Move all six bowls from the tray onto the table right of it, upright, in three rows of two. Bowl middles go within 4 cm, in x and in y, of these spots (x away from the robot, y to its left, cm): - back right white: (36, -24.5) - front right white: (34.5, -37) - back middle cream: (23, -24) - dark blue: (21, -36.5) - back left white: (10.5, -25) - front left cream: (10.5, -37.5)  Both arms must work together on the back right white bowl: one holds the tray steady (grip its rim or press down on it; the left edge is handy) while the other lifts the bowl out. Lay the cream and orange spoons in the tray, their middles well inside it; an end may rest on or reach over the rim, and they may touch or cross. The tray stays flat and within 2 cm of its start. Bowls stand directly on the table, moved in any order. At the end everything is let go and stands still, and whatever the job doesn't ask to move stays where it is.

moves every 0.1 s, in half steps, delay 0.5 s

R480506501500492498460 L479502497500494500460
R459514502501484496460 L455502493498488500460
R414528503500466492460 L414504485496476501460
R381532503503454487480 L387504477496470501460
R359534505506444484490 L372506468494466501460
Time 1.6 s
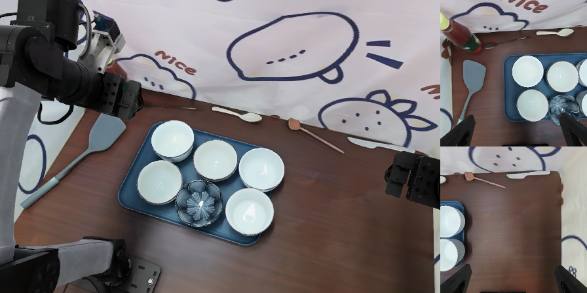C562 R581615293514589544595500469095 L450615334515589543595499469095

R357538507508442483500 L371506464494468500473
R360540511508444483500 L378506465496472499489
R361542514508446483500 L383506472496474499500
R360542519510448483500 L413504483498482499500
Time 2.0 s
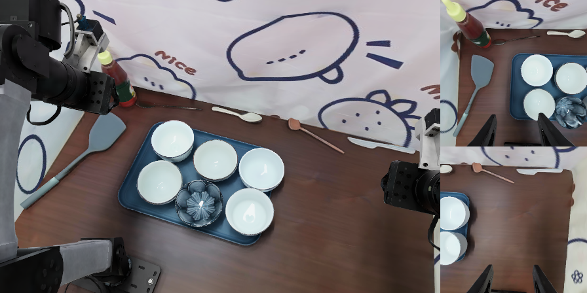C562 R569620294508590544599498486036 L438615334508590544598500482028

R358542519513448484500 L438498491500490498500
R357542522513448484500 L474492496
R356544526511448485500 L494490500
R352546527511448485500 L504490501503504497500
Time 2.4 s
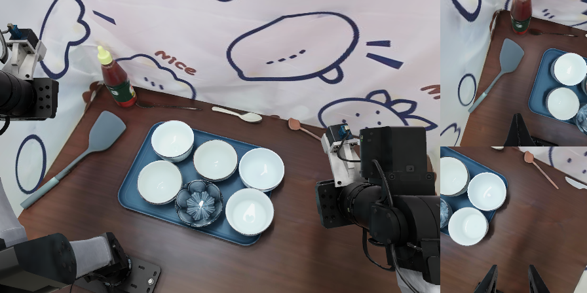C562 R539630293495589545595490530036 L412617328496591541600501508000

R348546526511444485500 L506492500
R345546523511440487500 L506492500
R343542523511438487500 L506492500
R338532527512436491500 L504492501
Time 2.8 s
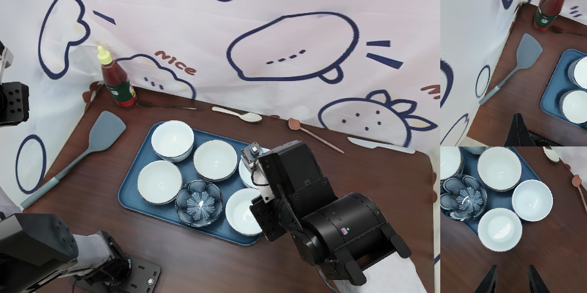C562 R517637293488589543581484557036 L406618327493592539599502512000

R329524527515432492500 L502496500
R333534526513430493500
R340544520510428491500
R388552522507448494500
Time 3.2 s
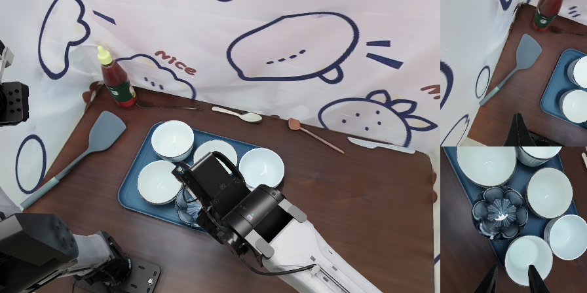C562 R494649294483591537557479579036 L406617327494591540599501511000

R429554522506468499500
R467532515504482501500
R480510511505490503500
R489504505502494501500
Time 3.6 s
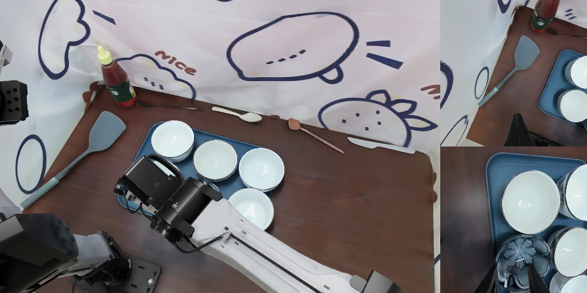C562 R469657297477591533526473593036 L407617327495591541599500511000

R494506501
R498508499
R498508499
R500508498
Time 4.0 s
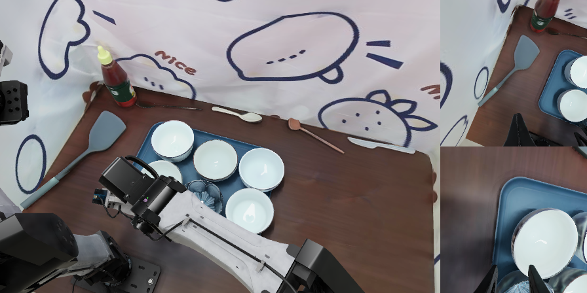C562 R460663300473591532514471595036 L407617327496591541599500511000

R500508498
R500506498
hold
hold
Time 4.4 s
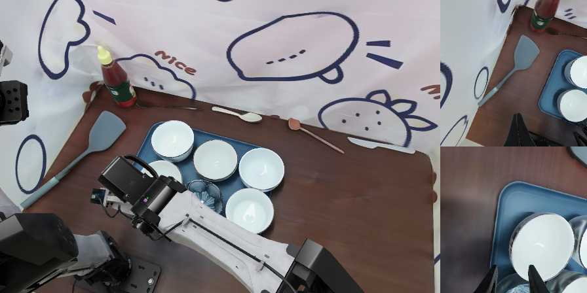C562 R460663300472590532513470595036 L407617327496591541599500511000

hold
hold
R500524508502500508500
R498546515504500517500
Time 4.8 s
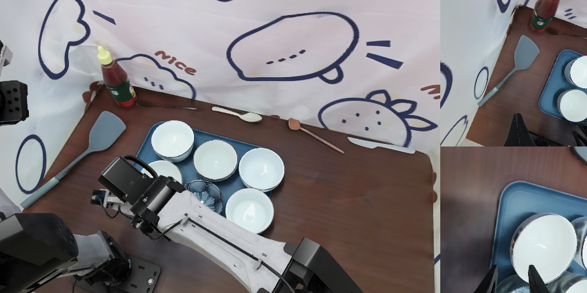C562 R460664300473591532513471595036 L407617327496591541599500511000

R497556519504500516500
R488540528506500515500
R476510529508500515500
R482502517504498509500
R490498509503498505500
R495494505
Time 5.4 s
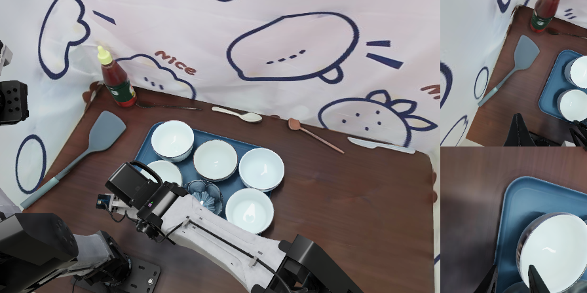C562 R462673299471591530513473595036 L407617327496591541599500511000

R497496505
R499496504
hold
hold
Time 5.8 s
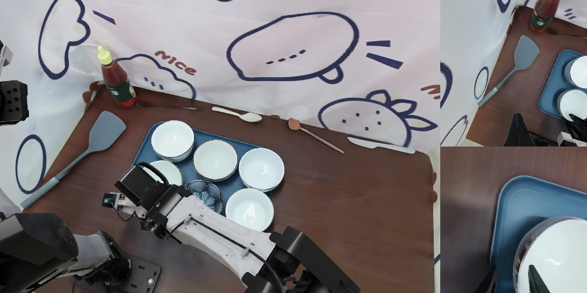C562 R459675302467589532514471595036 L407617327496591541599500511000

hold
hold
hold
R502498500500500500464
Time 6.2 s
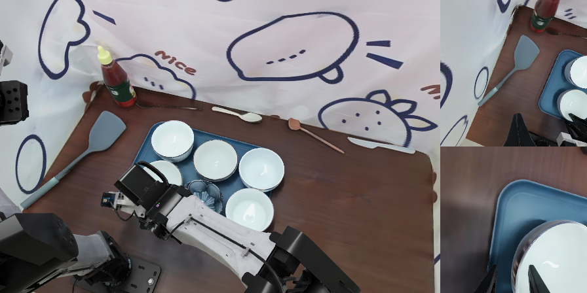C562 R459674303466588533514470594036 L407617327496591541599500511000

R500498500500500500464
R502498500500500500486
R501500498500500500493
R501500498500500500493
R501500498500500500493
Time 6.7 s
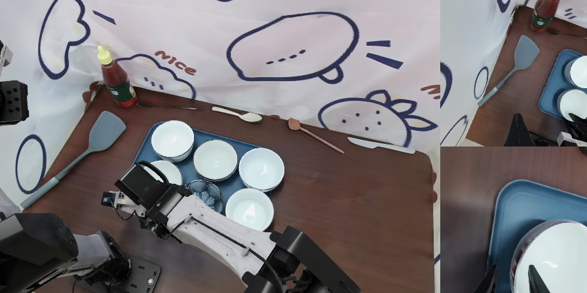C562 R459674303466588533514470594014 L407617327496591541599500511000

R501472498500500498493
R501444498499500496493
R501396498498500492493
R499352502500500492493
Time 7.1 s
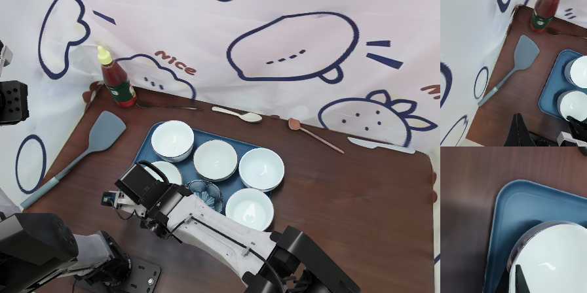C562 R459674303466588533514470594007 L407617327496591541599500511000

R515332502503510495493
R543340491502518493493
R592392471500542492493
R622426461500562492493
R642452458503578495493
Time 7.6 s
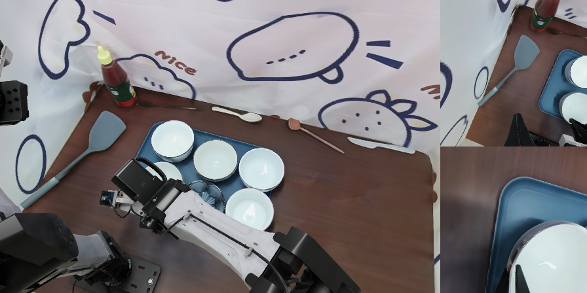C562 R458663303469590530512473595008 L407617327495591541599500511000

R649466460505584497493
R648472465508588500493
R647472469511590501493
R647474469513592501493
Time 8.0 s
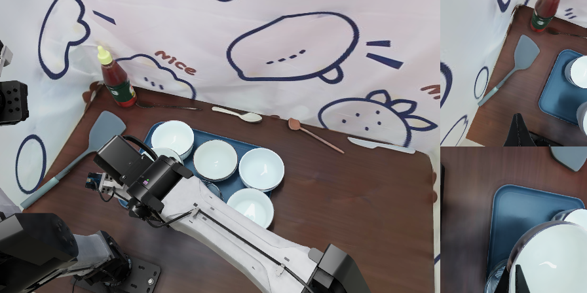C562 R466649300475592532523474594008 L407617327495591541599500511000

R649476470513592501493
R653482469512592499493
R655486467512592497493
R656490465511592495493
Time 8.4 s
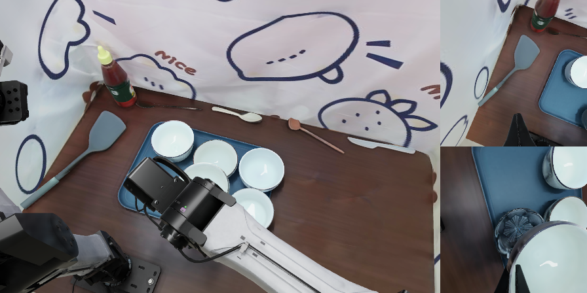C562 R488648291491593536555475579008 L407617327495591541599500511000

R656492463511590493493
R657496460510588491493
R656496456508586492493
R656498454508584490493
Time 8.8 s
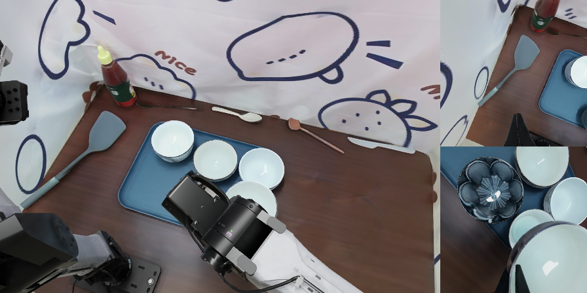C562 R509648284507593537583475549008 L407617327495591541599500511000

R655500452505582488493
R639510454505578486493
R623520456503572487493
R589548467501546487493
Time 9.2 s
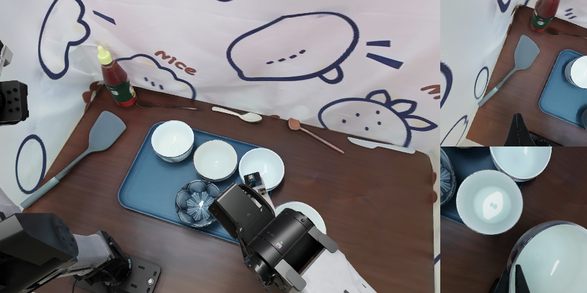C562 R530650279521593531597476508007 L407617327495591541599500511000

R563570480503524487493
R536578495505506488493
R521572511510500489493
R513548517512498491493
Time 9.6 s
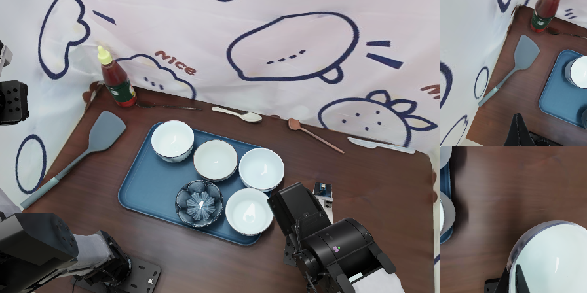C562 R551654272532593519591475466007 L407617327495591541599500511000

R510532514512498491493
R510520506510498489493
R510520499510500489493
R511506501508500490493
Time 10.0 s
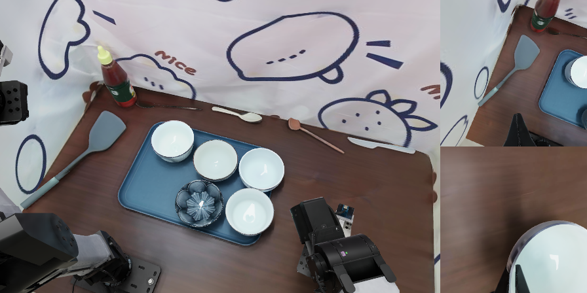C562 R557669266535593511586472457007 L407617327495591541599500511000

R510506498504502493493
R505504497501504496493
R505502497
R503502497
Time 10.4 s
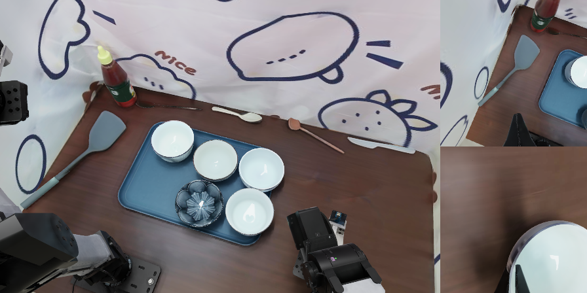C562 R558675267536592514586473458007 L407617327495591541599500511000

R503502497
R503502497
R503502497
R503502495
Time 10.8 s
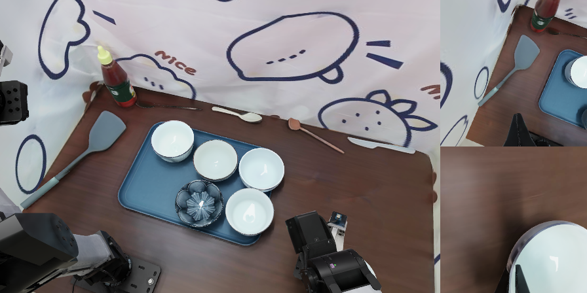C562 R558675267538591517586472457007 L407617327495591541599500511000

R503502495
R501502496
hold
hold
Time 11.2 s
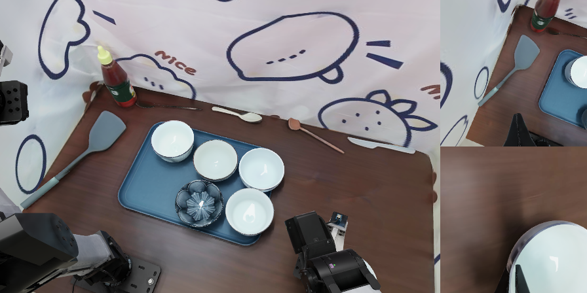C562 R558675267539591517585472455007 L407617327495591541599500511000

R500502498498500500521
R500502498498500500521
R500500498500500500516
R500492506
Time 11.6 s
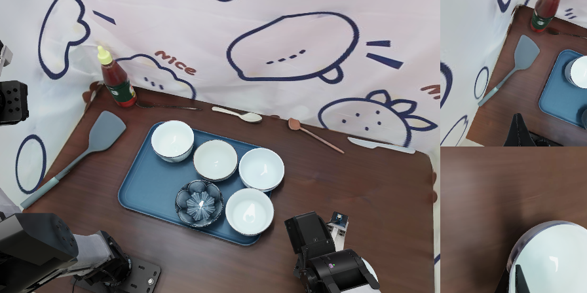C562 R559675267539590517585472455009 L407617327495591541599500511000

R500492506
R500492506
R492466510
R485440514
R464406528502494501508
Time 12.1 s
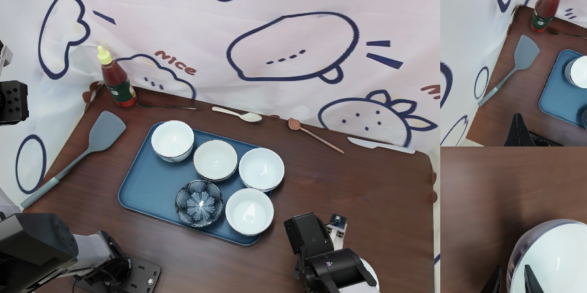C562 R559677266539591514585470456027 L407617327495591541599500511000

R448390532500490500508
R421418545496472501505
R400454554492458500500
R386480564492446502500
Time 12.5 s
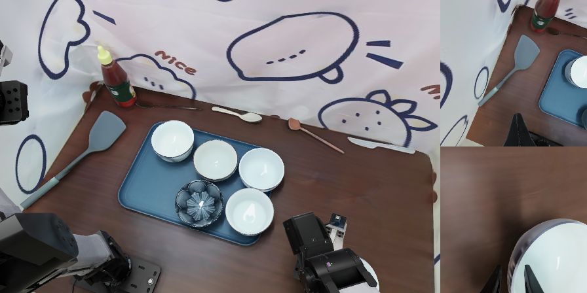C562 R557673267539591517585472456027 L407617327495591541599500511000

R375484577497440503500
R366482592502434508500
R360480599505430511500
R357486602505428511500
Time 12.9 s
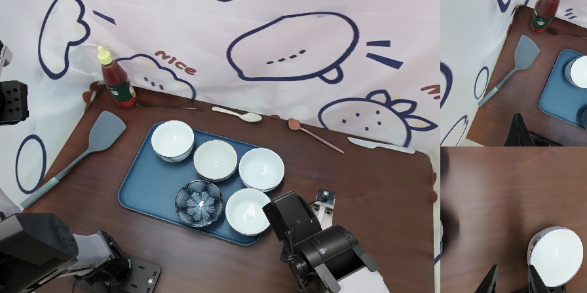C562 R545658277534591525592475469035 L407617327495591541599500511000

R353488603504424509500
R349492604504422509500
R347494605505420511500
R347498603505420511500
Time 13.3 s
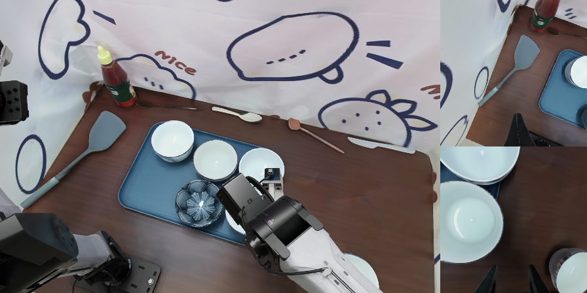C562 R523657290522592532597476503035 L407617327495591541599500511000

R344500601505418511500
R342502602505418511500
R341506598505418511500
R347508595505418511500
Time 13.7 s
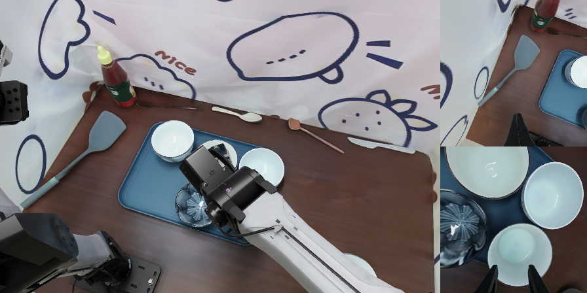C562 R504656303508593536592479532035 L407617327495591541599500511000

R349512590505420511500
R385524568504434507500
R421536545501448504500
R463532516498466500500
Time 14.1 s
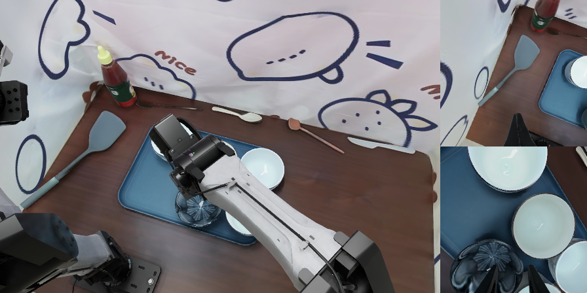C562 R482657319490593536576484563035 L407617327495591541599500511000

R479518507499478502500
R487506505501486504500
R489502507501490504500
R489502507501492504500
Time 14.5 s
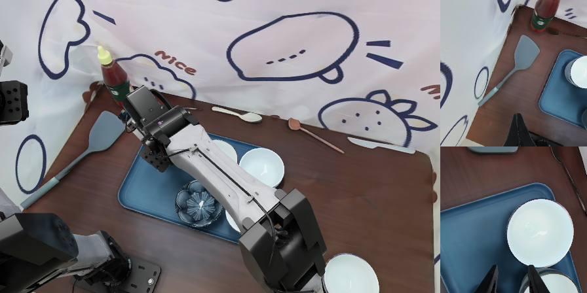C562 R463660332475591533554484583035 L407617327495591541599500511000

R492502508501494504500
R491502506
R492502508
R494502508
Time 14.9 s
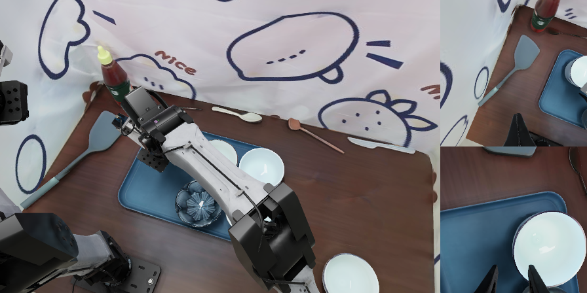C562 R461662332473592530548485587035 L407617327495591541599500511000

R497502505
hold
hold
hold
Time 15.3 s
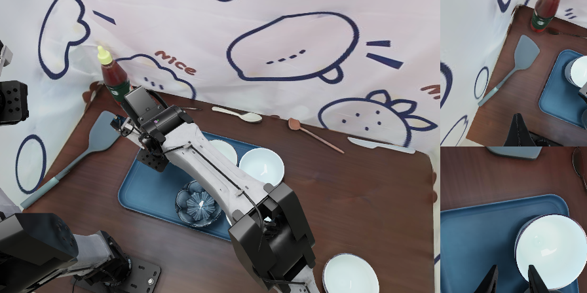C562 R460662332471591529545486588035 L407617327495591541599500511000

R506524507
R508548515
R510566514
R510578508
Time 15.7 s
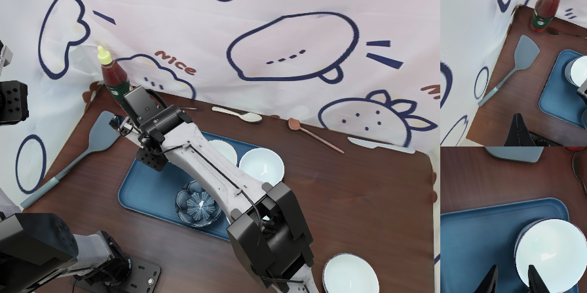C562 R460663333471591530545486588035 L407617327495591541599500511000

R505556503
R500530500
R498510500
R499508496
R502510493
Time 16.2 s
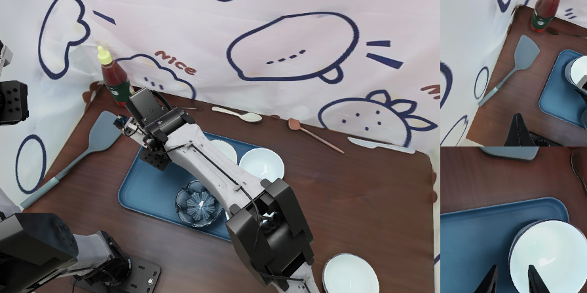C562 R461669335471591530546486588035 L407617327495591541599500511000

R504510493
R504510493
R502506493
R501502496
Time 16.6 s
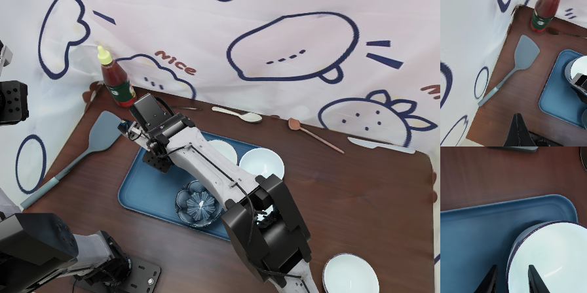C562 R460672336470590531546485588035 L407617327495591541599500511000

hold
hold
hold
hold
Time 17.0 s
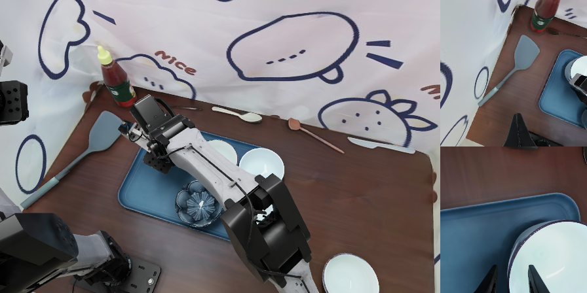C562 R461673335471591530545486588035 L407617327495591541599500511000

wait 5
R502496500500500500464
R500496500500500500464
R500496500500500500486
R502498500500500500493
R502498501500500500493
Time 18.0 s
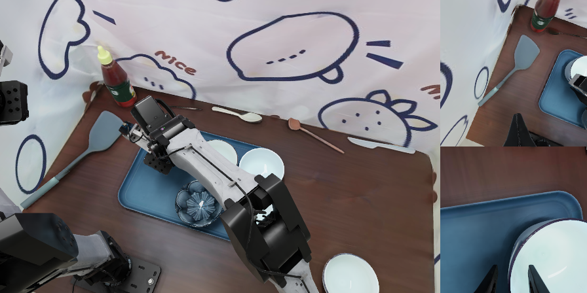C562 R461674335471591530545486588035 L407617327495591541599500511000

R502498500500500500493
R500470500
R500444500
R500396500
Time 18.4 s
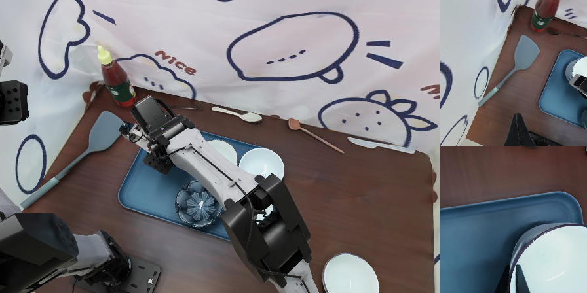C562 R461673335471591530545486588008 L407617327495591541599500511000

R494352508
R512342491507508502493
R539362465502518500493
R586426416495536495493
R613446393497552497493
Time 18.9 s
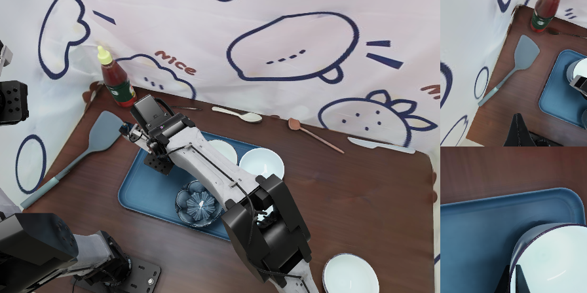C562 R462670334472592527545488589008 L407617327495591541599500511000

R625450382504564501493
R609442400517568508493
R601452417521570511493
R603470418521572509493
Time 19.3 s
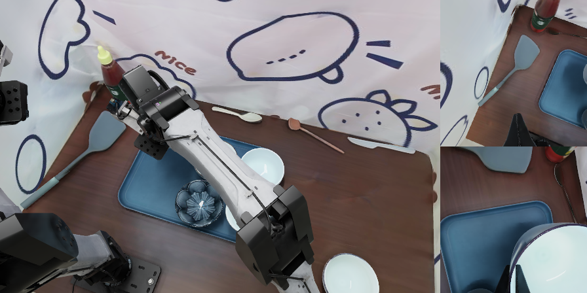C562 R465651331473592529549488586008 L407617327495591541599500511000

R607484417518574506493
R610490414517574504493
R614496411516574504493
R620500406515576500493
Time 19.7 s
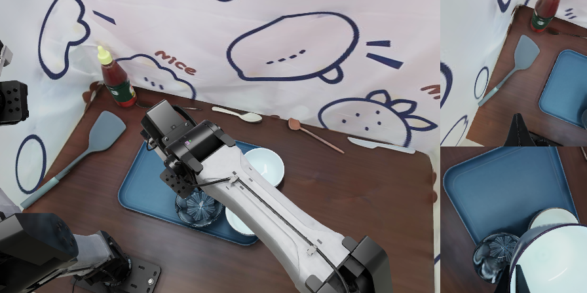C562 R486648307485594530571488570008 L407617327495591541599500511000

R620516410512576499493
R617530415510574498493
R589558444509556496493
R562578468511538495493
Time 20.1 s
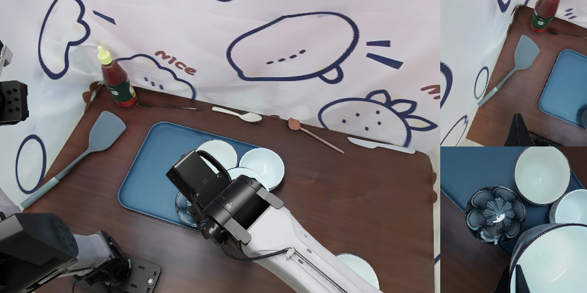C562 R502649290495593536589488544008 L407617327495591541599500511000

R534582496511522495493
R511576512514514499493
R501550520517510502493
R499534519519508503493
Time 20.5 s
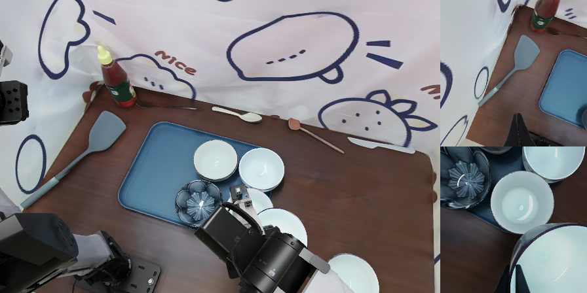C562 R519655273506593536598488515008 L407617327495591541599500511000

R501524514517506502493
R507522511516504500493
R507510513514504499493
R506500515514504497493
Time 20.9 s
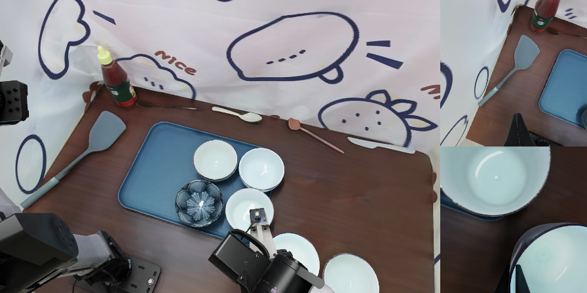C562 R523671269511593534599485508008 L407617327495591541599500511000

R506502515512506497493
R506502515512504497493
R506502515511504495493
R505502513509504496493
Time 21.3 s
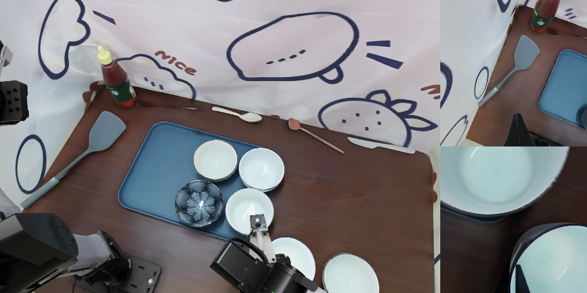C562 R523674268510593536599487507008 L407617327495591541599500511000

R505502511507504496493
R504502507505504497493
R505502503
R504502501
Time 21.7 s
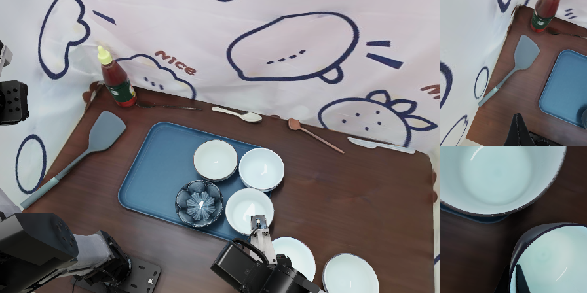C562 R524674269510592537599487507008 L407617327495591541599500511000

hold
hold
R503502497
R503502497
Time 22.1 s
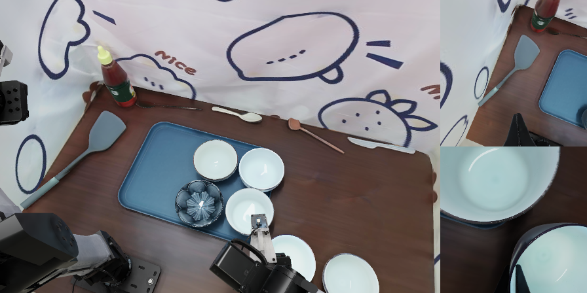C562 R524674270511591540599485505008 L407617327495591541599500511000

R503502497
R503502497
R503502497
hold
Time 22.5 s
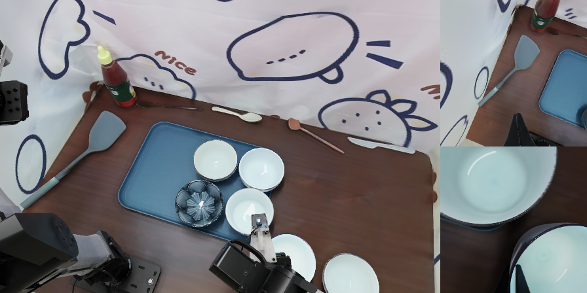C562 R524674271512590541599485504008 L407617327495591541599500511000

hold
R503502497498500499521
R501502498498500500521
R501500498498498500516
R496492501
R494492501
R494492501
R490468501
R487444499
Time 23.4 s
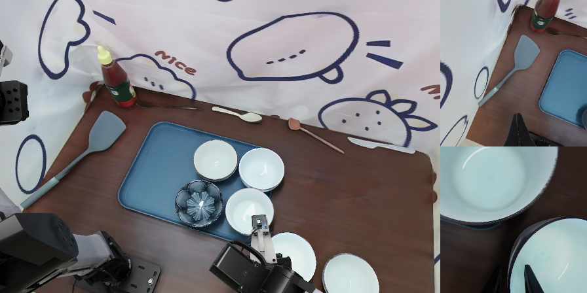C562 R525676270513591540599484504027 L407617327495591541599500511000

R470410503499494502508
R464392505498492499508
R444422508493470489500
R435462512489452480500
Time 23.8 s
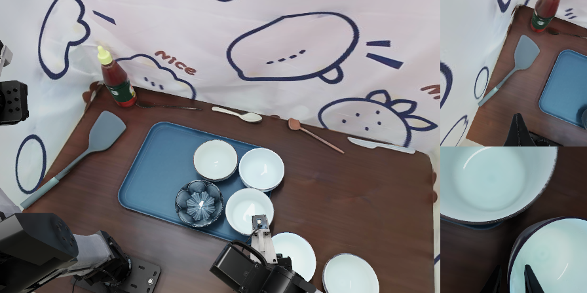C562 R524675270512590541599484505027 L407617327495591541599500511000

R424498517485438473500
R411504525486430477500
R396500530489424480500
R389498532490422484500
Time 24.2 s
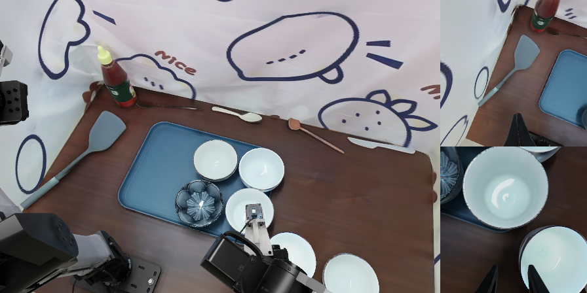C562 R517658274507590544599488509035 L407617327495591541599500511000

R383498534490420486500
R383498536490420486500
R389504534490420486500
R396510530490422486500
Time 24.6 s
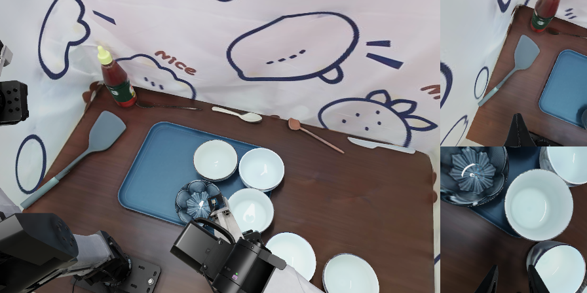C562 R506659277508592539589476538035 L407617327495591541599500511000

R423526524491440490500
R447540518493458496500
R469532510496474499500
R476520504496484501500
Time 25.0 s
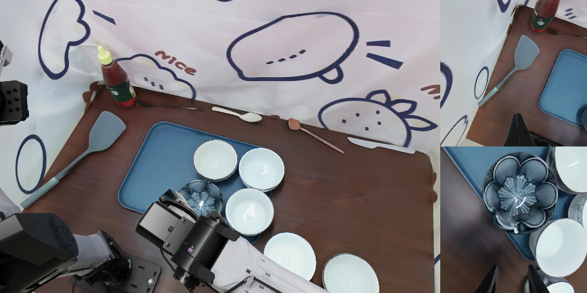C562 R490659284502593536567472569035 L407617327495591541599500511000

R485514500496492501500
R489514499496494501500
R491514498
R491514498
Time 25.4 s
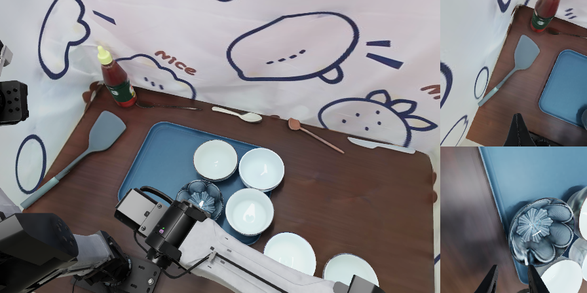C562 R481662287498594533547472584035 L407617327495591541599500511000

R495514497
R497512497
R501506498
hold
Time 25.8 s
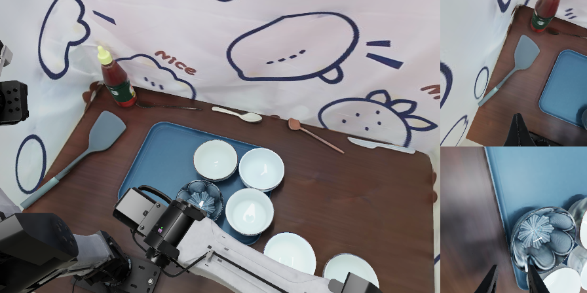C562 R480663288496594533544472585035 L407617327495591541599500511000

hold
hold
hold
R504520509
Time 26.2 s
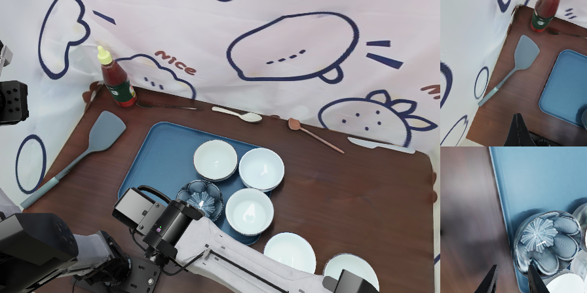C562 R479664287496595532543473586035 L407617327495591541599500511000

R509542520
R510556522
R503558522
R491534515
R486512512
R485498508503500505500
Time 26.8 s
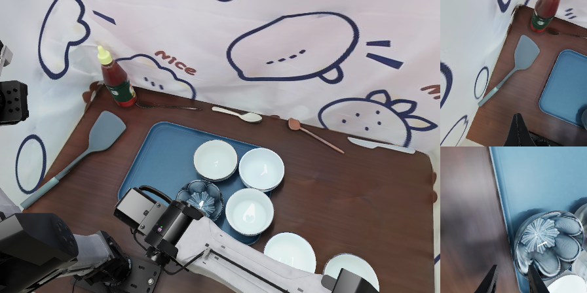C562 R481668288497595531544473586035 L407617327495591541599500511000

R491496504
R495498503
R497498503
R496498501
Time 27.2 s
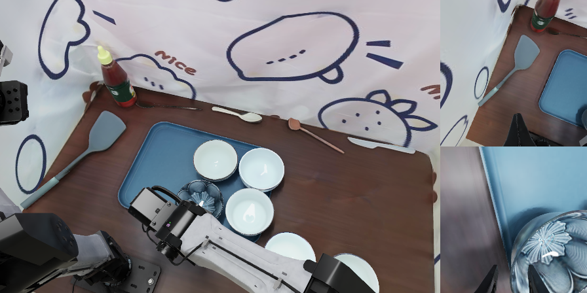C562 R482674290497595531544473586035 L407617327495591541599500511000

hold
hold
hold
hold
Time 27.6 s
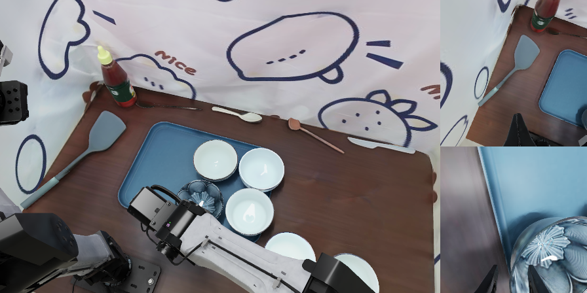C562 R481674290496595532544473586035 L407617327495591541599500511000

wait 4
R499498502500500500464
R499498502500500500464
R499498502500500500486
R500498500500500500494
R500498500500498500494
R500498500500500500494
R500472500
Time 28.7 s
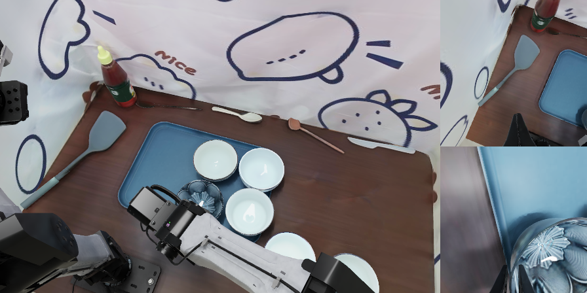C562 R481674291496595531544473586007 L407617327495591541599500511000

R500444500
R499400502
R503364503
R533352500504506499494
R568352493503512497494
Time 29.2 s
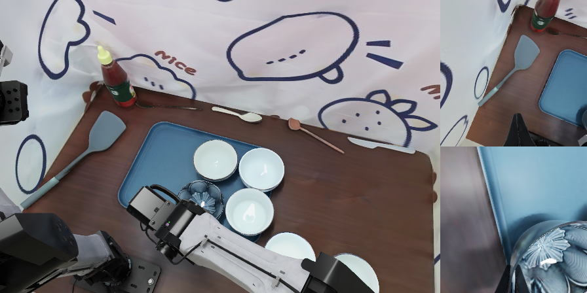C562 R481674290496595531544474586007 L407617327495591541599500511000

R627396487501528496494
R666434489500542494494
R689470487500550494494
R691492487500552492494
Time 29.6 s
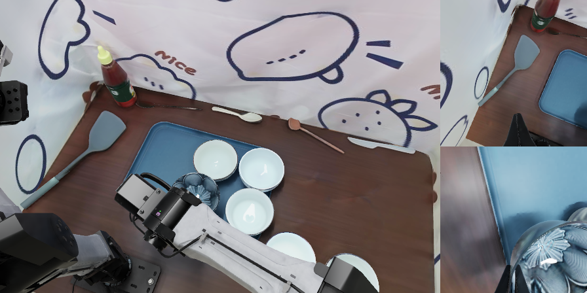C562 R479656292494595531545474586007 L407617327495591541599500511000

R683500489500552494494
R676500495503550495494
R672504496505548495494
R669510492505546495494
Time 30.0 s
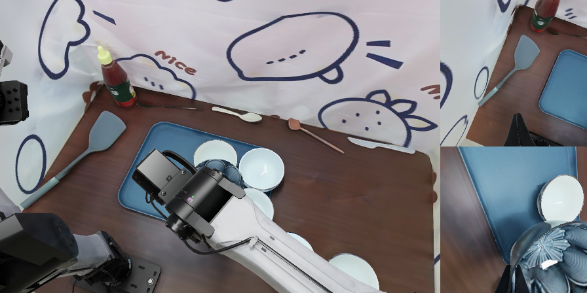C562 R498645292499595531559475577007 L407617327495591541599500511000

R665516491503540495494
R662518494503538495494
R644530499505536497494
R630542502507532496494
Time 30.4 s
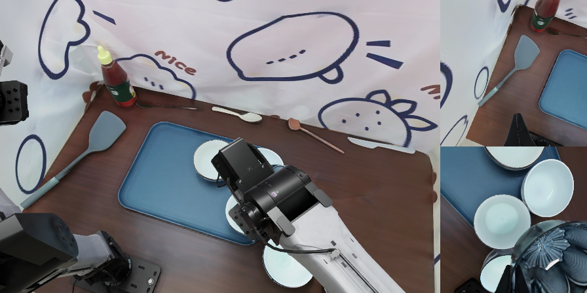C562 R527646292510595528580475555007 L407617327495591541599500511000

R585568503507516496494
R550584508510502498494
R518588514510492498494
R507580519512492497494
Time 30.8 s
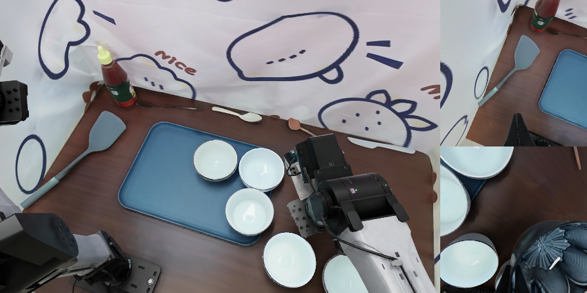C562 R554650291519596522592475529007 L407617327495591541599500511000

R505558519514494497494
R503544514513496495494
R502534508513496495494
R502530501511498495494
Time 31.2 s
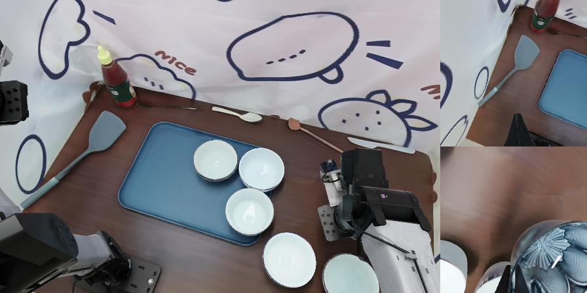C562 R565665288520596517595476521007 L407617327495591541599500511000

R504518501509498496494
R505504505509498496494
R503502503507498496494
R502502501505498497494
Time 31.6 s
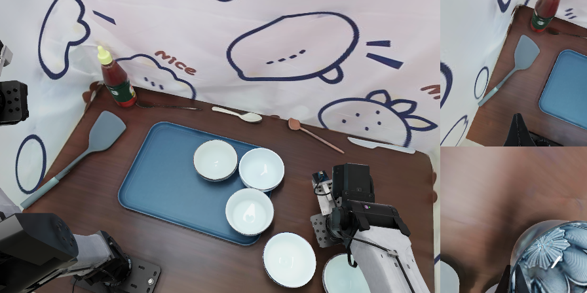C562 R565674288520596519595476521007 L407617327495591541599500511000

R502502500505498497494
hold
hold
hold
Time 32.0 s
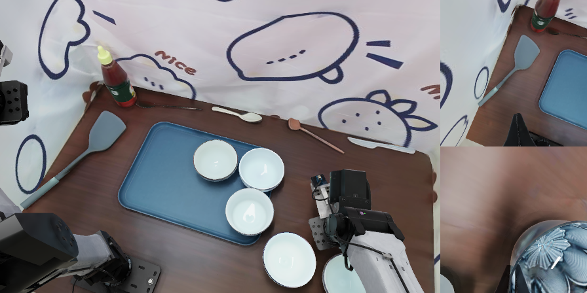C562 R565675288521595522594474521007 L407617327495591541599500511000

hold
hold
hold
hold
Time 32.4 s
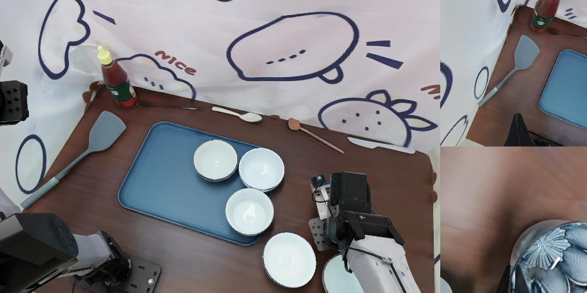C562 R565675288522595524594473521007 L407617327495591541599500511000

R501500498498500500522
R500500498498500500522
R500500498498500500517
hold
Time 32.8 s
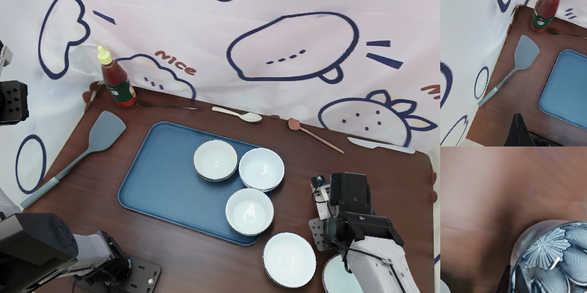C562 R565675288522595524594473521007 L407617327495591541599500511000

hold
hold
R491474496
R484448494
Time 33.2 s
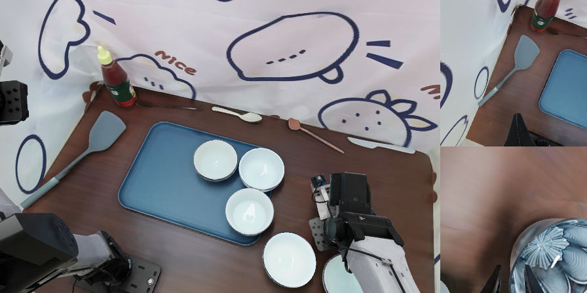C562 R565675288522594524594472521027 L407617327495591541599500511000

R458408498500500502508
R438380499502500501508
R398404495497500503500
R372440485490500502500
R356478479484502502500
R357490482484506502500
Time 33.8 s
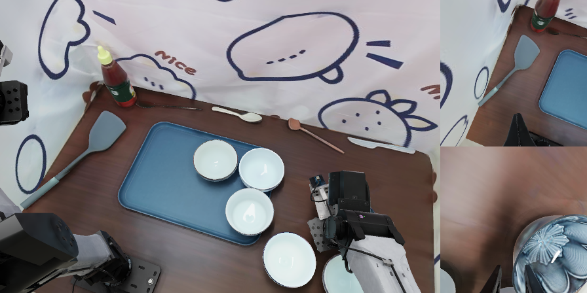C562 R563670288522595524593473524031 L407617327495591541599500511000

R360494492490510501500
R360498500494510501500
R361508504494508501500
R363516506495508503500
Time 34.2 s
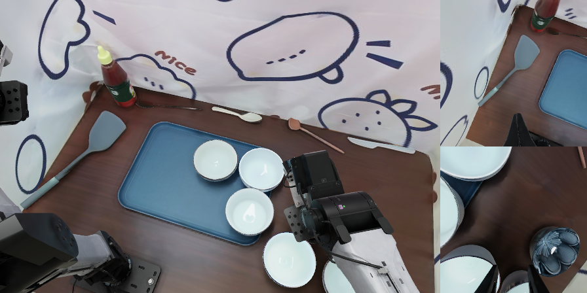C562 R538657290517595525590474536035 L407617327495591541599500511000

R402530504497508503500
R436540502499508502500
R473530501499510502500
R486516501501508504500
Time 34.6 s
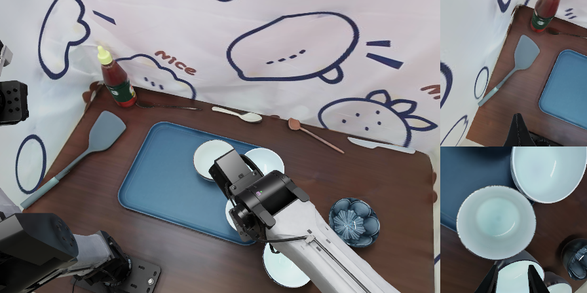C562 R516657291516596522588476541035 L407617327495591541599500511000

R494510500499506502500
R497508497
R499508494
R499508494
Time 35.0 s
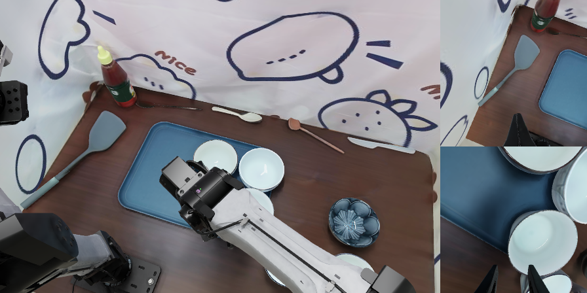C562 R503662292516597521588477540035 L407617327495591541599500511000

R499508494
R499506496
R501504496
hold
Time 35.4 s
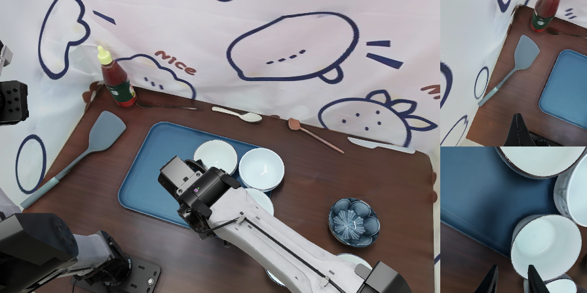C562 R502663292515597521589477539035 L407617327495591541599500511000

hold
hold
hold
R508526500501500498500
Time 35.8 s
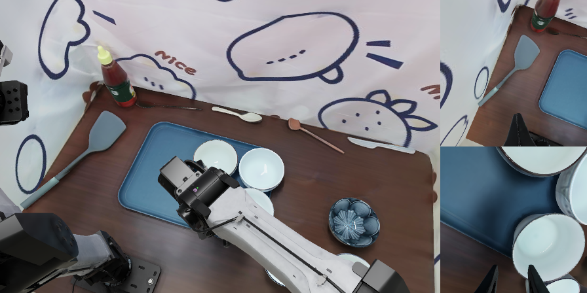C562 R502663292515597520590478538035 L407617327495591541599500511000

R517550502505500495500
R519562503505500497500
R514554515508500500500
R502530524511500503500
R496512526511498501500
R498500523509498502500
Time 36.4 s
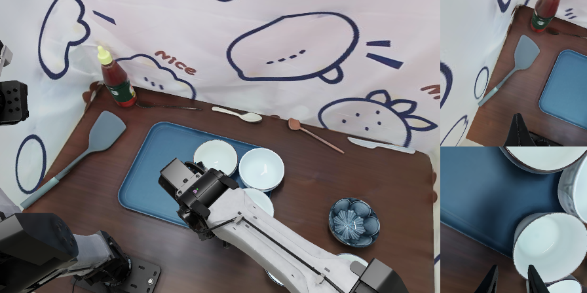C562 R504667290517597518589477539035 L407617327495591541599500511000

R501496520506498500500
R504496516
R506496515
R505496511
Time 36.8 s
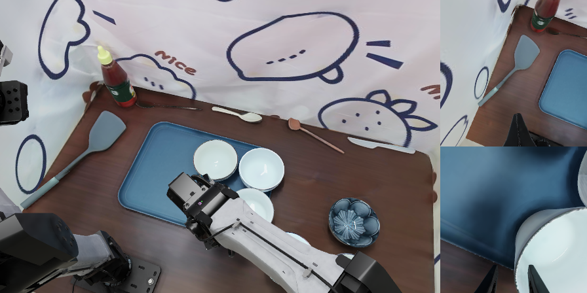C562 R505675289517597519589477539035 L407617327495591541599500511000

R502496508
R501496504
hold
hold
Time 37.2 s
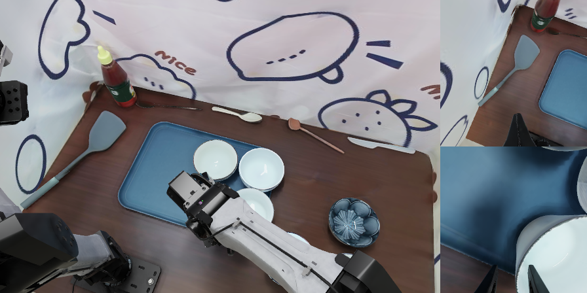C562 R505675291516597520589477538035 L407617327495591541599500511000

hold
R499498502500500500464
R498498500500500500464
R498498500500500500486
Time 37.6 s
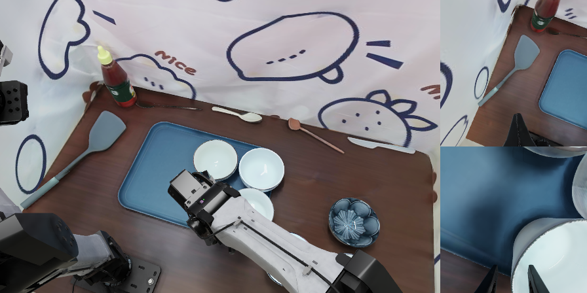C562 R505674291517596521589476539035 L407617327495591541599500511000

hold
R500500498500502500495
R500500498500502500495
R500470498501502504495
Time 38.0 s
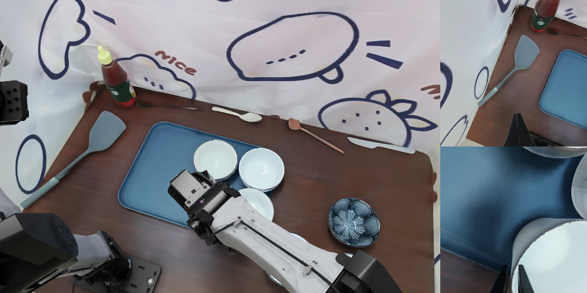C562 R505674292517596522589475539005 L407617327495591541599500511000

R500442498501502506495
R498392500503502512495
R499352502504502517495
R528338512504504517495
R561350513501506514495
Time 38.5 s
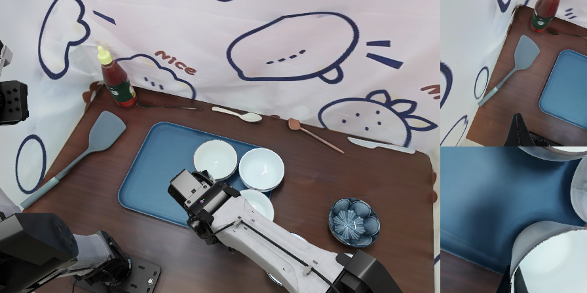C562 R505674292517596521589475539005 L407617327495591541599500511000

R614406525497510505495
R645450534496512499495
R655482543495512497495
R650490553498508499495
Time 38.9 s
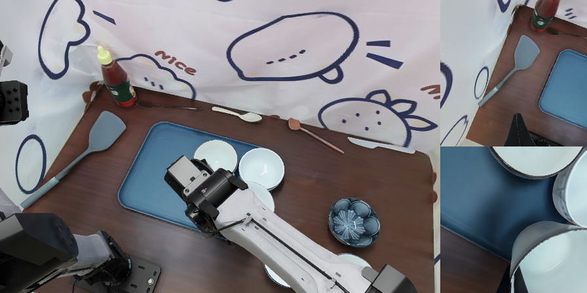C562 R503656295509597524591482537005 L407617327495591541599500511000

R643496559500504500495
R639500568504504501495
R636508579506504500495
R636512587509504502495
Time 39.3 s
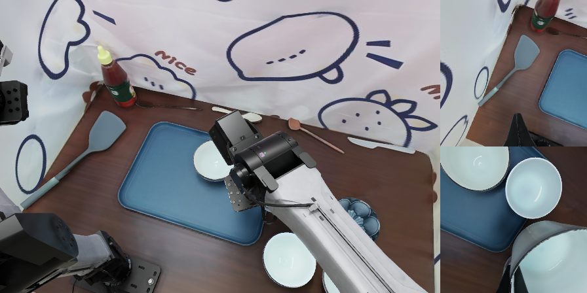C562 R525645302511597521596484523005 L407617327495591541599500511000

R632522588511504501495
R630526589512506499495
R590552572512500499495
R558574558512494499495
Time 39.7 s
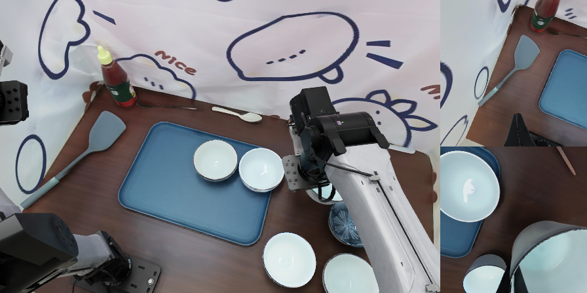C562 R551647310514598515598484511005 L407617327495591541599500511000

R522586538512490499495
R503592528511490501496
R497574521513492501496
R497552521514494499496
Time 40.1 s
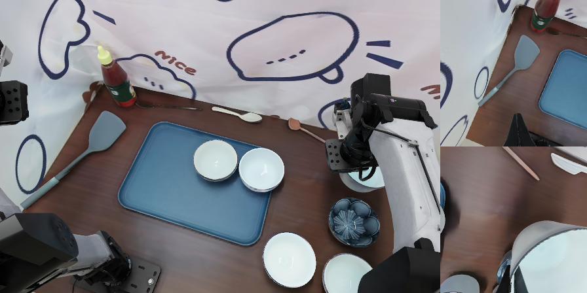C562 R574654320515598513599484501005 L407617327495591541599500511000

R496536517516496498496
R497530513514496499496
R499516513512496499496
R500502516512496499496
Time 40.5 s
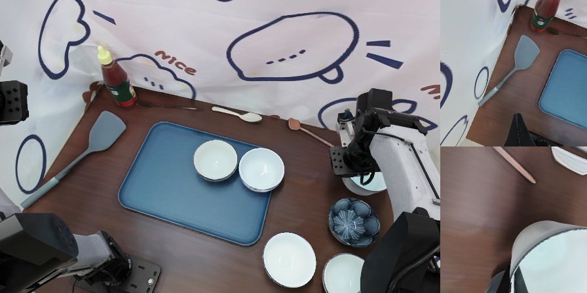C562 R576669320514598512599485504005 L407617327495591541599500511000

R498498517512496499496
R497498513510496499496
R497496511508496500496
R496496509506496500496
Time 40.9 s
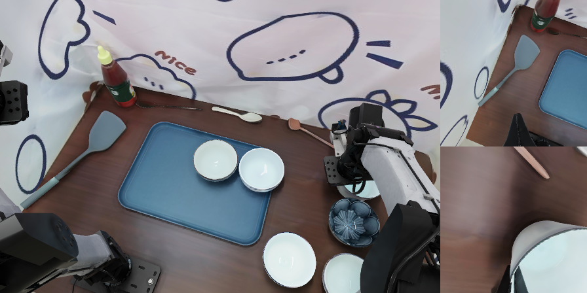C562 R576675319515598514599485504005 L407617327495591541599500511000

R496496509506496500496
R498496509506498500496
R498496509506498500496
R498496507
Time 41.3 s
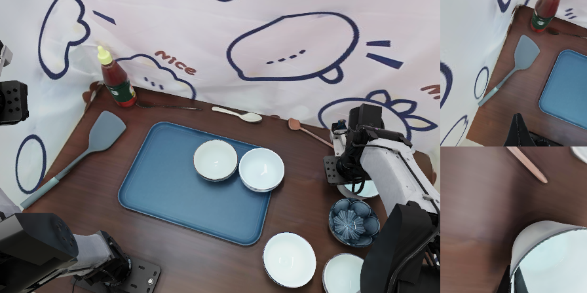C562 R576675320515598516599484503005 L407617327495591541599500511000

R499498504
hold
hold
hold
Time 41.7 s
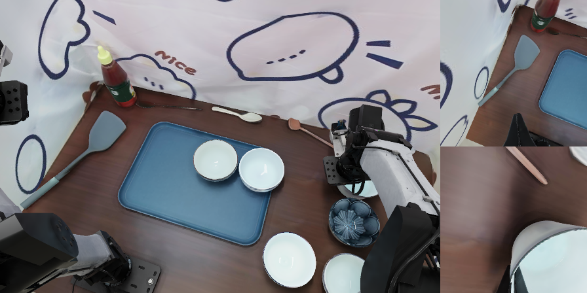C562 R576675321515597517599484504005 L407617327495591541599500511000

hold
hold
R500498498500500500524
R500498498500500500524
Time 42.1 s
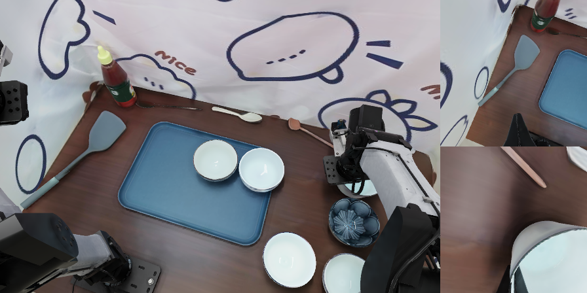C562 R576675321515597519599484504005 L407617327495591541599500511000

R499498496498500500517
R498500492
R498502492
R498502492
R494474493
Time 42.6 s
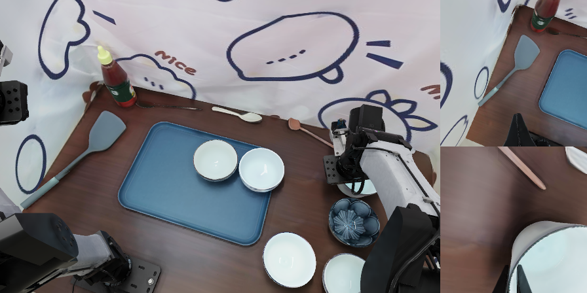C562 R576675322515597520599483504027 L407617327495591541599500511000

R491446496
R463406501500498500508
R437378504503494497508
R388406497501486496505
R359446488499482494500
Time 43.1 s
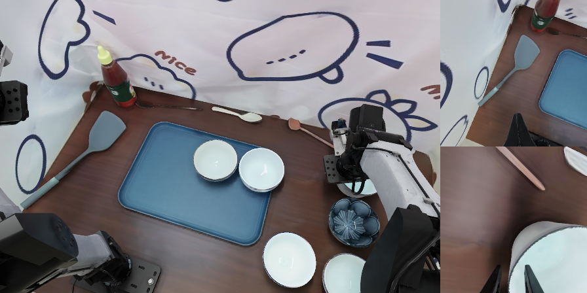C562 R576675321515597519599484504027 L407617327495591541599500511000

R345484482494482493500
R348496485494484493500
R353496492498488490500
R355496499501488489500
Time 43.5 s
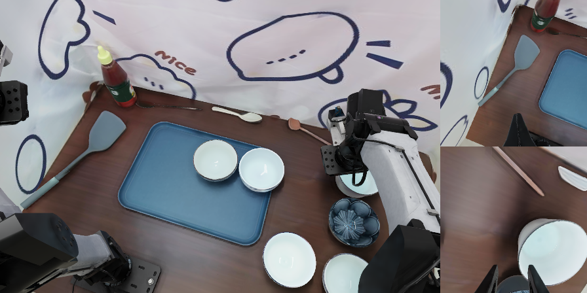C562 R566658324514596524598483511035 L407617327495591541599500511000

R353502506503488489500
R353516506501488487500
R353522506501488487500
R354522508501486487500
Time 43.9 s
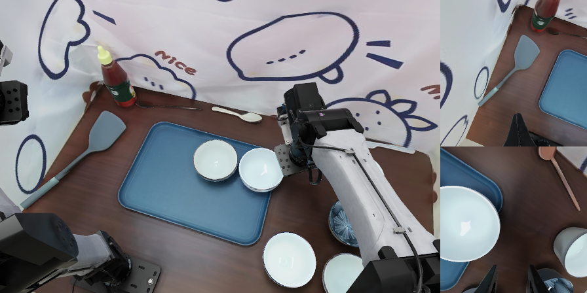C562 R538656321512596524594482528036 L407617327495591541599500511000

R355524508501486487500
R359526507503486487500
R401542509501492487500
R440558509501496487500
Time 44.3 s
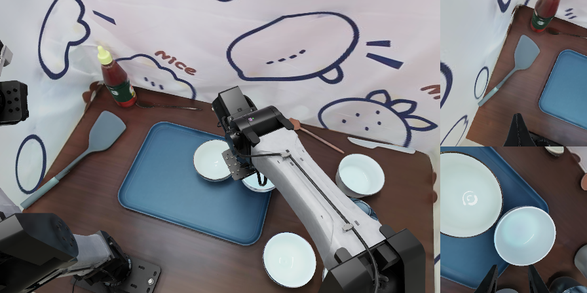C562 R511655321511596527588478542036 L407617327495591541599500511000

R485550508499502488500
R503532514502506491500
R505518513502506493500
R507516513502506493500
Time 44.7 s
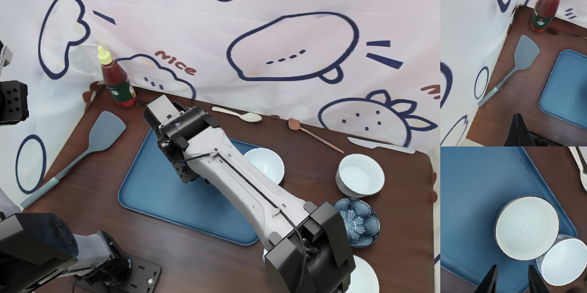C562 R484658321508595531581476553036 L407617327495591541599500511000

R505516513503506495500
R505516513503506495500
R503514512503506495500
R502510510
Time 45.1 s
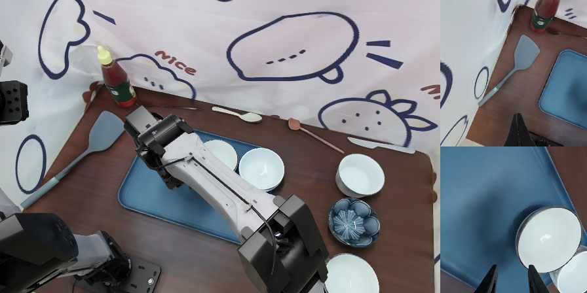C562 R482662320511595529579474555036 L407617327495591541599500511000

R500504506
R499498504
R499496502
R498496500
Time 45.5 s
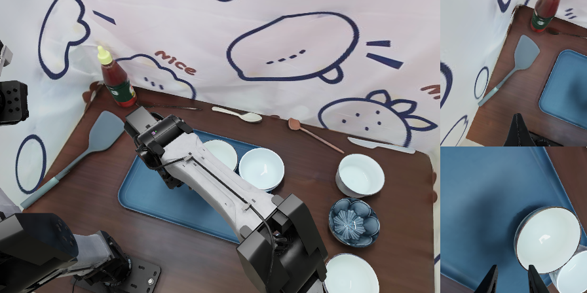C562 R482663321513595529580472554036 L407617327495591541599500511000

hold
hold
R506520507
R510540516
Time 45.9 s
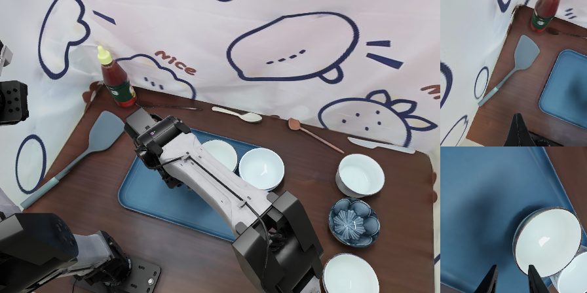C562 R482664322515594530580471552036 L407617327495591541599500511000

R517558516
R519568512
R511554503495496497500
R502536500498494499500
R500520498498494499500
R502516493498494499500
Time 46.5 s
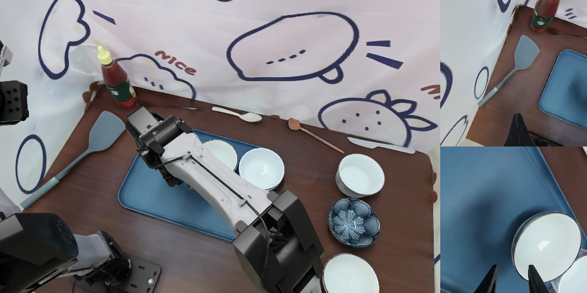C562 R483667324514594532582471550036 L407617327495591541599500511000

R504514493495494497500
R506514490495496497500
R504510493495496497500
R504508493
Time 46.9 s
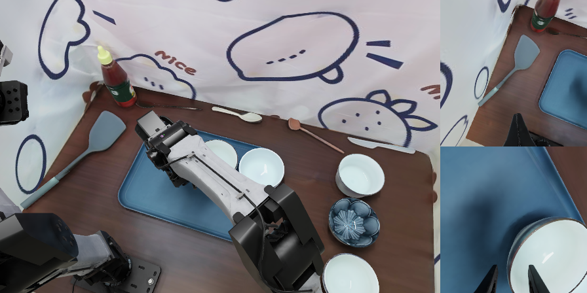C562 R484672326514594532582471550036 L407617327495591541599500511000

R501504496
R501504496
R501502496
R501502496
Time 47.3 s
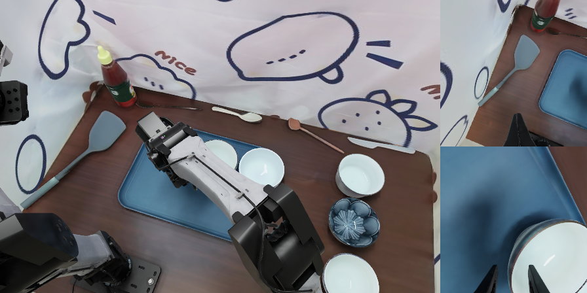C562 R485673325514594531581471551036 L407617327495591541599500511000

hold
hold
hold
R500500500500500500464
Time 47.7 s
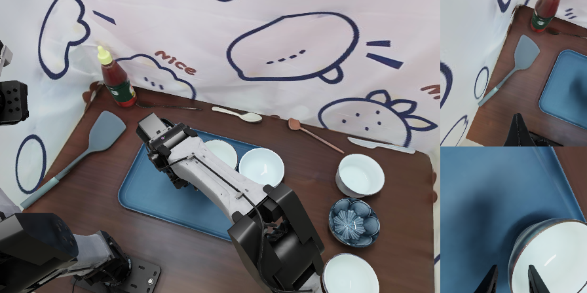C562 R485673325514594531580471552036 L407617327495591541599500511000

R500500500500500500464
R500500500500500500486
R498502499500500502494
R498502499500500502494
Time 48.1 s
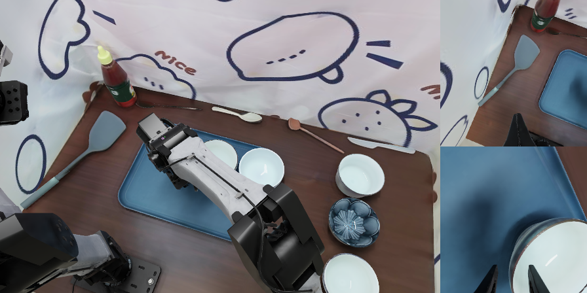C562 R485673325514594531580471552036 L407617327495591541599500511000

R498502499498500500494
R500476498
R500450498
R496402501
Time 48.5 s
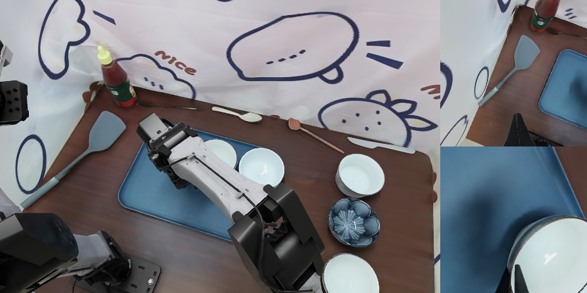C562 R485673325514594531580471552006 L407617327495591541599500511000

R498362507
R518344499506504500494
R547348484505508497494
R601396452500518492494
R640420434500526494494
R663438426505532497494
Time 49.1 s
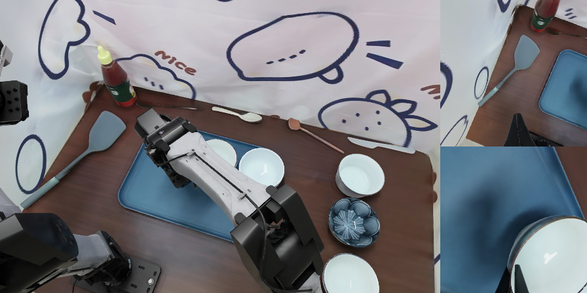C562 R483664325513595528580474553006 L407617327495591541599500511000

R660448433513536501494
R646470442517534502494
R638488449517534502494
R620510461519530501494
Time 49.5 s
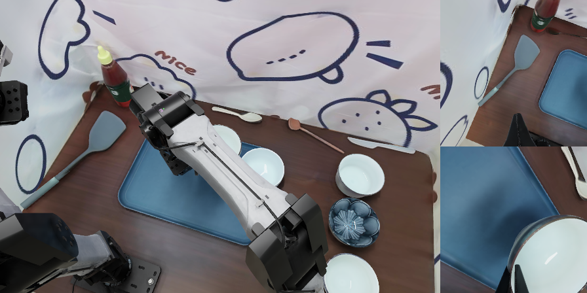C562 R493652320516596525582473550006 L407617327495591541599500511000

R607524473521528501494
R568548491521518501494
R537562509521508501494
R512562524521502501494
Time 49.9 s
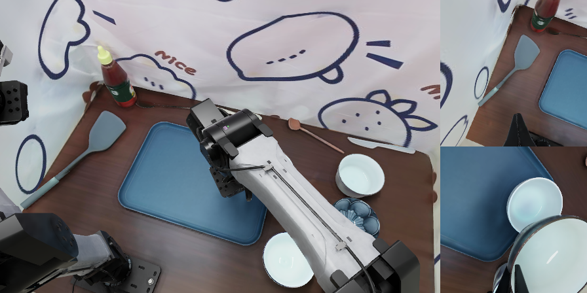C562 R519651305522596518590473535006 L407617327495591541599500511000

R500554533523500502494
R496532534523498502494
R497522528521498501494
R499516519518498499494
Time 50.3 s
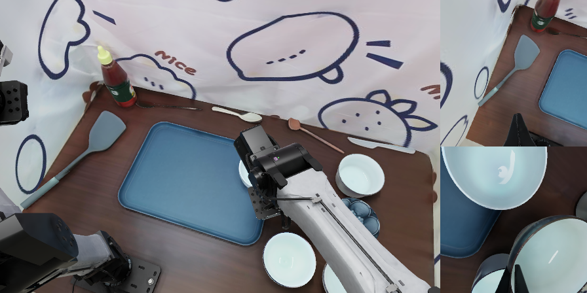C562 R534662297525596514593473524006 L407617327495591541599500511000

R501514514516500498494
R503508512512500499494
R500504508508500500494
R498504507
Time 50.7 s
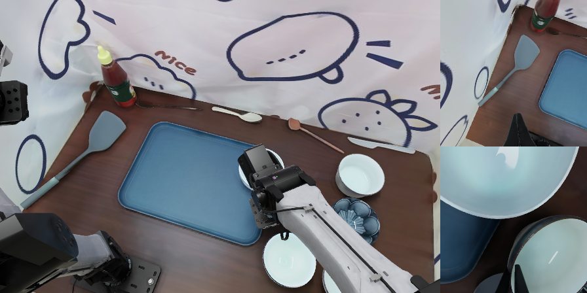C562 R534673297523596518594473523006 L407617327495591541599500511000

R497502505
R497502505
R497502505
R497502505
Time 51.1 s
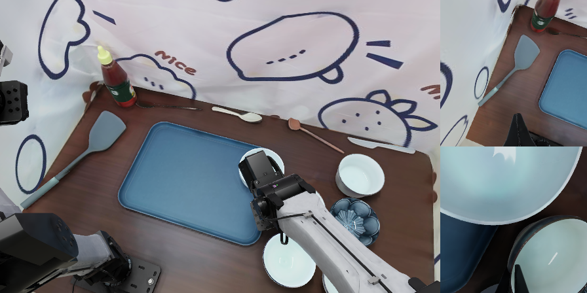C562 R535674298524594522593471522006 L407617327495591541599500511000

R497502503
R497502503
R497502503
R497502503
R497502505
R497502505
R497502505502500501522
R497502503502500501522
R497500503502500501517
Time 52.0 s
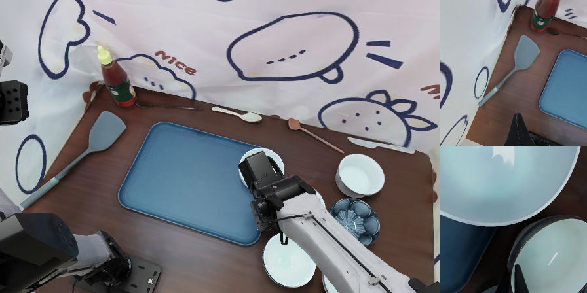C562 R535674298524594523593471521006 L407617327495591541599500511000

R500494506
R500494506
R501494504
R492468502
R485444500
R485406514501494498500
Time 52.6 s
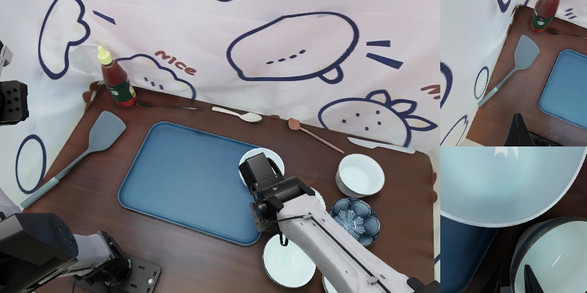C562 R535675298523594523594472521027 L407617327495591541599500511000

R491380523501490498500
R533400556499474494500
R570434579495460489500
R599474597490448486500
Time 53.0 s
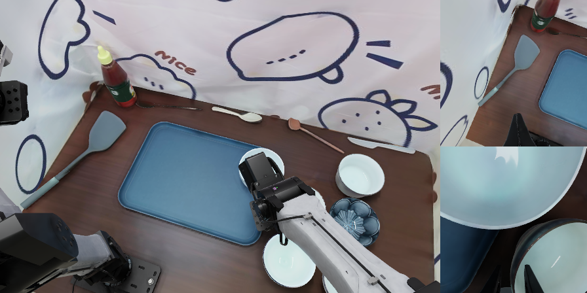C562 R534673299523594524594472522027 L407617327495591541599500511000

R595494608488438485500
R582498622491430488500
R575496634498426490500
R575500640500424492500
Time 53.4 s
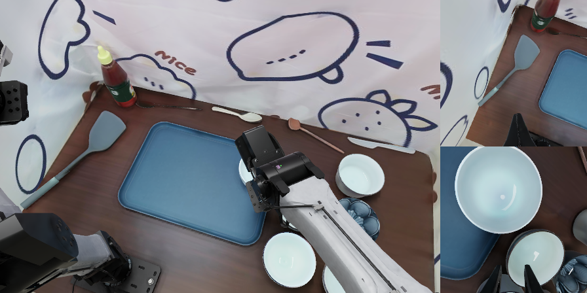C562 R538656311521593529591470529027 L407617327495591541599500511000

R576508638500424494500
R562536624500434494500
R550560609501444496500
R524570577501460498500
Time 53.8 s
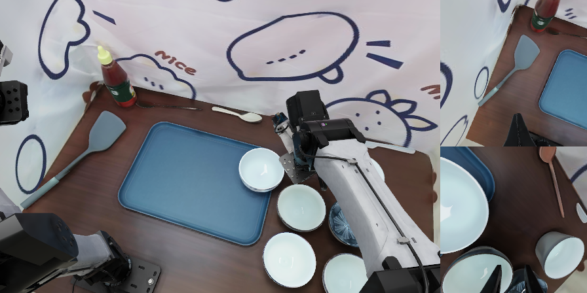C562 R553658326519594528581469550027 L407617327495591541599500511000

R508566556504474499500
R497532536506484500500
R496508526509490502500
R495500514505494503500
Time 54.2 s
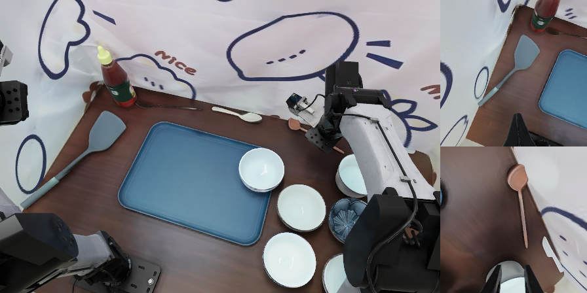C562 R568663345514594531563467570027 L407617327495591541599500511000

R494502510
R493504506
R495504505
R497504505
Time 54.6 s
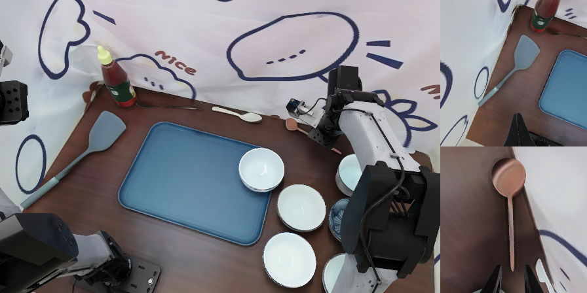C562 R569671351512594533556466576027 L407617327495591541599500511000

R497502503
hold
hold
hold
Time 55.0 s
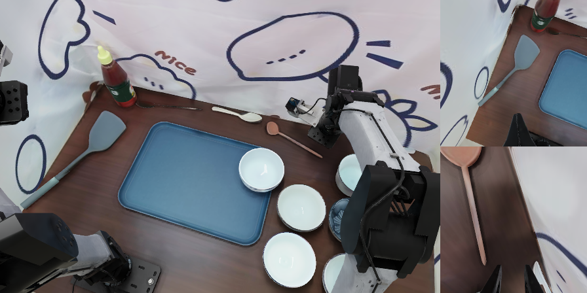C562 R569671352511594533555466576027 L407617327495591541599500511000

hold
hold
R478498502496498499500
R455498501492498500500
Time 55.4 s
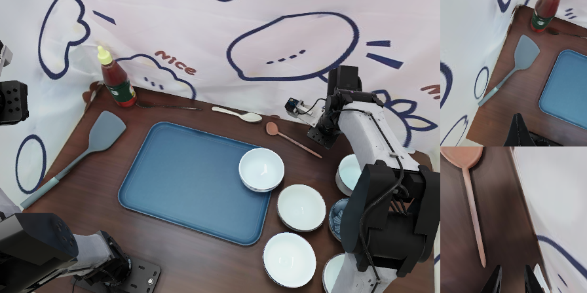C562 R568672352510594533555467577027 L407617327495591541599500511000

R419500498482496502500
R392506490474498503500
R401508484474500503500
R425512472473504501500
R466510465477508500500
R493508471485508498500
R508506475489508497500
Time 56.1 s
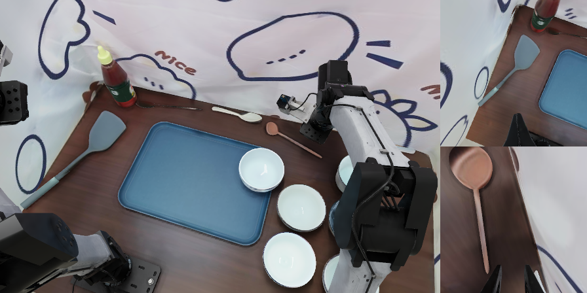C562 R555671356507595530551471581027 L407617327495591541599500511000

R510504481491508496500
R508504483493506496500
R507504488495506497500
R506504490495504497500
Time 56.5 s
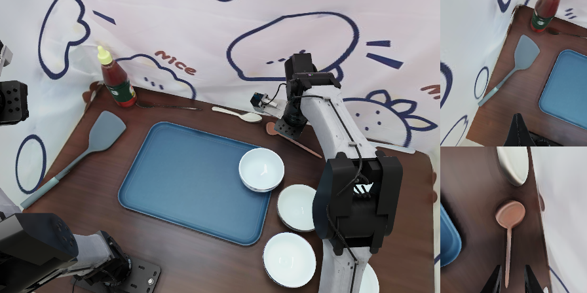C562 R546671355505597523550477584027 L407617327495591541599500511000

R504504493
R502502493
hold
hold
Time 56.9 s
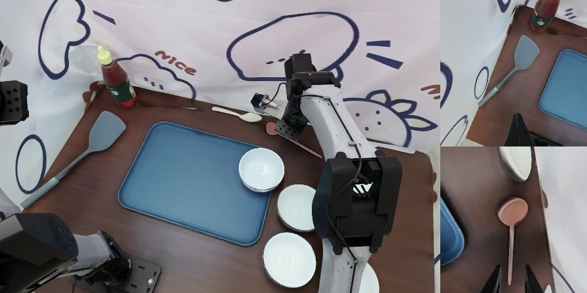C562 R547671354506597522551478583027 L407617327495591541599500511000

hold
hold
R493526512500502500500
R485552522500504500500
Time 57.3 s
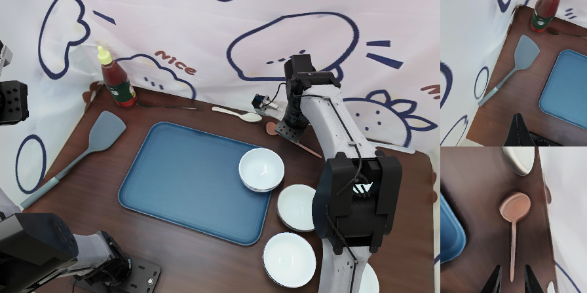C562 R548671353507598520552479583027 L407617327495591541599500511000

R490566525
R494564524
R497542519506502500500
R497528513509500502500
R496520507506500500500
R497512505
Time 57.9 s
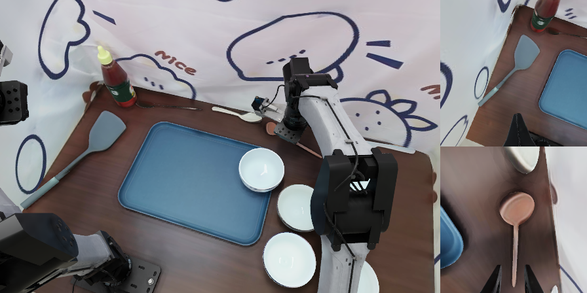C562 R548679353508598516554482582027 L407617327495591541599500511000

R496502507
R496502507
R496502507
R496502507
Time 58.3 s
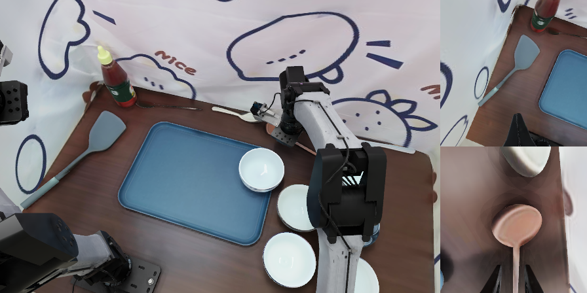C562 R548685354508598517555481582027 L407617327495591541599500511000

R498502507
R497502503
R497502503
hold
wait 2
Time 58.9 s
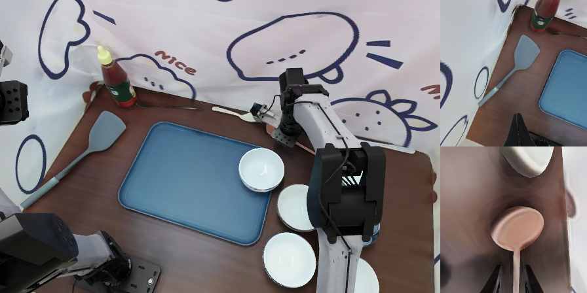C562 R548685355508598519555480581027 L407617327495591541599500511000

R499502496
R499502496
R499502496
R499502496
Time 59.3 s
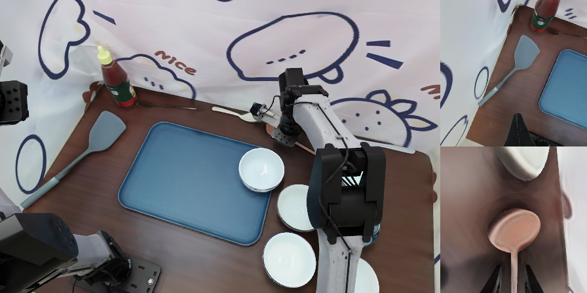C562 R548685356509598520554478581027 L407617327495591541599500511000

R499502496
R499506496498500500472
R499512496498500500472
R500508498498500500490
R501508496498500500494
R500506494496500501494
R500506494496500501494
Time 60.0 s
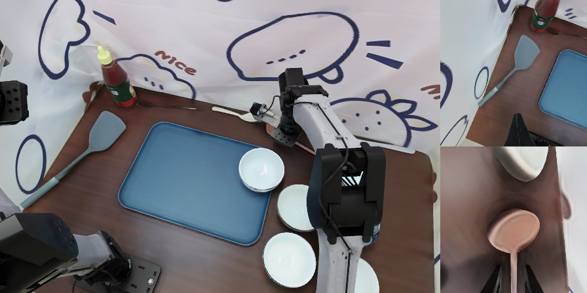C562 R547685356509598520554478581010 L407617327495591541599500511000

R500506494
R500506494
R500506494
R500506494
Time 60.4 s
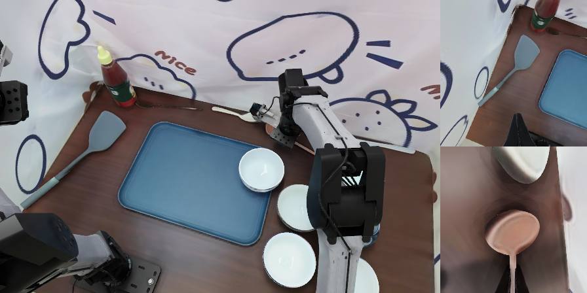C562 R547685356508597521555478581007 L407617327495591541599500511000

R500506494
R501506496
R501506496
R500506498
R500506498
R500504498
R500504498
R500504498
R500504498
R500504498
R498504499
R498504499
R497486497
R496470493
R498430492
R499390494
R501336504505500497494
R500302508511500495494
R457332476509494496494
R416384437503490495494
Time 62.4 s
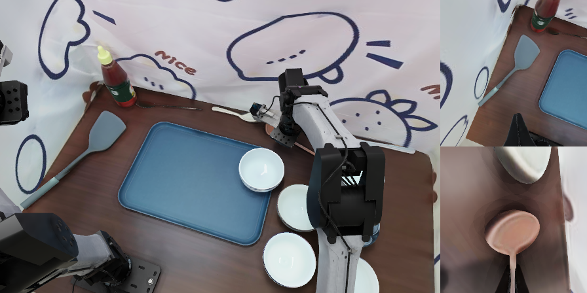C562 R547685354507598518555481582007 L407617327495591541599500511000

R375436404497484495494
R357436406505482495494
R361422424518486498494
R368416436525488500494
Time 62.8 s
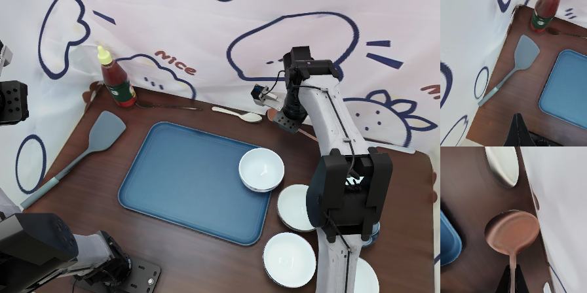C562 R546662358506597522555478581006 L407617327495591541599500511000

R372422442527490501494
R370428444527490501494
R368432443527490501494
R368434443526492504494
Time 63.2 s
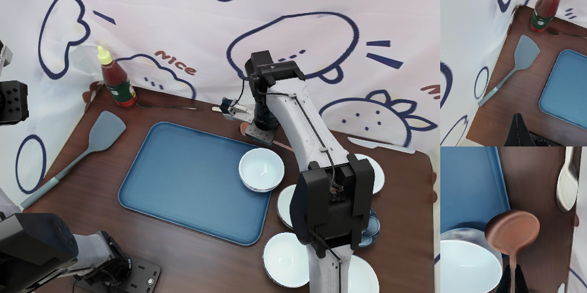C562 R521664340505599509543490590006 L407617327495591541599500511000

R394460455524496504494
R420488471524498504494
R460524498524504504494
R487552516522506505494
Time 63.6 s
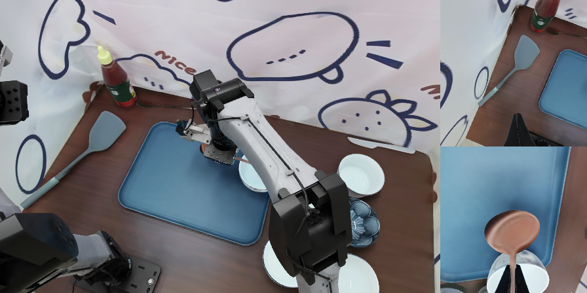C562 R497663327504599511532489594006 L407617327495591541599500511000

R496550532524506506494
R490538542527504510494
R488516542530504511494
R491506537527504510494
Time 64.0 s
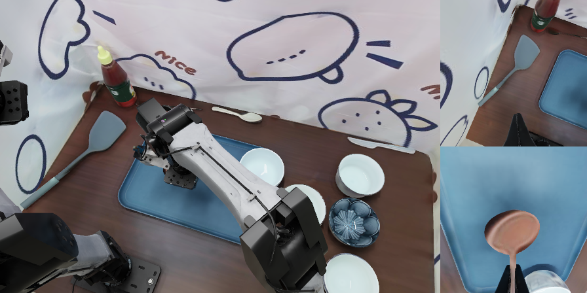C562 R482670315504599510526489596006 L407617327495591541599500511000

R494496533525504508494
R496490532524504506494
R499484527522502505494
R497482528520502505494
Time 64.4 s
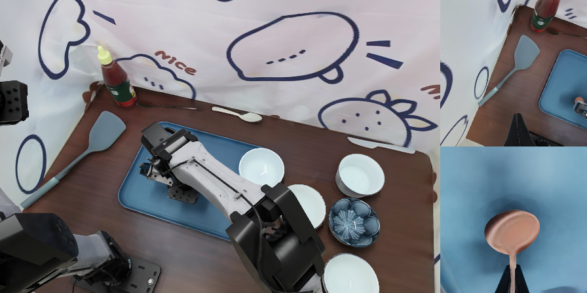C562 R482681314504599511527488596006 L407617327495591541599500511000

R499482527517504504494
R499482527517504504494
R499482527517502504494
R497482528517502504494
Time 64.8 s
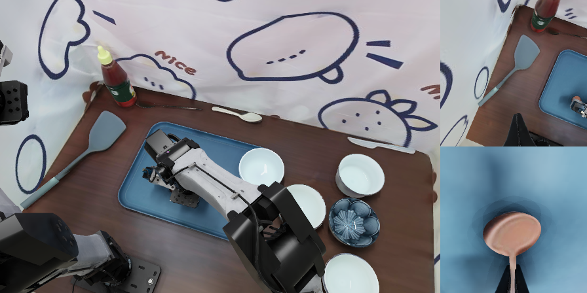C562 R483684313503599513527486595006 L407617327495591541599500511000

R499482527517502504494
R497482528517504504494
R499482527517502504494
R499482527517502504494
R499482527517502504494
R499482527517504504494
R499482527517504504494
R499482527517502504514
R499482527517502504514
R499482527517502504511
R497484519513502503500
R497484519513502503500
R497484519513502503500
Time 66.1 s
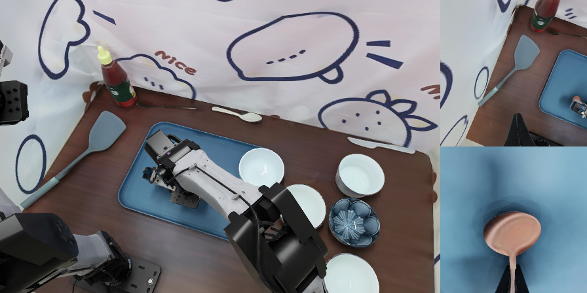C562 R483684314503599514527486595008 L407617327495591541599500511000

R497454513514504505500
R496422507514508505500
R501370510515530511500 L517518504496504499500
R504318516517552516500 L533536506492506500500
R547318521520568522517 L563574513484510500500
R599344514520578524517 L581594517480512503500
R656398504516582521509 L590608521478512503500
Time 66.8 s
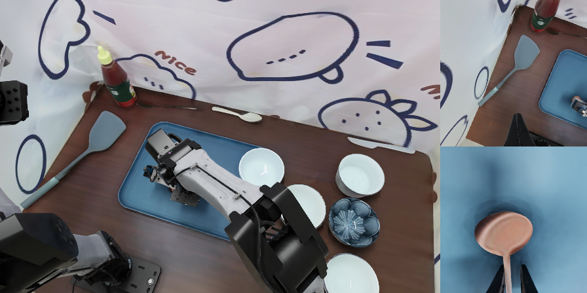C562 R483684315504599515529484594019 L407617327495591541599500511000

R678438509515580519500 L587610525479508505500
R635472513517562516500 L586612530481506507500
R584486522522544515500 L586614532481506507500
R528478530528522512500 L585622534479506505500
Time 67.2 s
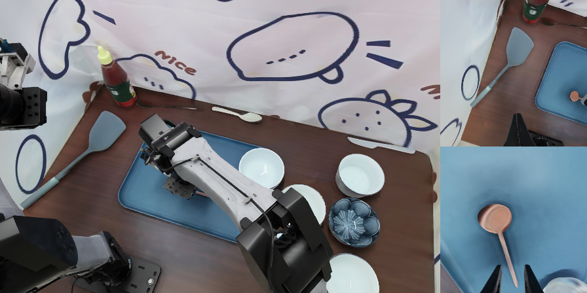C562 R486667315501599516553486584035 L417628328501595532600498502000

R500464531527510510500 L585626536477504506500
R494446534529504509500 L568624530483502504500
R494444534529504507500 L552622526489500505500
R497444530526502506500 L527614518497496505500
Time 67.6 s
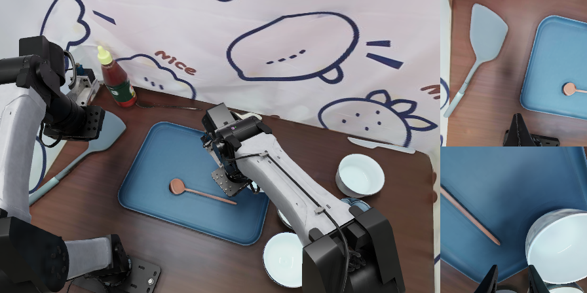C562 R514668313504599510581491558035 L434646330503598517599499490000

R499446527526502504500 L513608517501494504500
R500448523524502504500 L504584516505496503500
R502460518517502502500 L500560516505496503500
R505478511510502499500 L500540515507498502500
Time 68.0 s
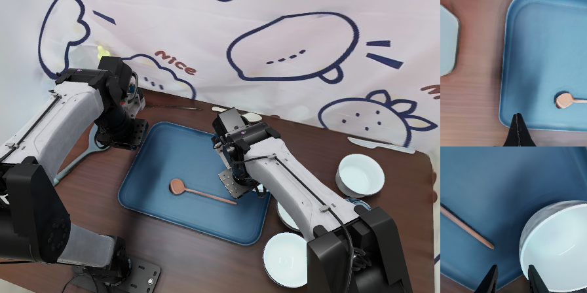C562 R514670314503599511583492556035 L448666333503600503598498482000

R503496505 L501532510
L498532500
L497534497
L497526495
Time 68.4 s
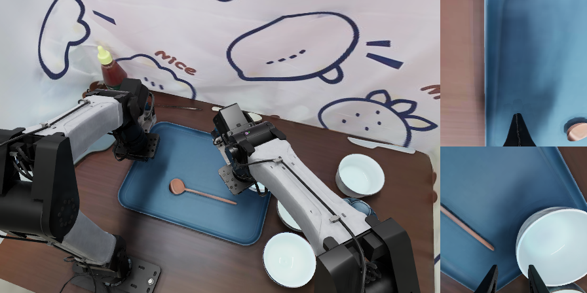C562 R513664316500598520584489554035 L449681333503600502599498484000

L498520492495498505500
L498514492495498505500
L498514492495498505500
L498514492
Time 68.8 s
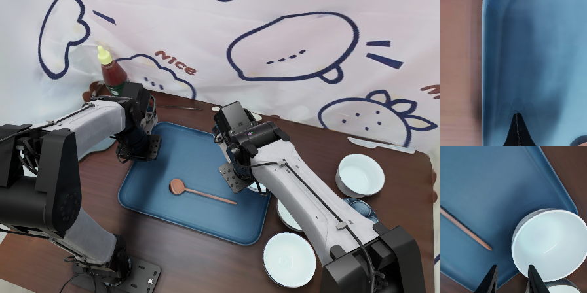C562 R514663317501598522584488553035 L449684335503600506599498484000

L498514492
L498514492
L498512492
L496512493
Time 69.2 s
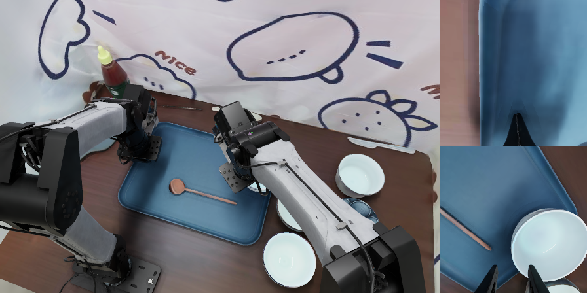C562 R514663317501598522584487553035 L449685335502600506599498484000

L498512492
L498512492
L498512492
L496512493
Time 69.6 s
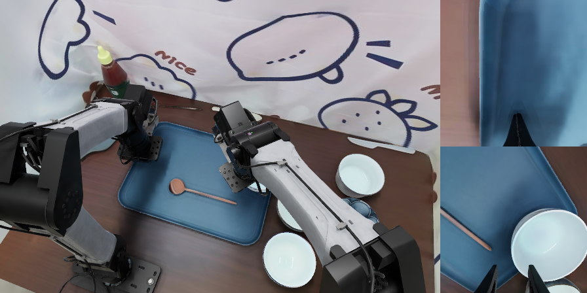C562 R514663317501598522584487553035 L449685335501600506599500485000

R501526504 L498512492
R502550508 L498512492
R506568507 L498512492
R509578502 L496512493
R507554502 L498512492
R503528505 L498512492
R503512503 L498512492
R504512499 L498512492
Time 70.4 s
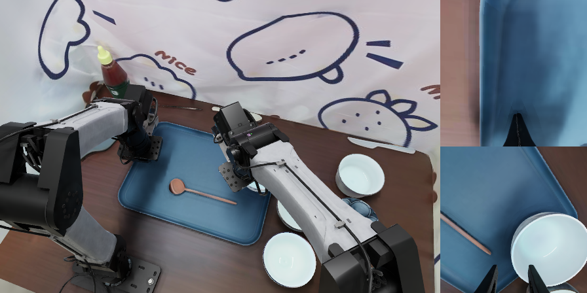C562 R513667318500597523584487553035 L449685335501600506599500485000

R505514495 L498512492
R507514494 L498512492
R506512492 L498512492
R505508495 L498512492
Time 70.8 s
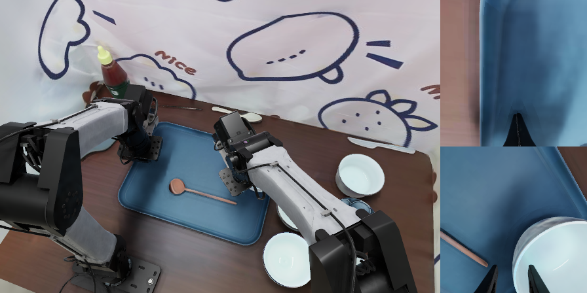C562 R513673318500597523584487553035 L449685335501600506599500485000

R501506496 L498512492
R500504498 L498512492
R500504498 L498512492
L498512492
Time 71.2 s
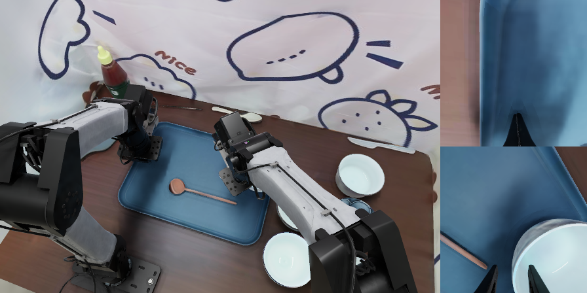C562 R514673318500597523584487553035 L449685335501600506599500485000

L498512492
L498512492
L498512492
R500500500500500500464 L498512492
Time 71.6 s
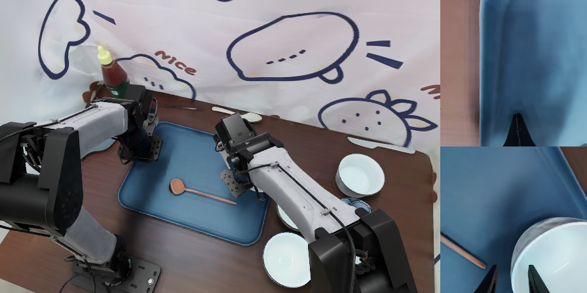C562 R514674318501598522583487554035 L449685335501600506599500485000

R500500500500500500464 L498512492
R500500500500500500486 L498512492
L498512492
L498512492
L498512492
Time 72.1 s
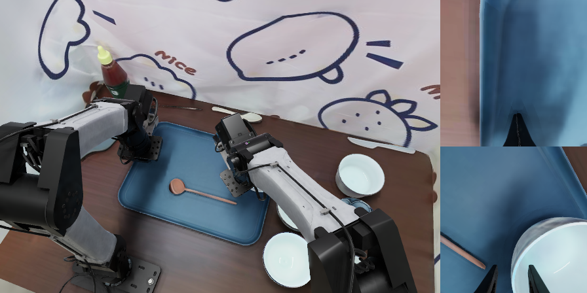C562 R514674318501598522583487554014 L449685335501600506599500485000

R497476497 L498512492
R497450497 L498512492
R500404500 L496512493
R504364507 L498512492
R541356531508512500496 L498512492
R581370541508526498496 L498512492
R626416551503538495496 L498512492
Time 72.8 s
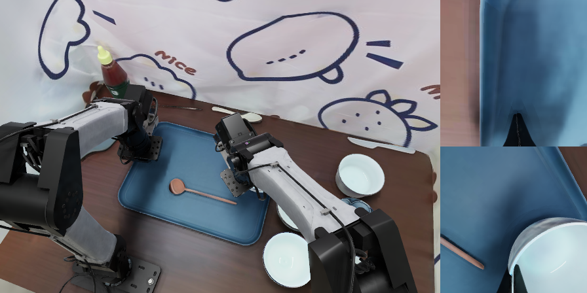C562 R514672317500598520583489554004 L449685335501600506599500485000

R646450556500544492496 L496512493
R634496557498542492496 L498512492
R619524553500540492496 L498512492
R578548538504524493496 L496512493
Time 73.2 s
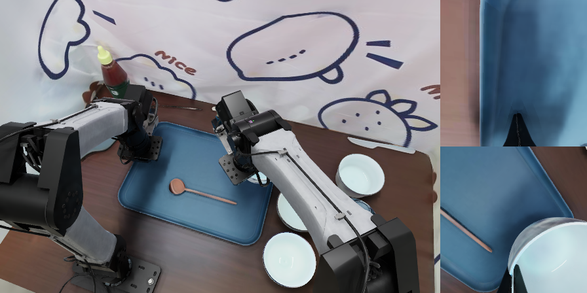C562 R516657322498598521586491550004 L449685335501600506599500485000

R545560532511514493496 L496512493
R519562524513504493496 L498512492
R510560522513502493496 L498512492
R508540525515502494496 L498512492
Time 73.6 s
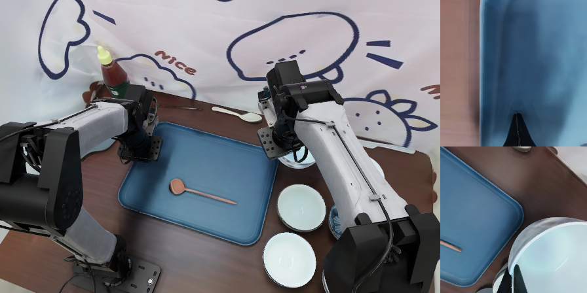C562 R539656330504599516596492528004 L449685335501600506599500485000

R509524520517502494496 L498512492
R508514516517502494496 L498512492
R509514510515502494496 L498512492
R506512507509502496496 L498512492
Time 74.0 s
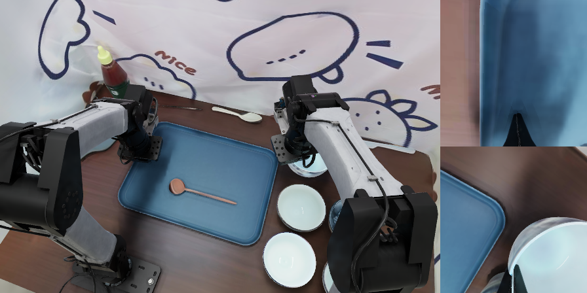C562 R543670330505599513597492523004 L449685335501600506599500485000

R505510505505502497496 L498512492
R503508505 L498512492
R501508504 L498512492
R501508504 L496512493
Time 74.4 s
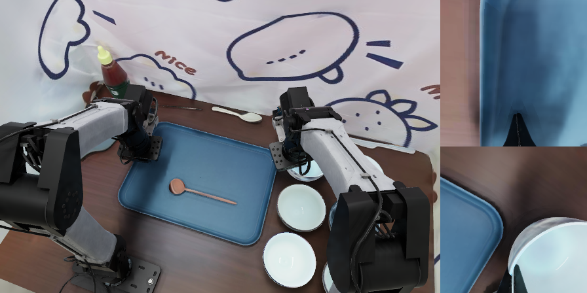C562 R544674331507598518597489523004 L449685335501600506599500485000

R500508502 L498512492
R500506502 L498512492
R500506500 L498512492
R500506500 L498512492
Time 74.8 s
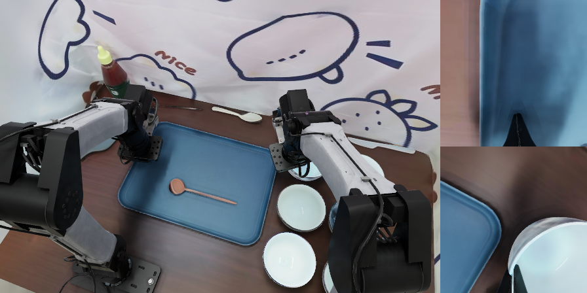C562 R544674331508598520597488523004 L449685335501600506599500485000

R500506500 L498512492
R500506500 L498512492
R500506500 L498512492
R500506500 L498512492
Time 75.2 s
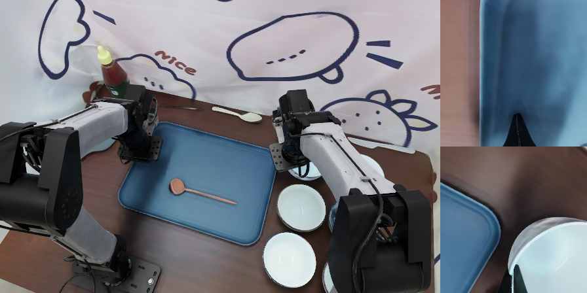C562 R544675331508598520597487523004 L449685335501600506599500485000

R500506500 L496512493
R500506500500502500524 L498484492
R500506500500502500524 L498458492
R498474499500502500518 L508414500496504501525
R494432501 L519372510500508502525
R503382487508510500500 L537376517507530504518
R515346471515518502500 L546396511510550508500
R545344427525536508500 L555430507509566512500
R574356395534552512500 L562444515510572514500
R596384373534564514500 L568448530514576515500
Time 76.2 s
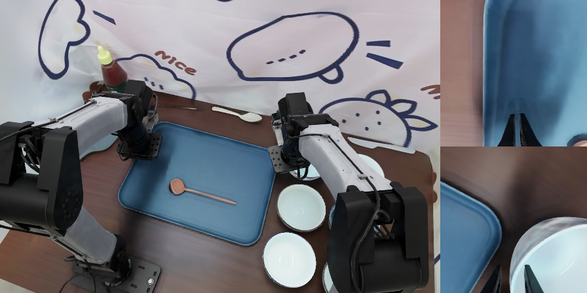C562 R544676330508598518597488523027 L451678338501600505599500484024

R596404375534568514500 L570454542517578516500
R571426406530554511500 L570462542515578517500
R552442427523542511500 L571466544517580516500
R527462460514524507500 L571470546517580516500
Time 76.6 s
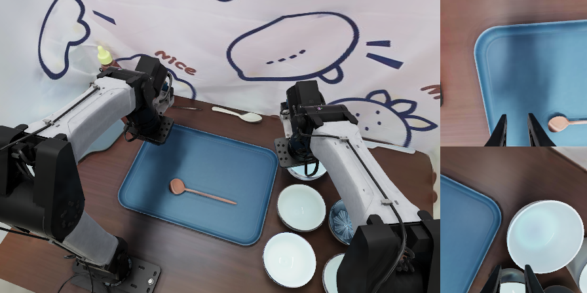C562 R548657323507596527599491509027 L460666342500599511591505458025

R511476479507514504500 L574472547518580514500
R501484489504506501500 L577478553520582514500
R500484492 L580480554522582513500
R502484491 L582484556522582513500
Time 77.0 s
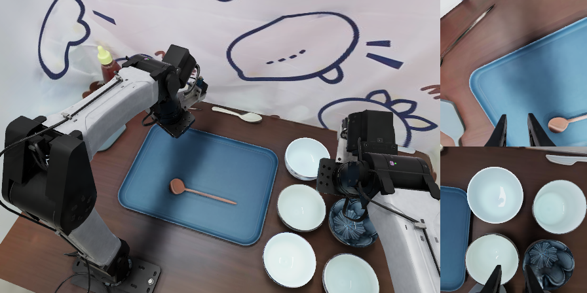C562 R563645305512591539597498475027 L474661349499598519564515425025

R502482491 L585486557523582511500
R502482493 L585490559523584511500
R503484495 L585492557523584511500
R502490500 L579514560521572509500
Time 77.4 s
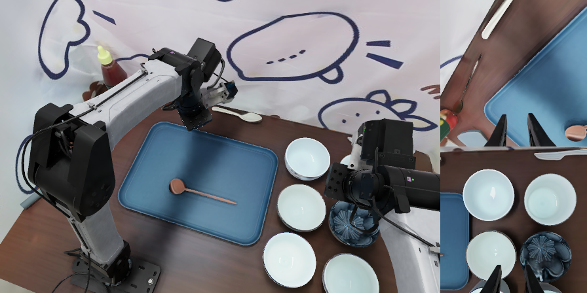C562 R563645304511591539596501472027 L485661356501597524534522409025

R502494501 L575536561518560506500
R503496503 L554550552513540501500
R505496503 L538550544510526498500
R503496503 L526518530509516494500
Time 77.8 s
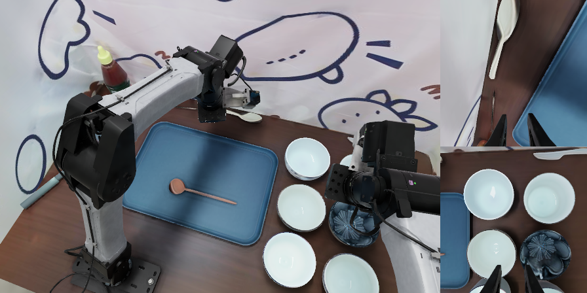C562 R563644303511591541596501471027 L497663364506595530495531405025

R501496504 L521496519508512492500
R501496504 L517486510504508493500
R501496504 L512486505502506493500
R501496504 L509488502501506496500
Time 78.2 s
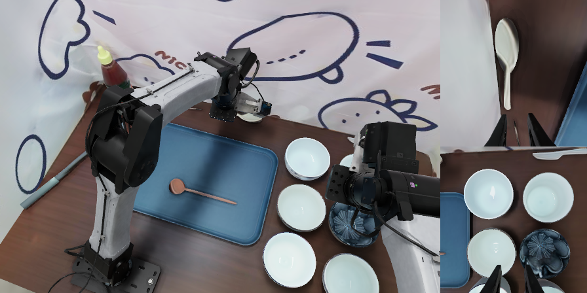C562 R563644303512591540596501471027 L505674371508594532473533410025

R501496504 L511488501501506496500
L509488502501506496500
L507488502
L505488505
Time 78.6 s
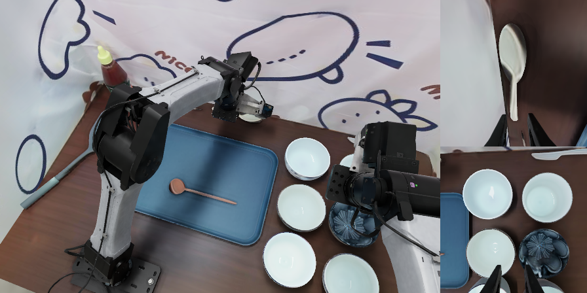C562 R563643303512591540596500471027 L506675373510593535471536411025

L503488505
L501488506
L501492504
L498496500
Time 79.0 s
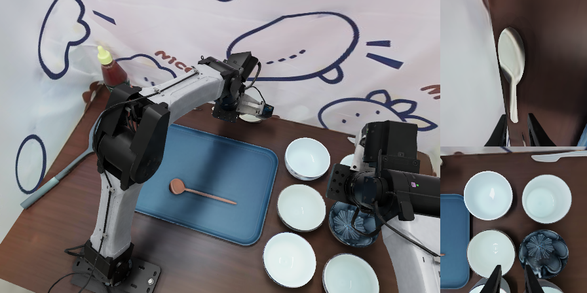C562 R563643303512590541596500471027 L507675373512593534469536412025

L498496500
L498496500
L498496500
hold
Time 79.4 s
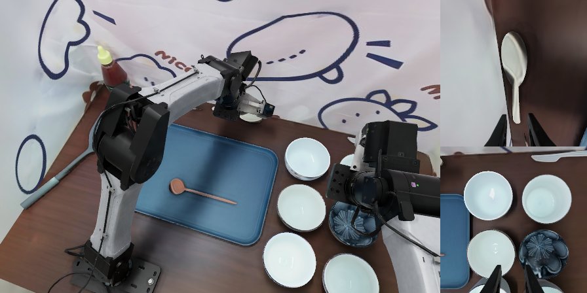C562 R563643303512590541596500471027 L508674373513593534469537412025

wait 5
L504522509500494500500
L509546518500490500500
L510562524500492500500
L511580526499492502500
L504578517497494503500
L501564514499494502500
L499542511
L495534505
L492538500497496503500
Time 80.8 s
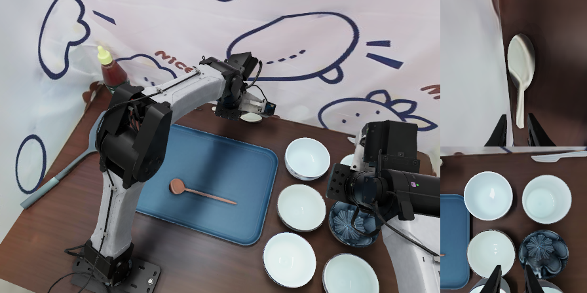C562 R563643303512590541596500471027 L509678376514592535471538412025

L491540496495496505500
L488540495493496506500
L488540493493496506500
L488538493493496506500
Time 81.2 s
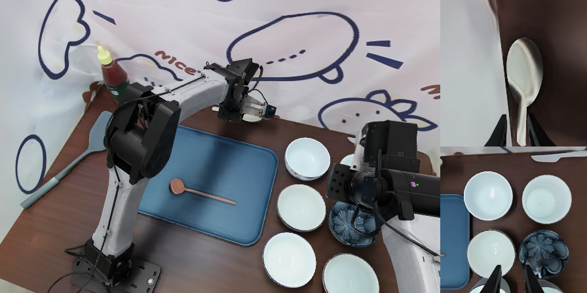C562 R563643303512590541596500471027 L511681378515592537472540413025

L490528494495496505500
L496514499
L496512499
L497512497
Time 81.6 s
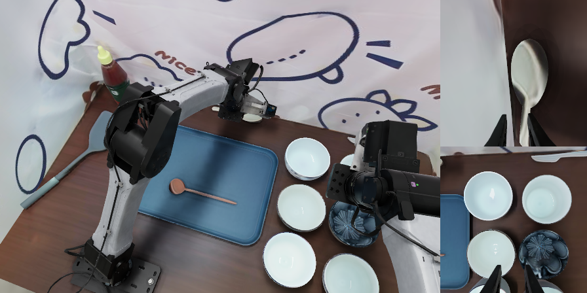C562 R563643303512590541596500471027 L511682378515592537472540413025

L497510497
L497510497
L497510497
L497510497
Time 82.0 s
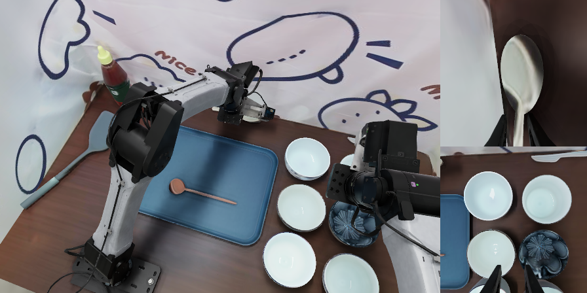C562 R563643303512590541596500471027 L510684378513592536473539412025

L499510496
L499510496
L499510496
L499510496
L497510495496502501475
L496510493496502501475
L497504495498500500490
L497504495498502500490
L496504493498502500490
L497504495
L496506493
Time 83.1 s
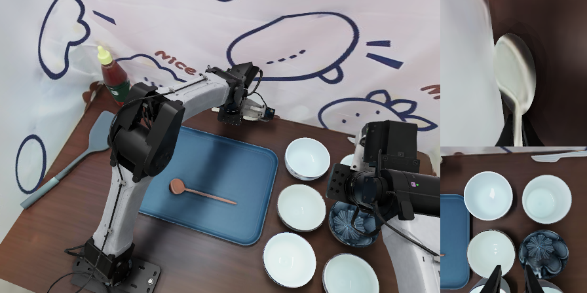C562 R563643303512590541596500471027 L510685378512592536473538412011

L497504495
L496506493
L497504495
L497504495
L497504495
L497504495
L496504493
L496504493
L497504495
L497504495
L495488489
L492470484
L488430476
L484390469
L458378430
L438368400505504495490
L422378378510504491490
L421398374515506488490
L431434390517508487490
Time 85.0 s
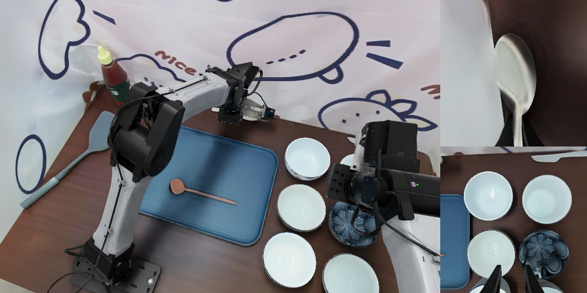C562 R563643303512590541596500471027 L508685376510594533472535410011

L440464402519508485490
L470490446519508485490
L496504483520506482490
L517498512522506482490
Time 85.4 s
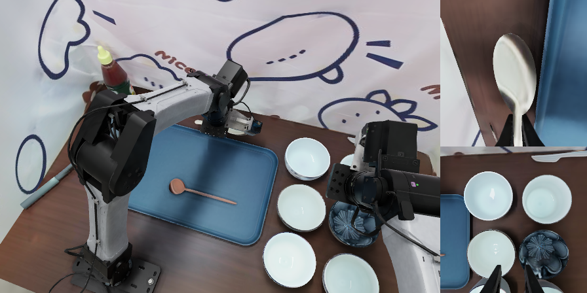C562 R563643303512590541596500471027 L491676352506596527471528409011

L521490519522506482490
L521484519520506482490
L518490514519506485490
L517488510515506486490
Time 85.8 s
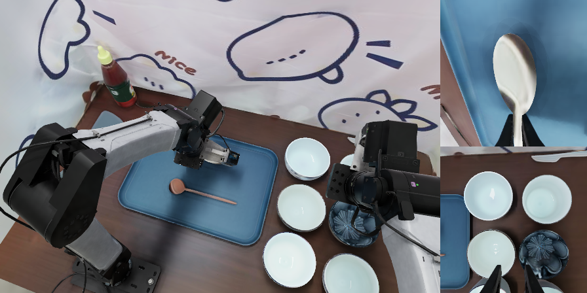C562 R563643303512590541596500471027 L482681338505596526469526408011

L517486508512506489490
L516488506508506490490
L516488506506506490490
L514488505506506492490
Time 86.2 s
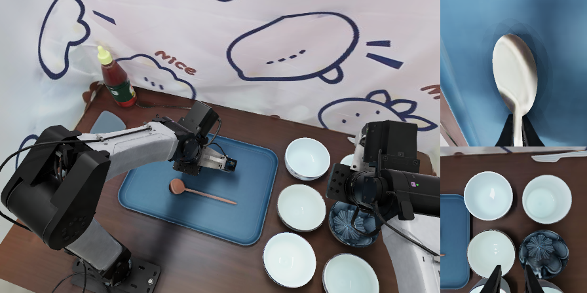C562 R563643303512590541596500471027 L482684338508595531470532410011

L514488505506504492490
L514488505506504492490
L513488503506504492490
L513488503506506492490
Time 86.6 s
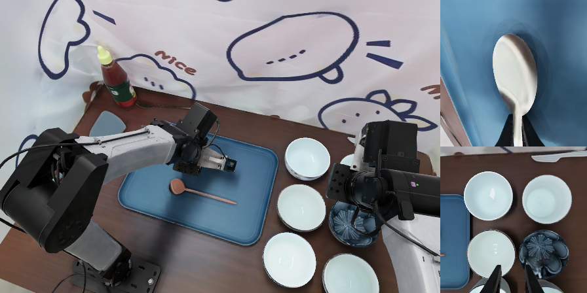C562 R563643303512590541596500471027 L482684339509594533470534411011

L513488503504506493490
L513488503506506492490
L513488503506504492490
L513488503506504492490
L513488503504506493490
L513488503504506493515
L513488503504506493515
L513488503504504493513
L510492491500506494500
L510492491500506494500
L510492491500506494500
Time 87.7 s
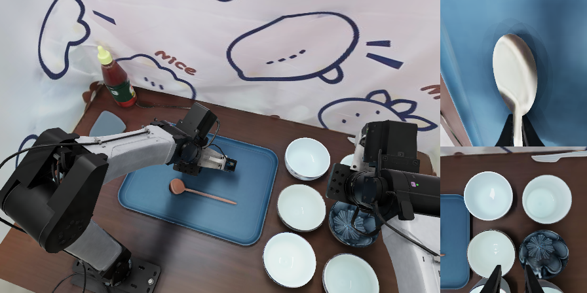C562 R563643303512590541596500471027 L482684339509594533470535411012

L506464482500506494500
L502436475500506494500
L481388468500506494500
L465342470504506491500
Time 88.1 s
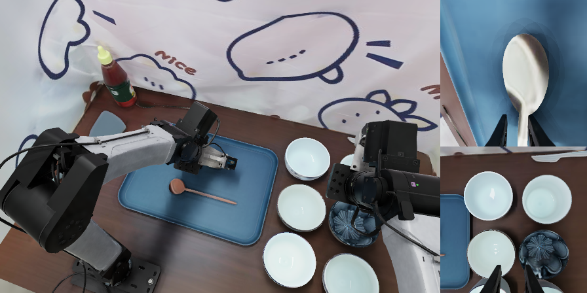C562 R563643303512590541596500471027 L483684340510593535471537412024

L444316475509506487500
L422322468508506490500
L423364458503508495500
L441398453499512496500
L474432461501514496500
L493448473502512493500
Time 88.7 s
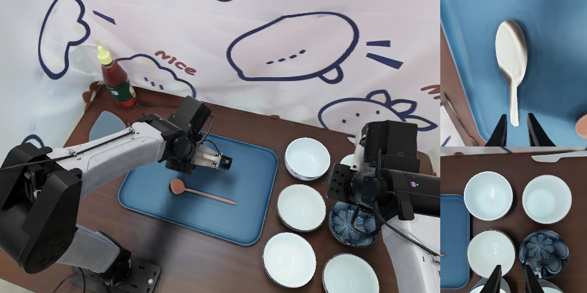C562 R563643303512590541596500471027 L477669337510593534472536411024

L506454484508512492500
L511452493512510491500
L512450499516508490500
L513450501515506488500
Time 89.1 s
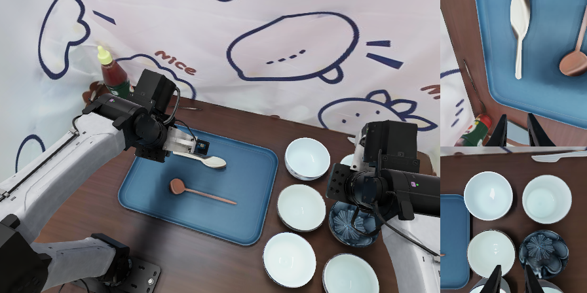C562 R563643303512590541596500471027 L465656334508594532473533409024

L511454501516506490500
L508470500511504493500
L504488499
hold
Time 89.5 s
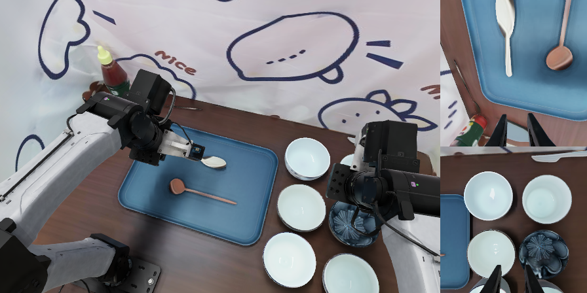C562 R563643303512590541596500471027 L464655331509595530470531410024

hold
hold
hold
hold
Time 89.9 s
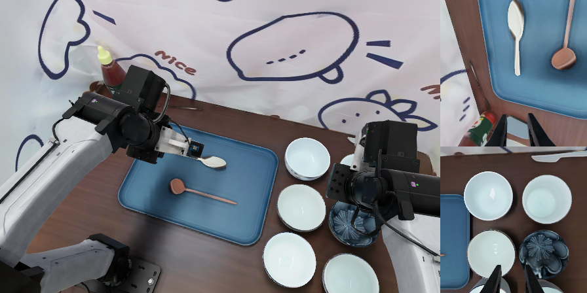C562 R563643303512590541596500471027 L465650332513593535470537412024

hold
hold
hold
hold
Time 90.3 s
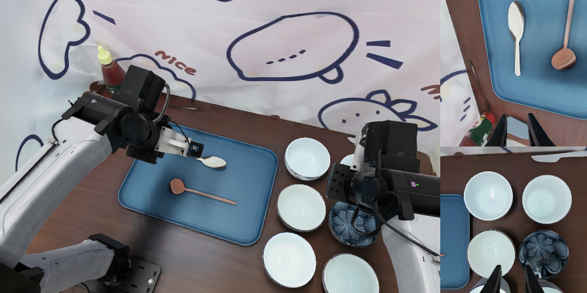C562 R563643303512590541596500471027 L465650332514593535470537412024

hold
hold
hold
hold
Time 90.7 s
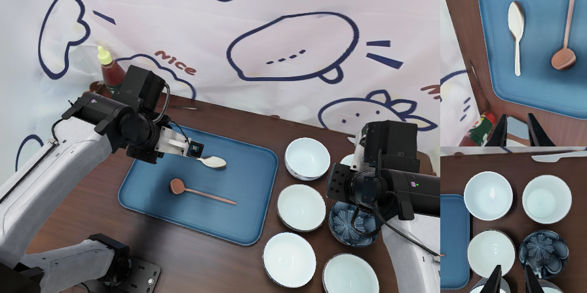C562 R563643303512590541596500471027 L465650332514593535470537412024

done
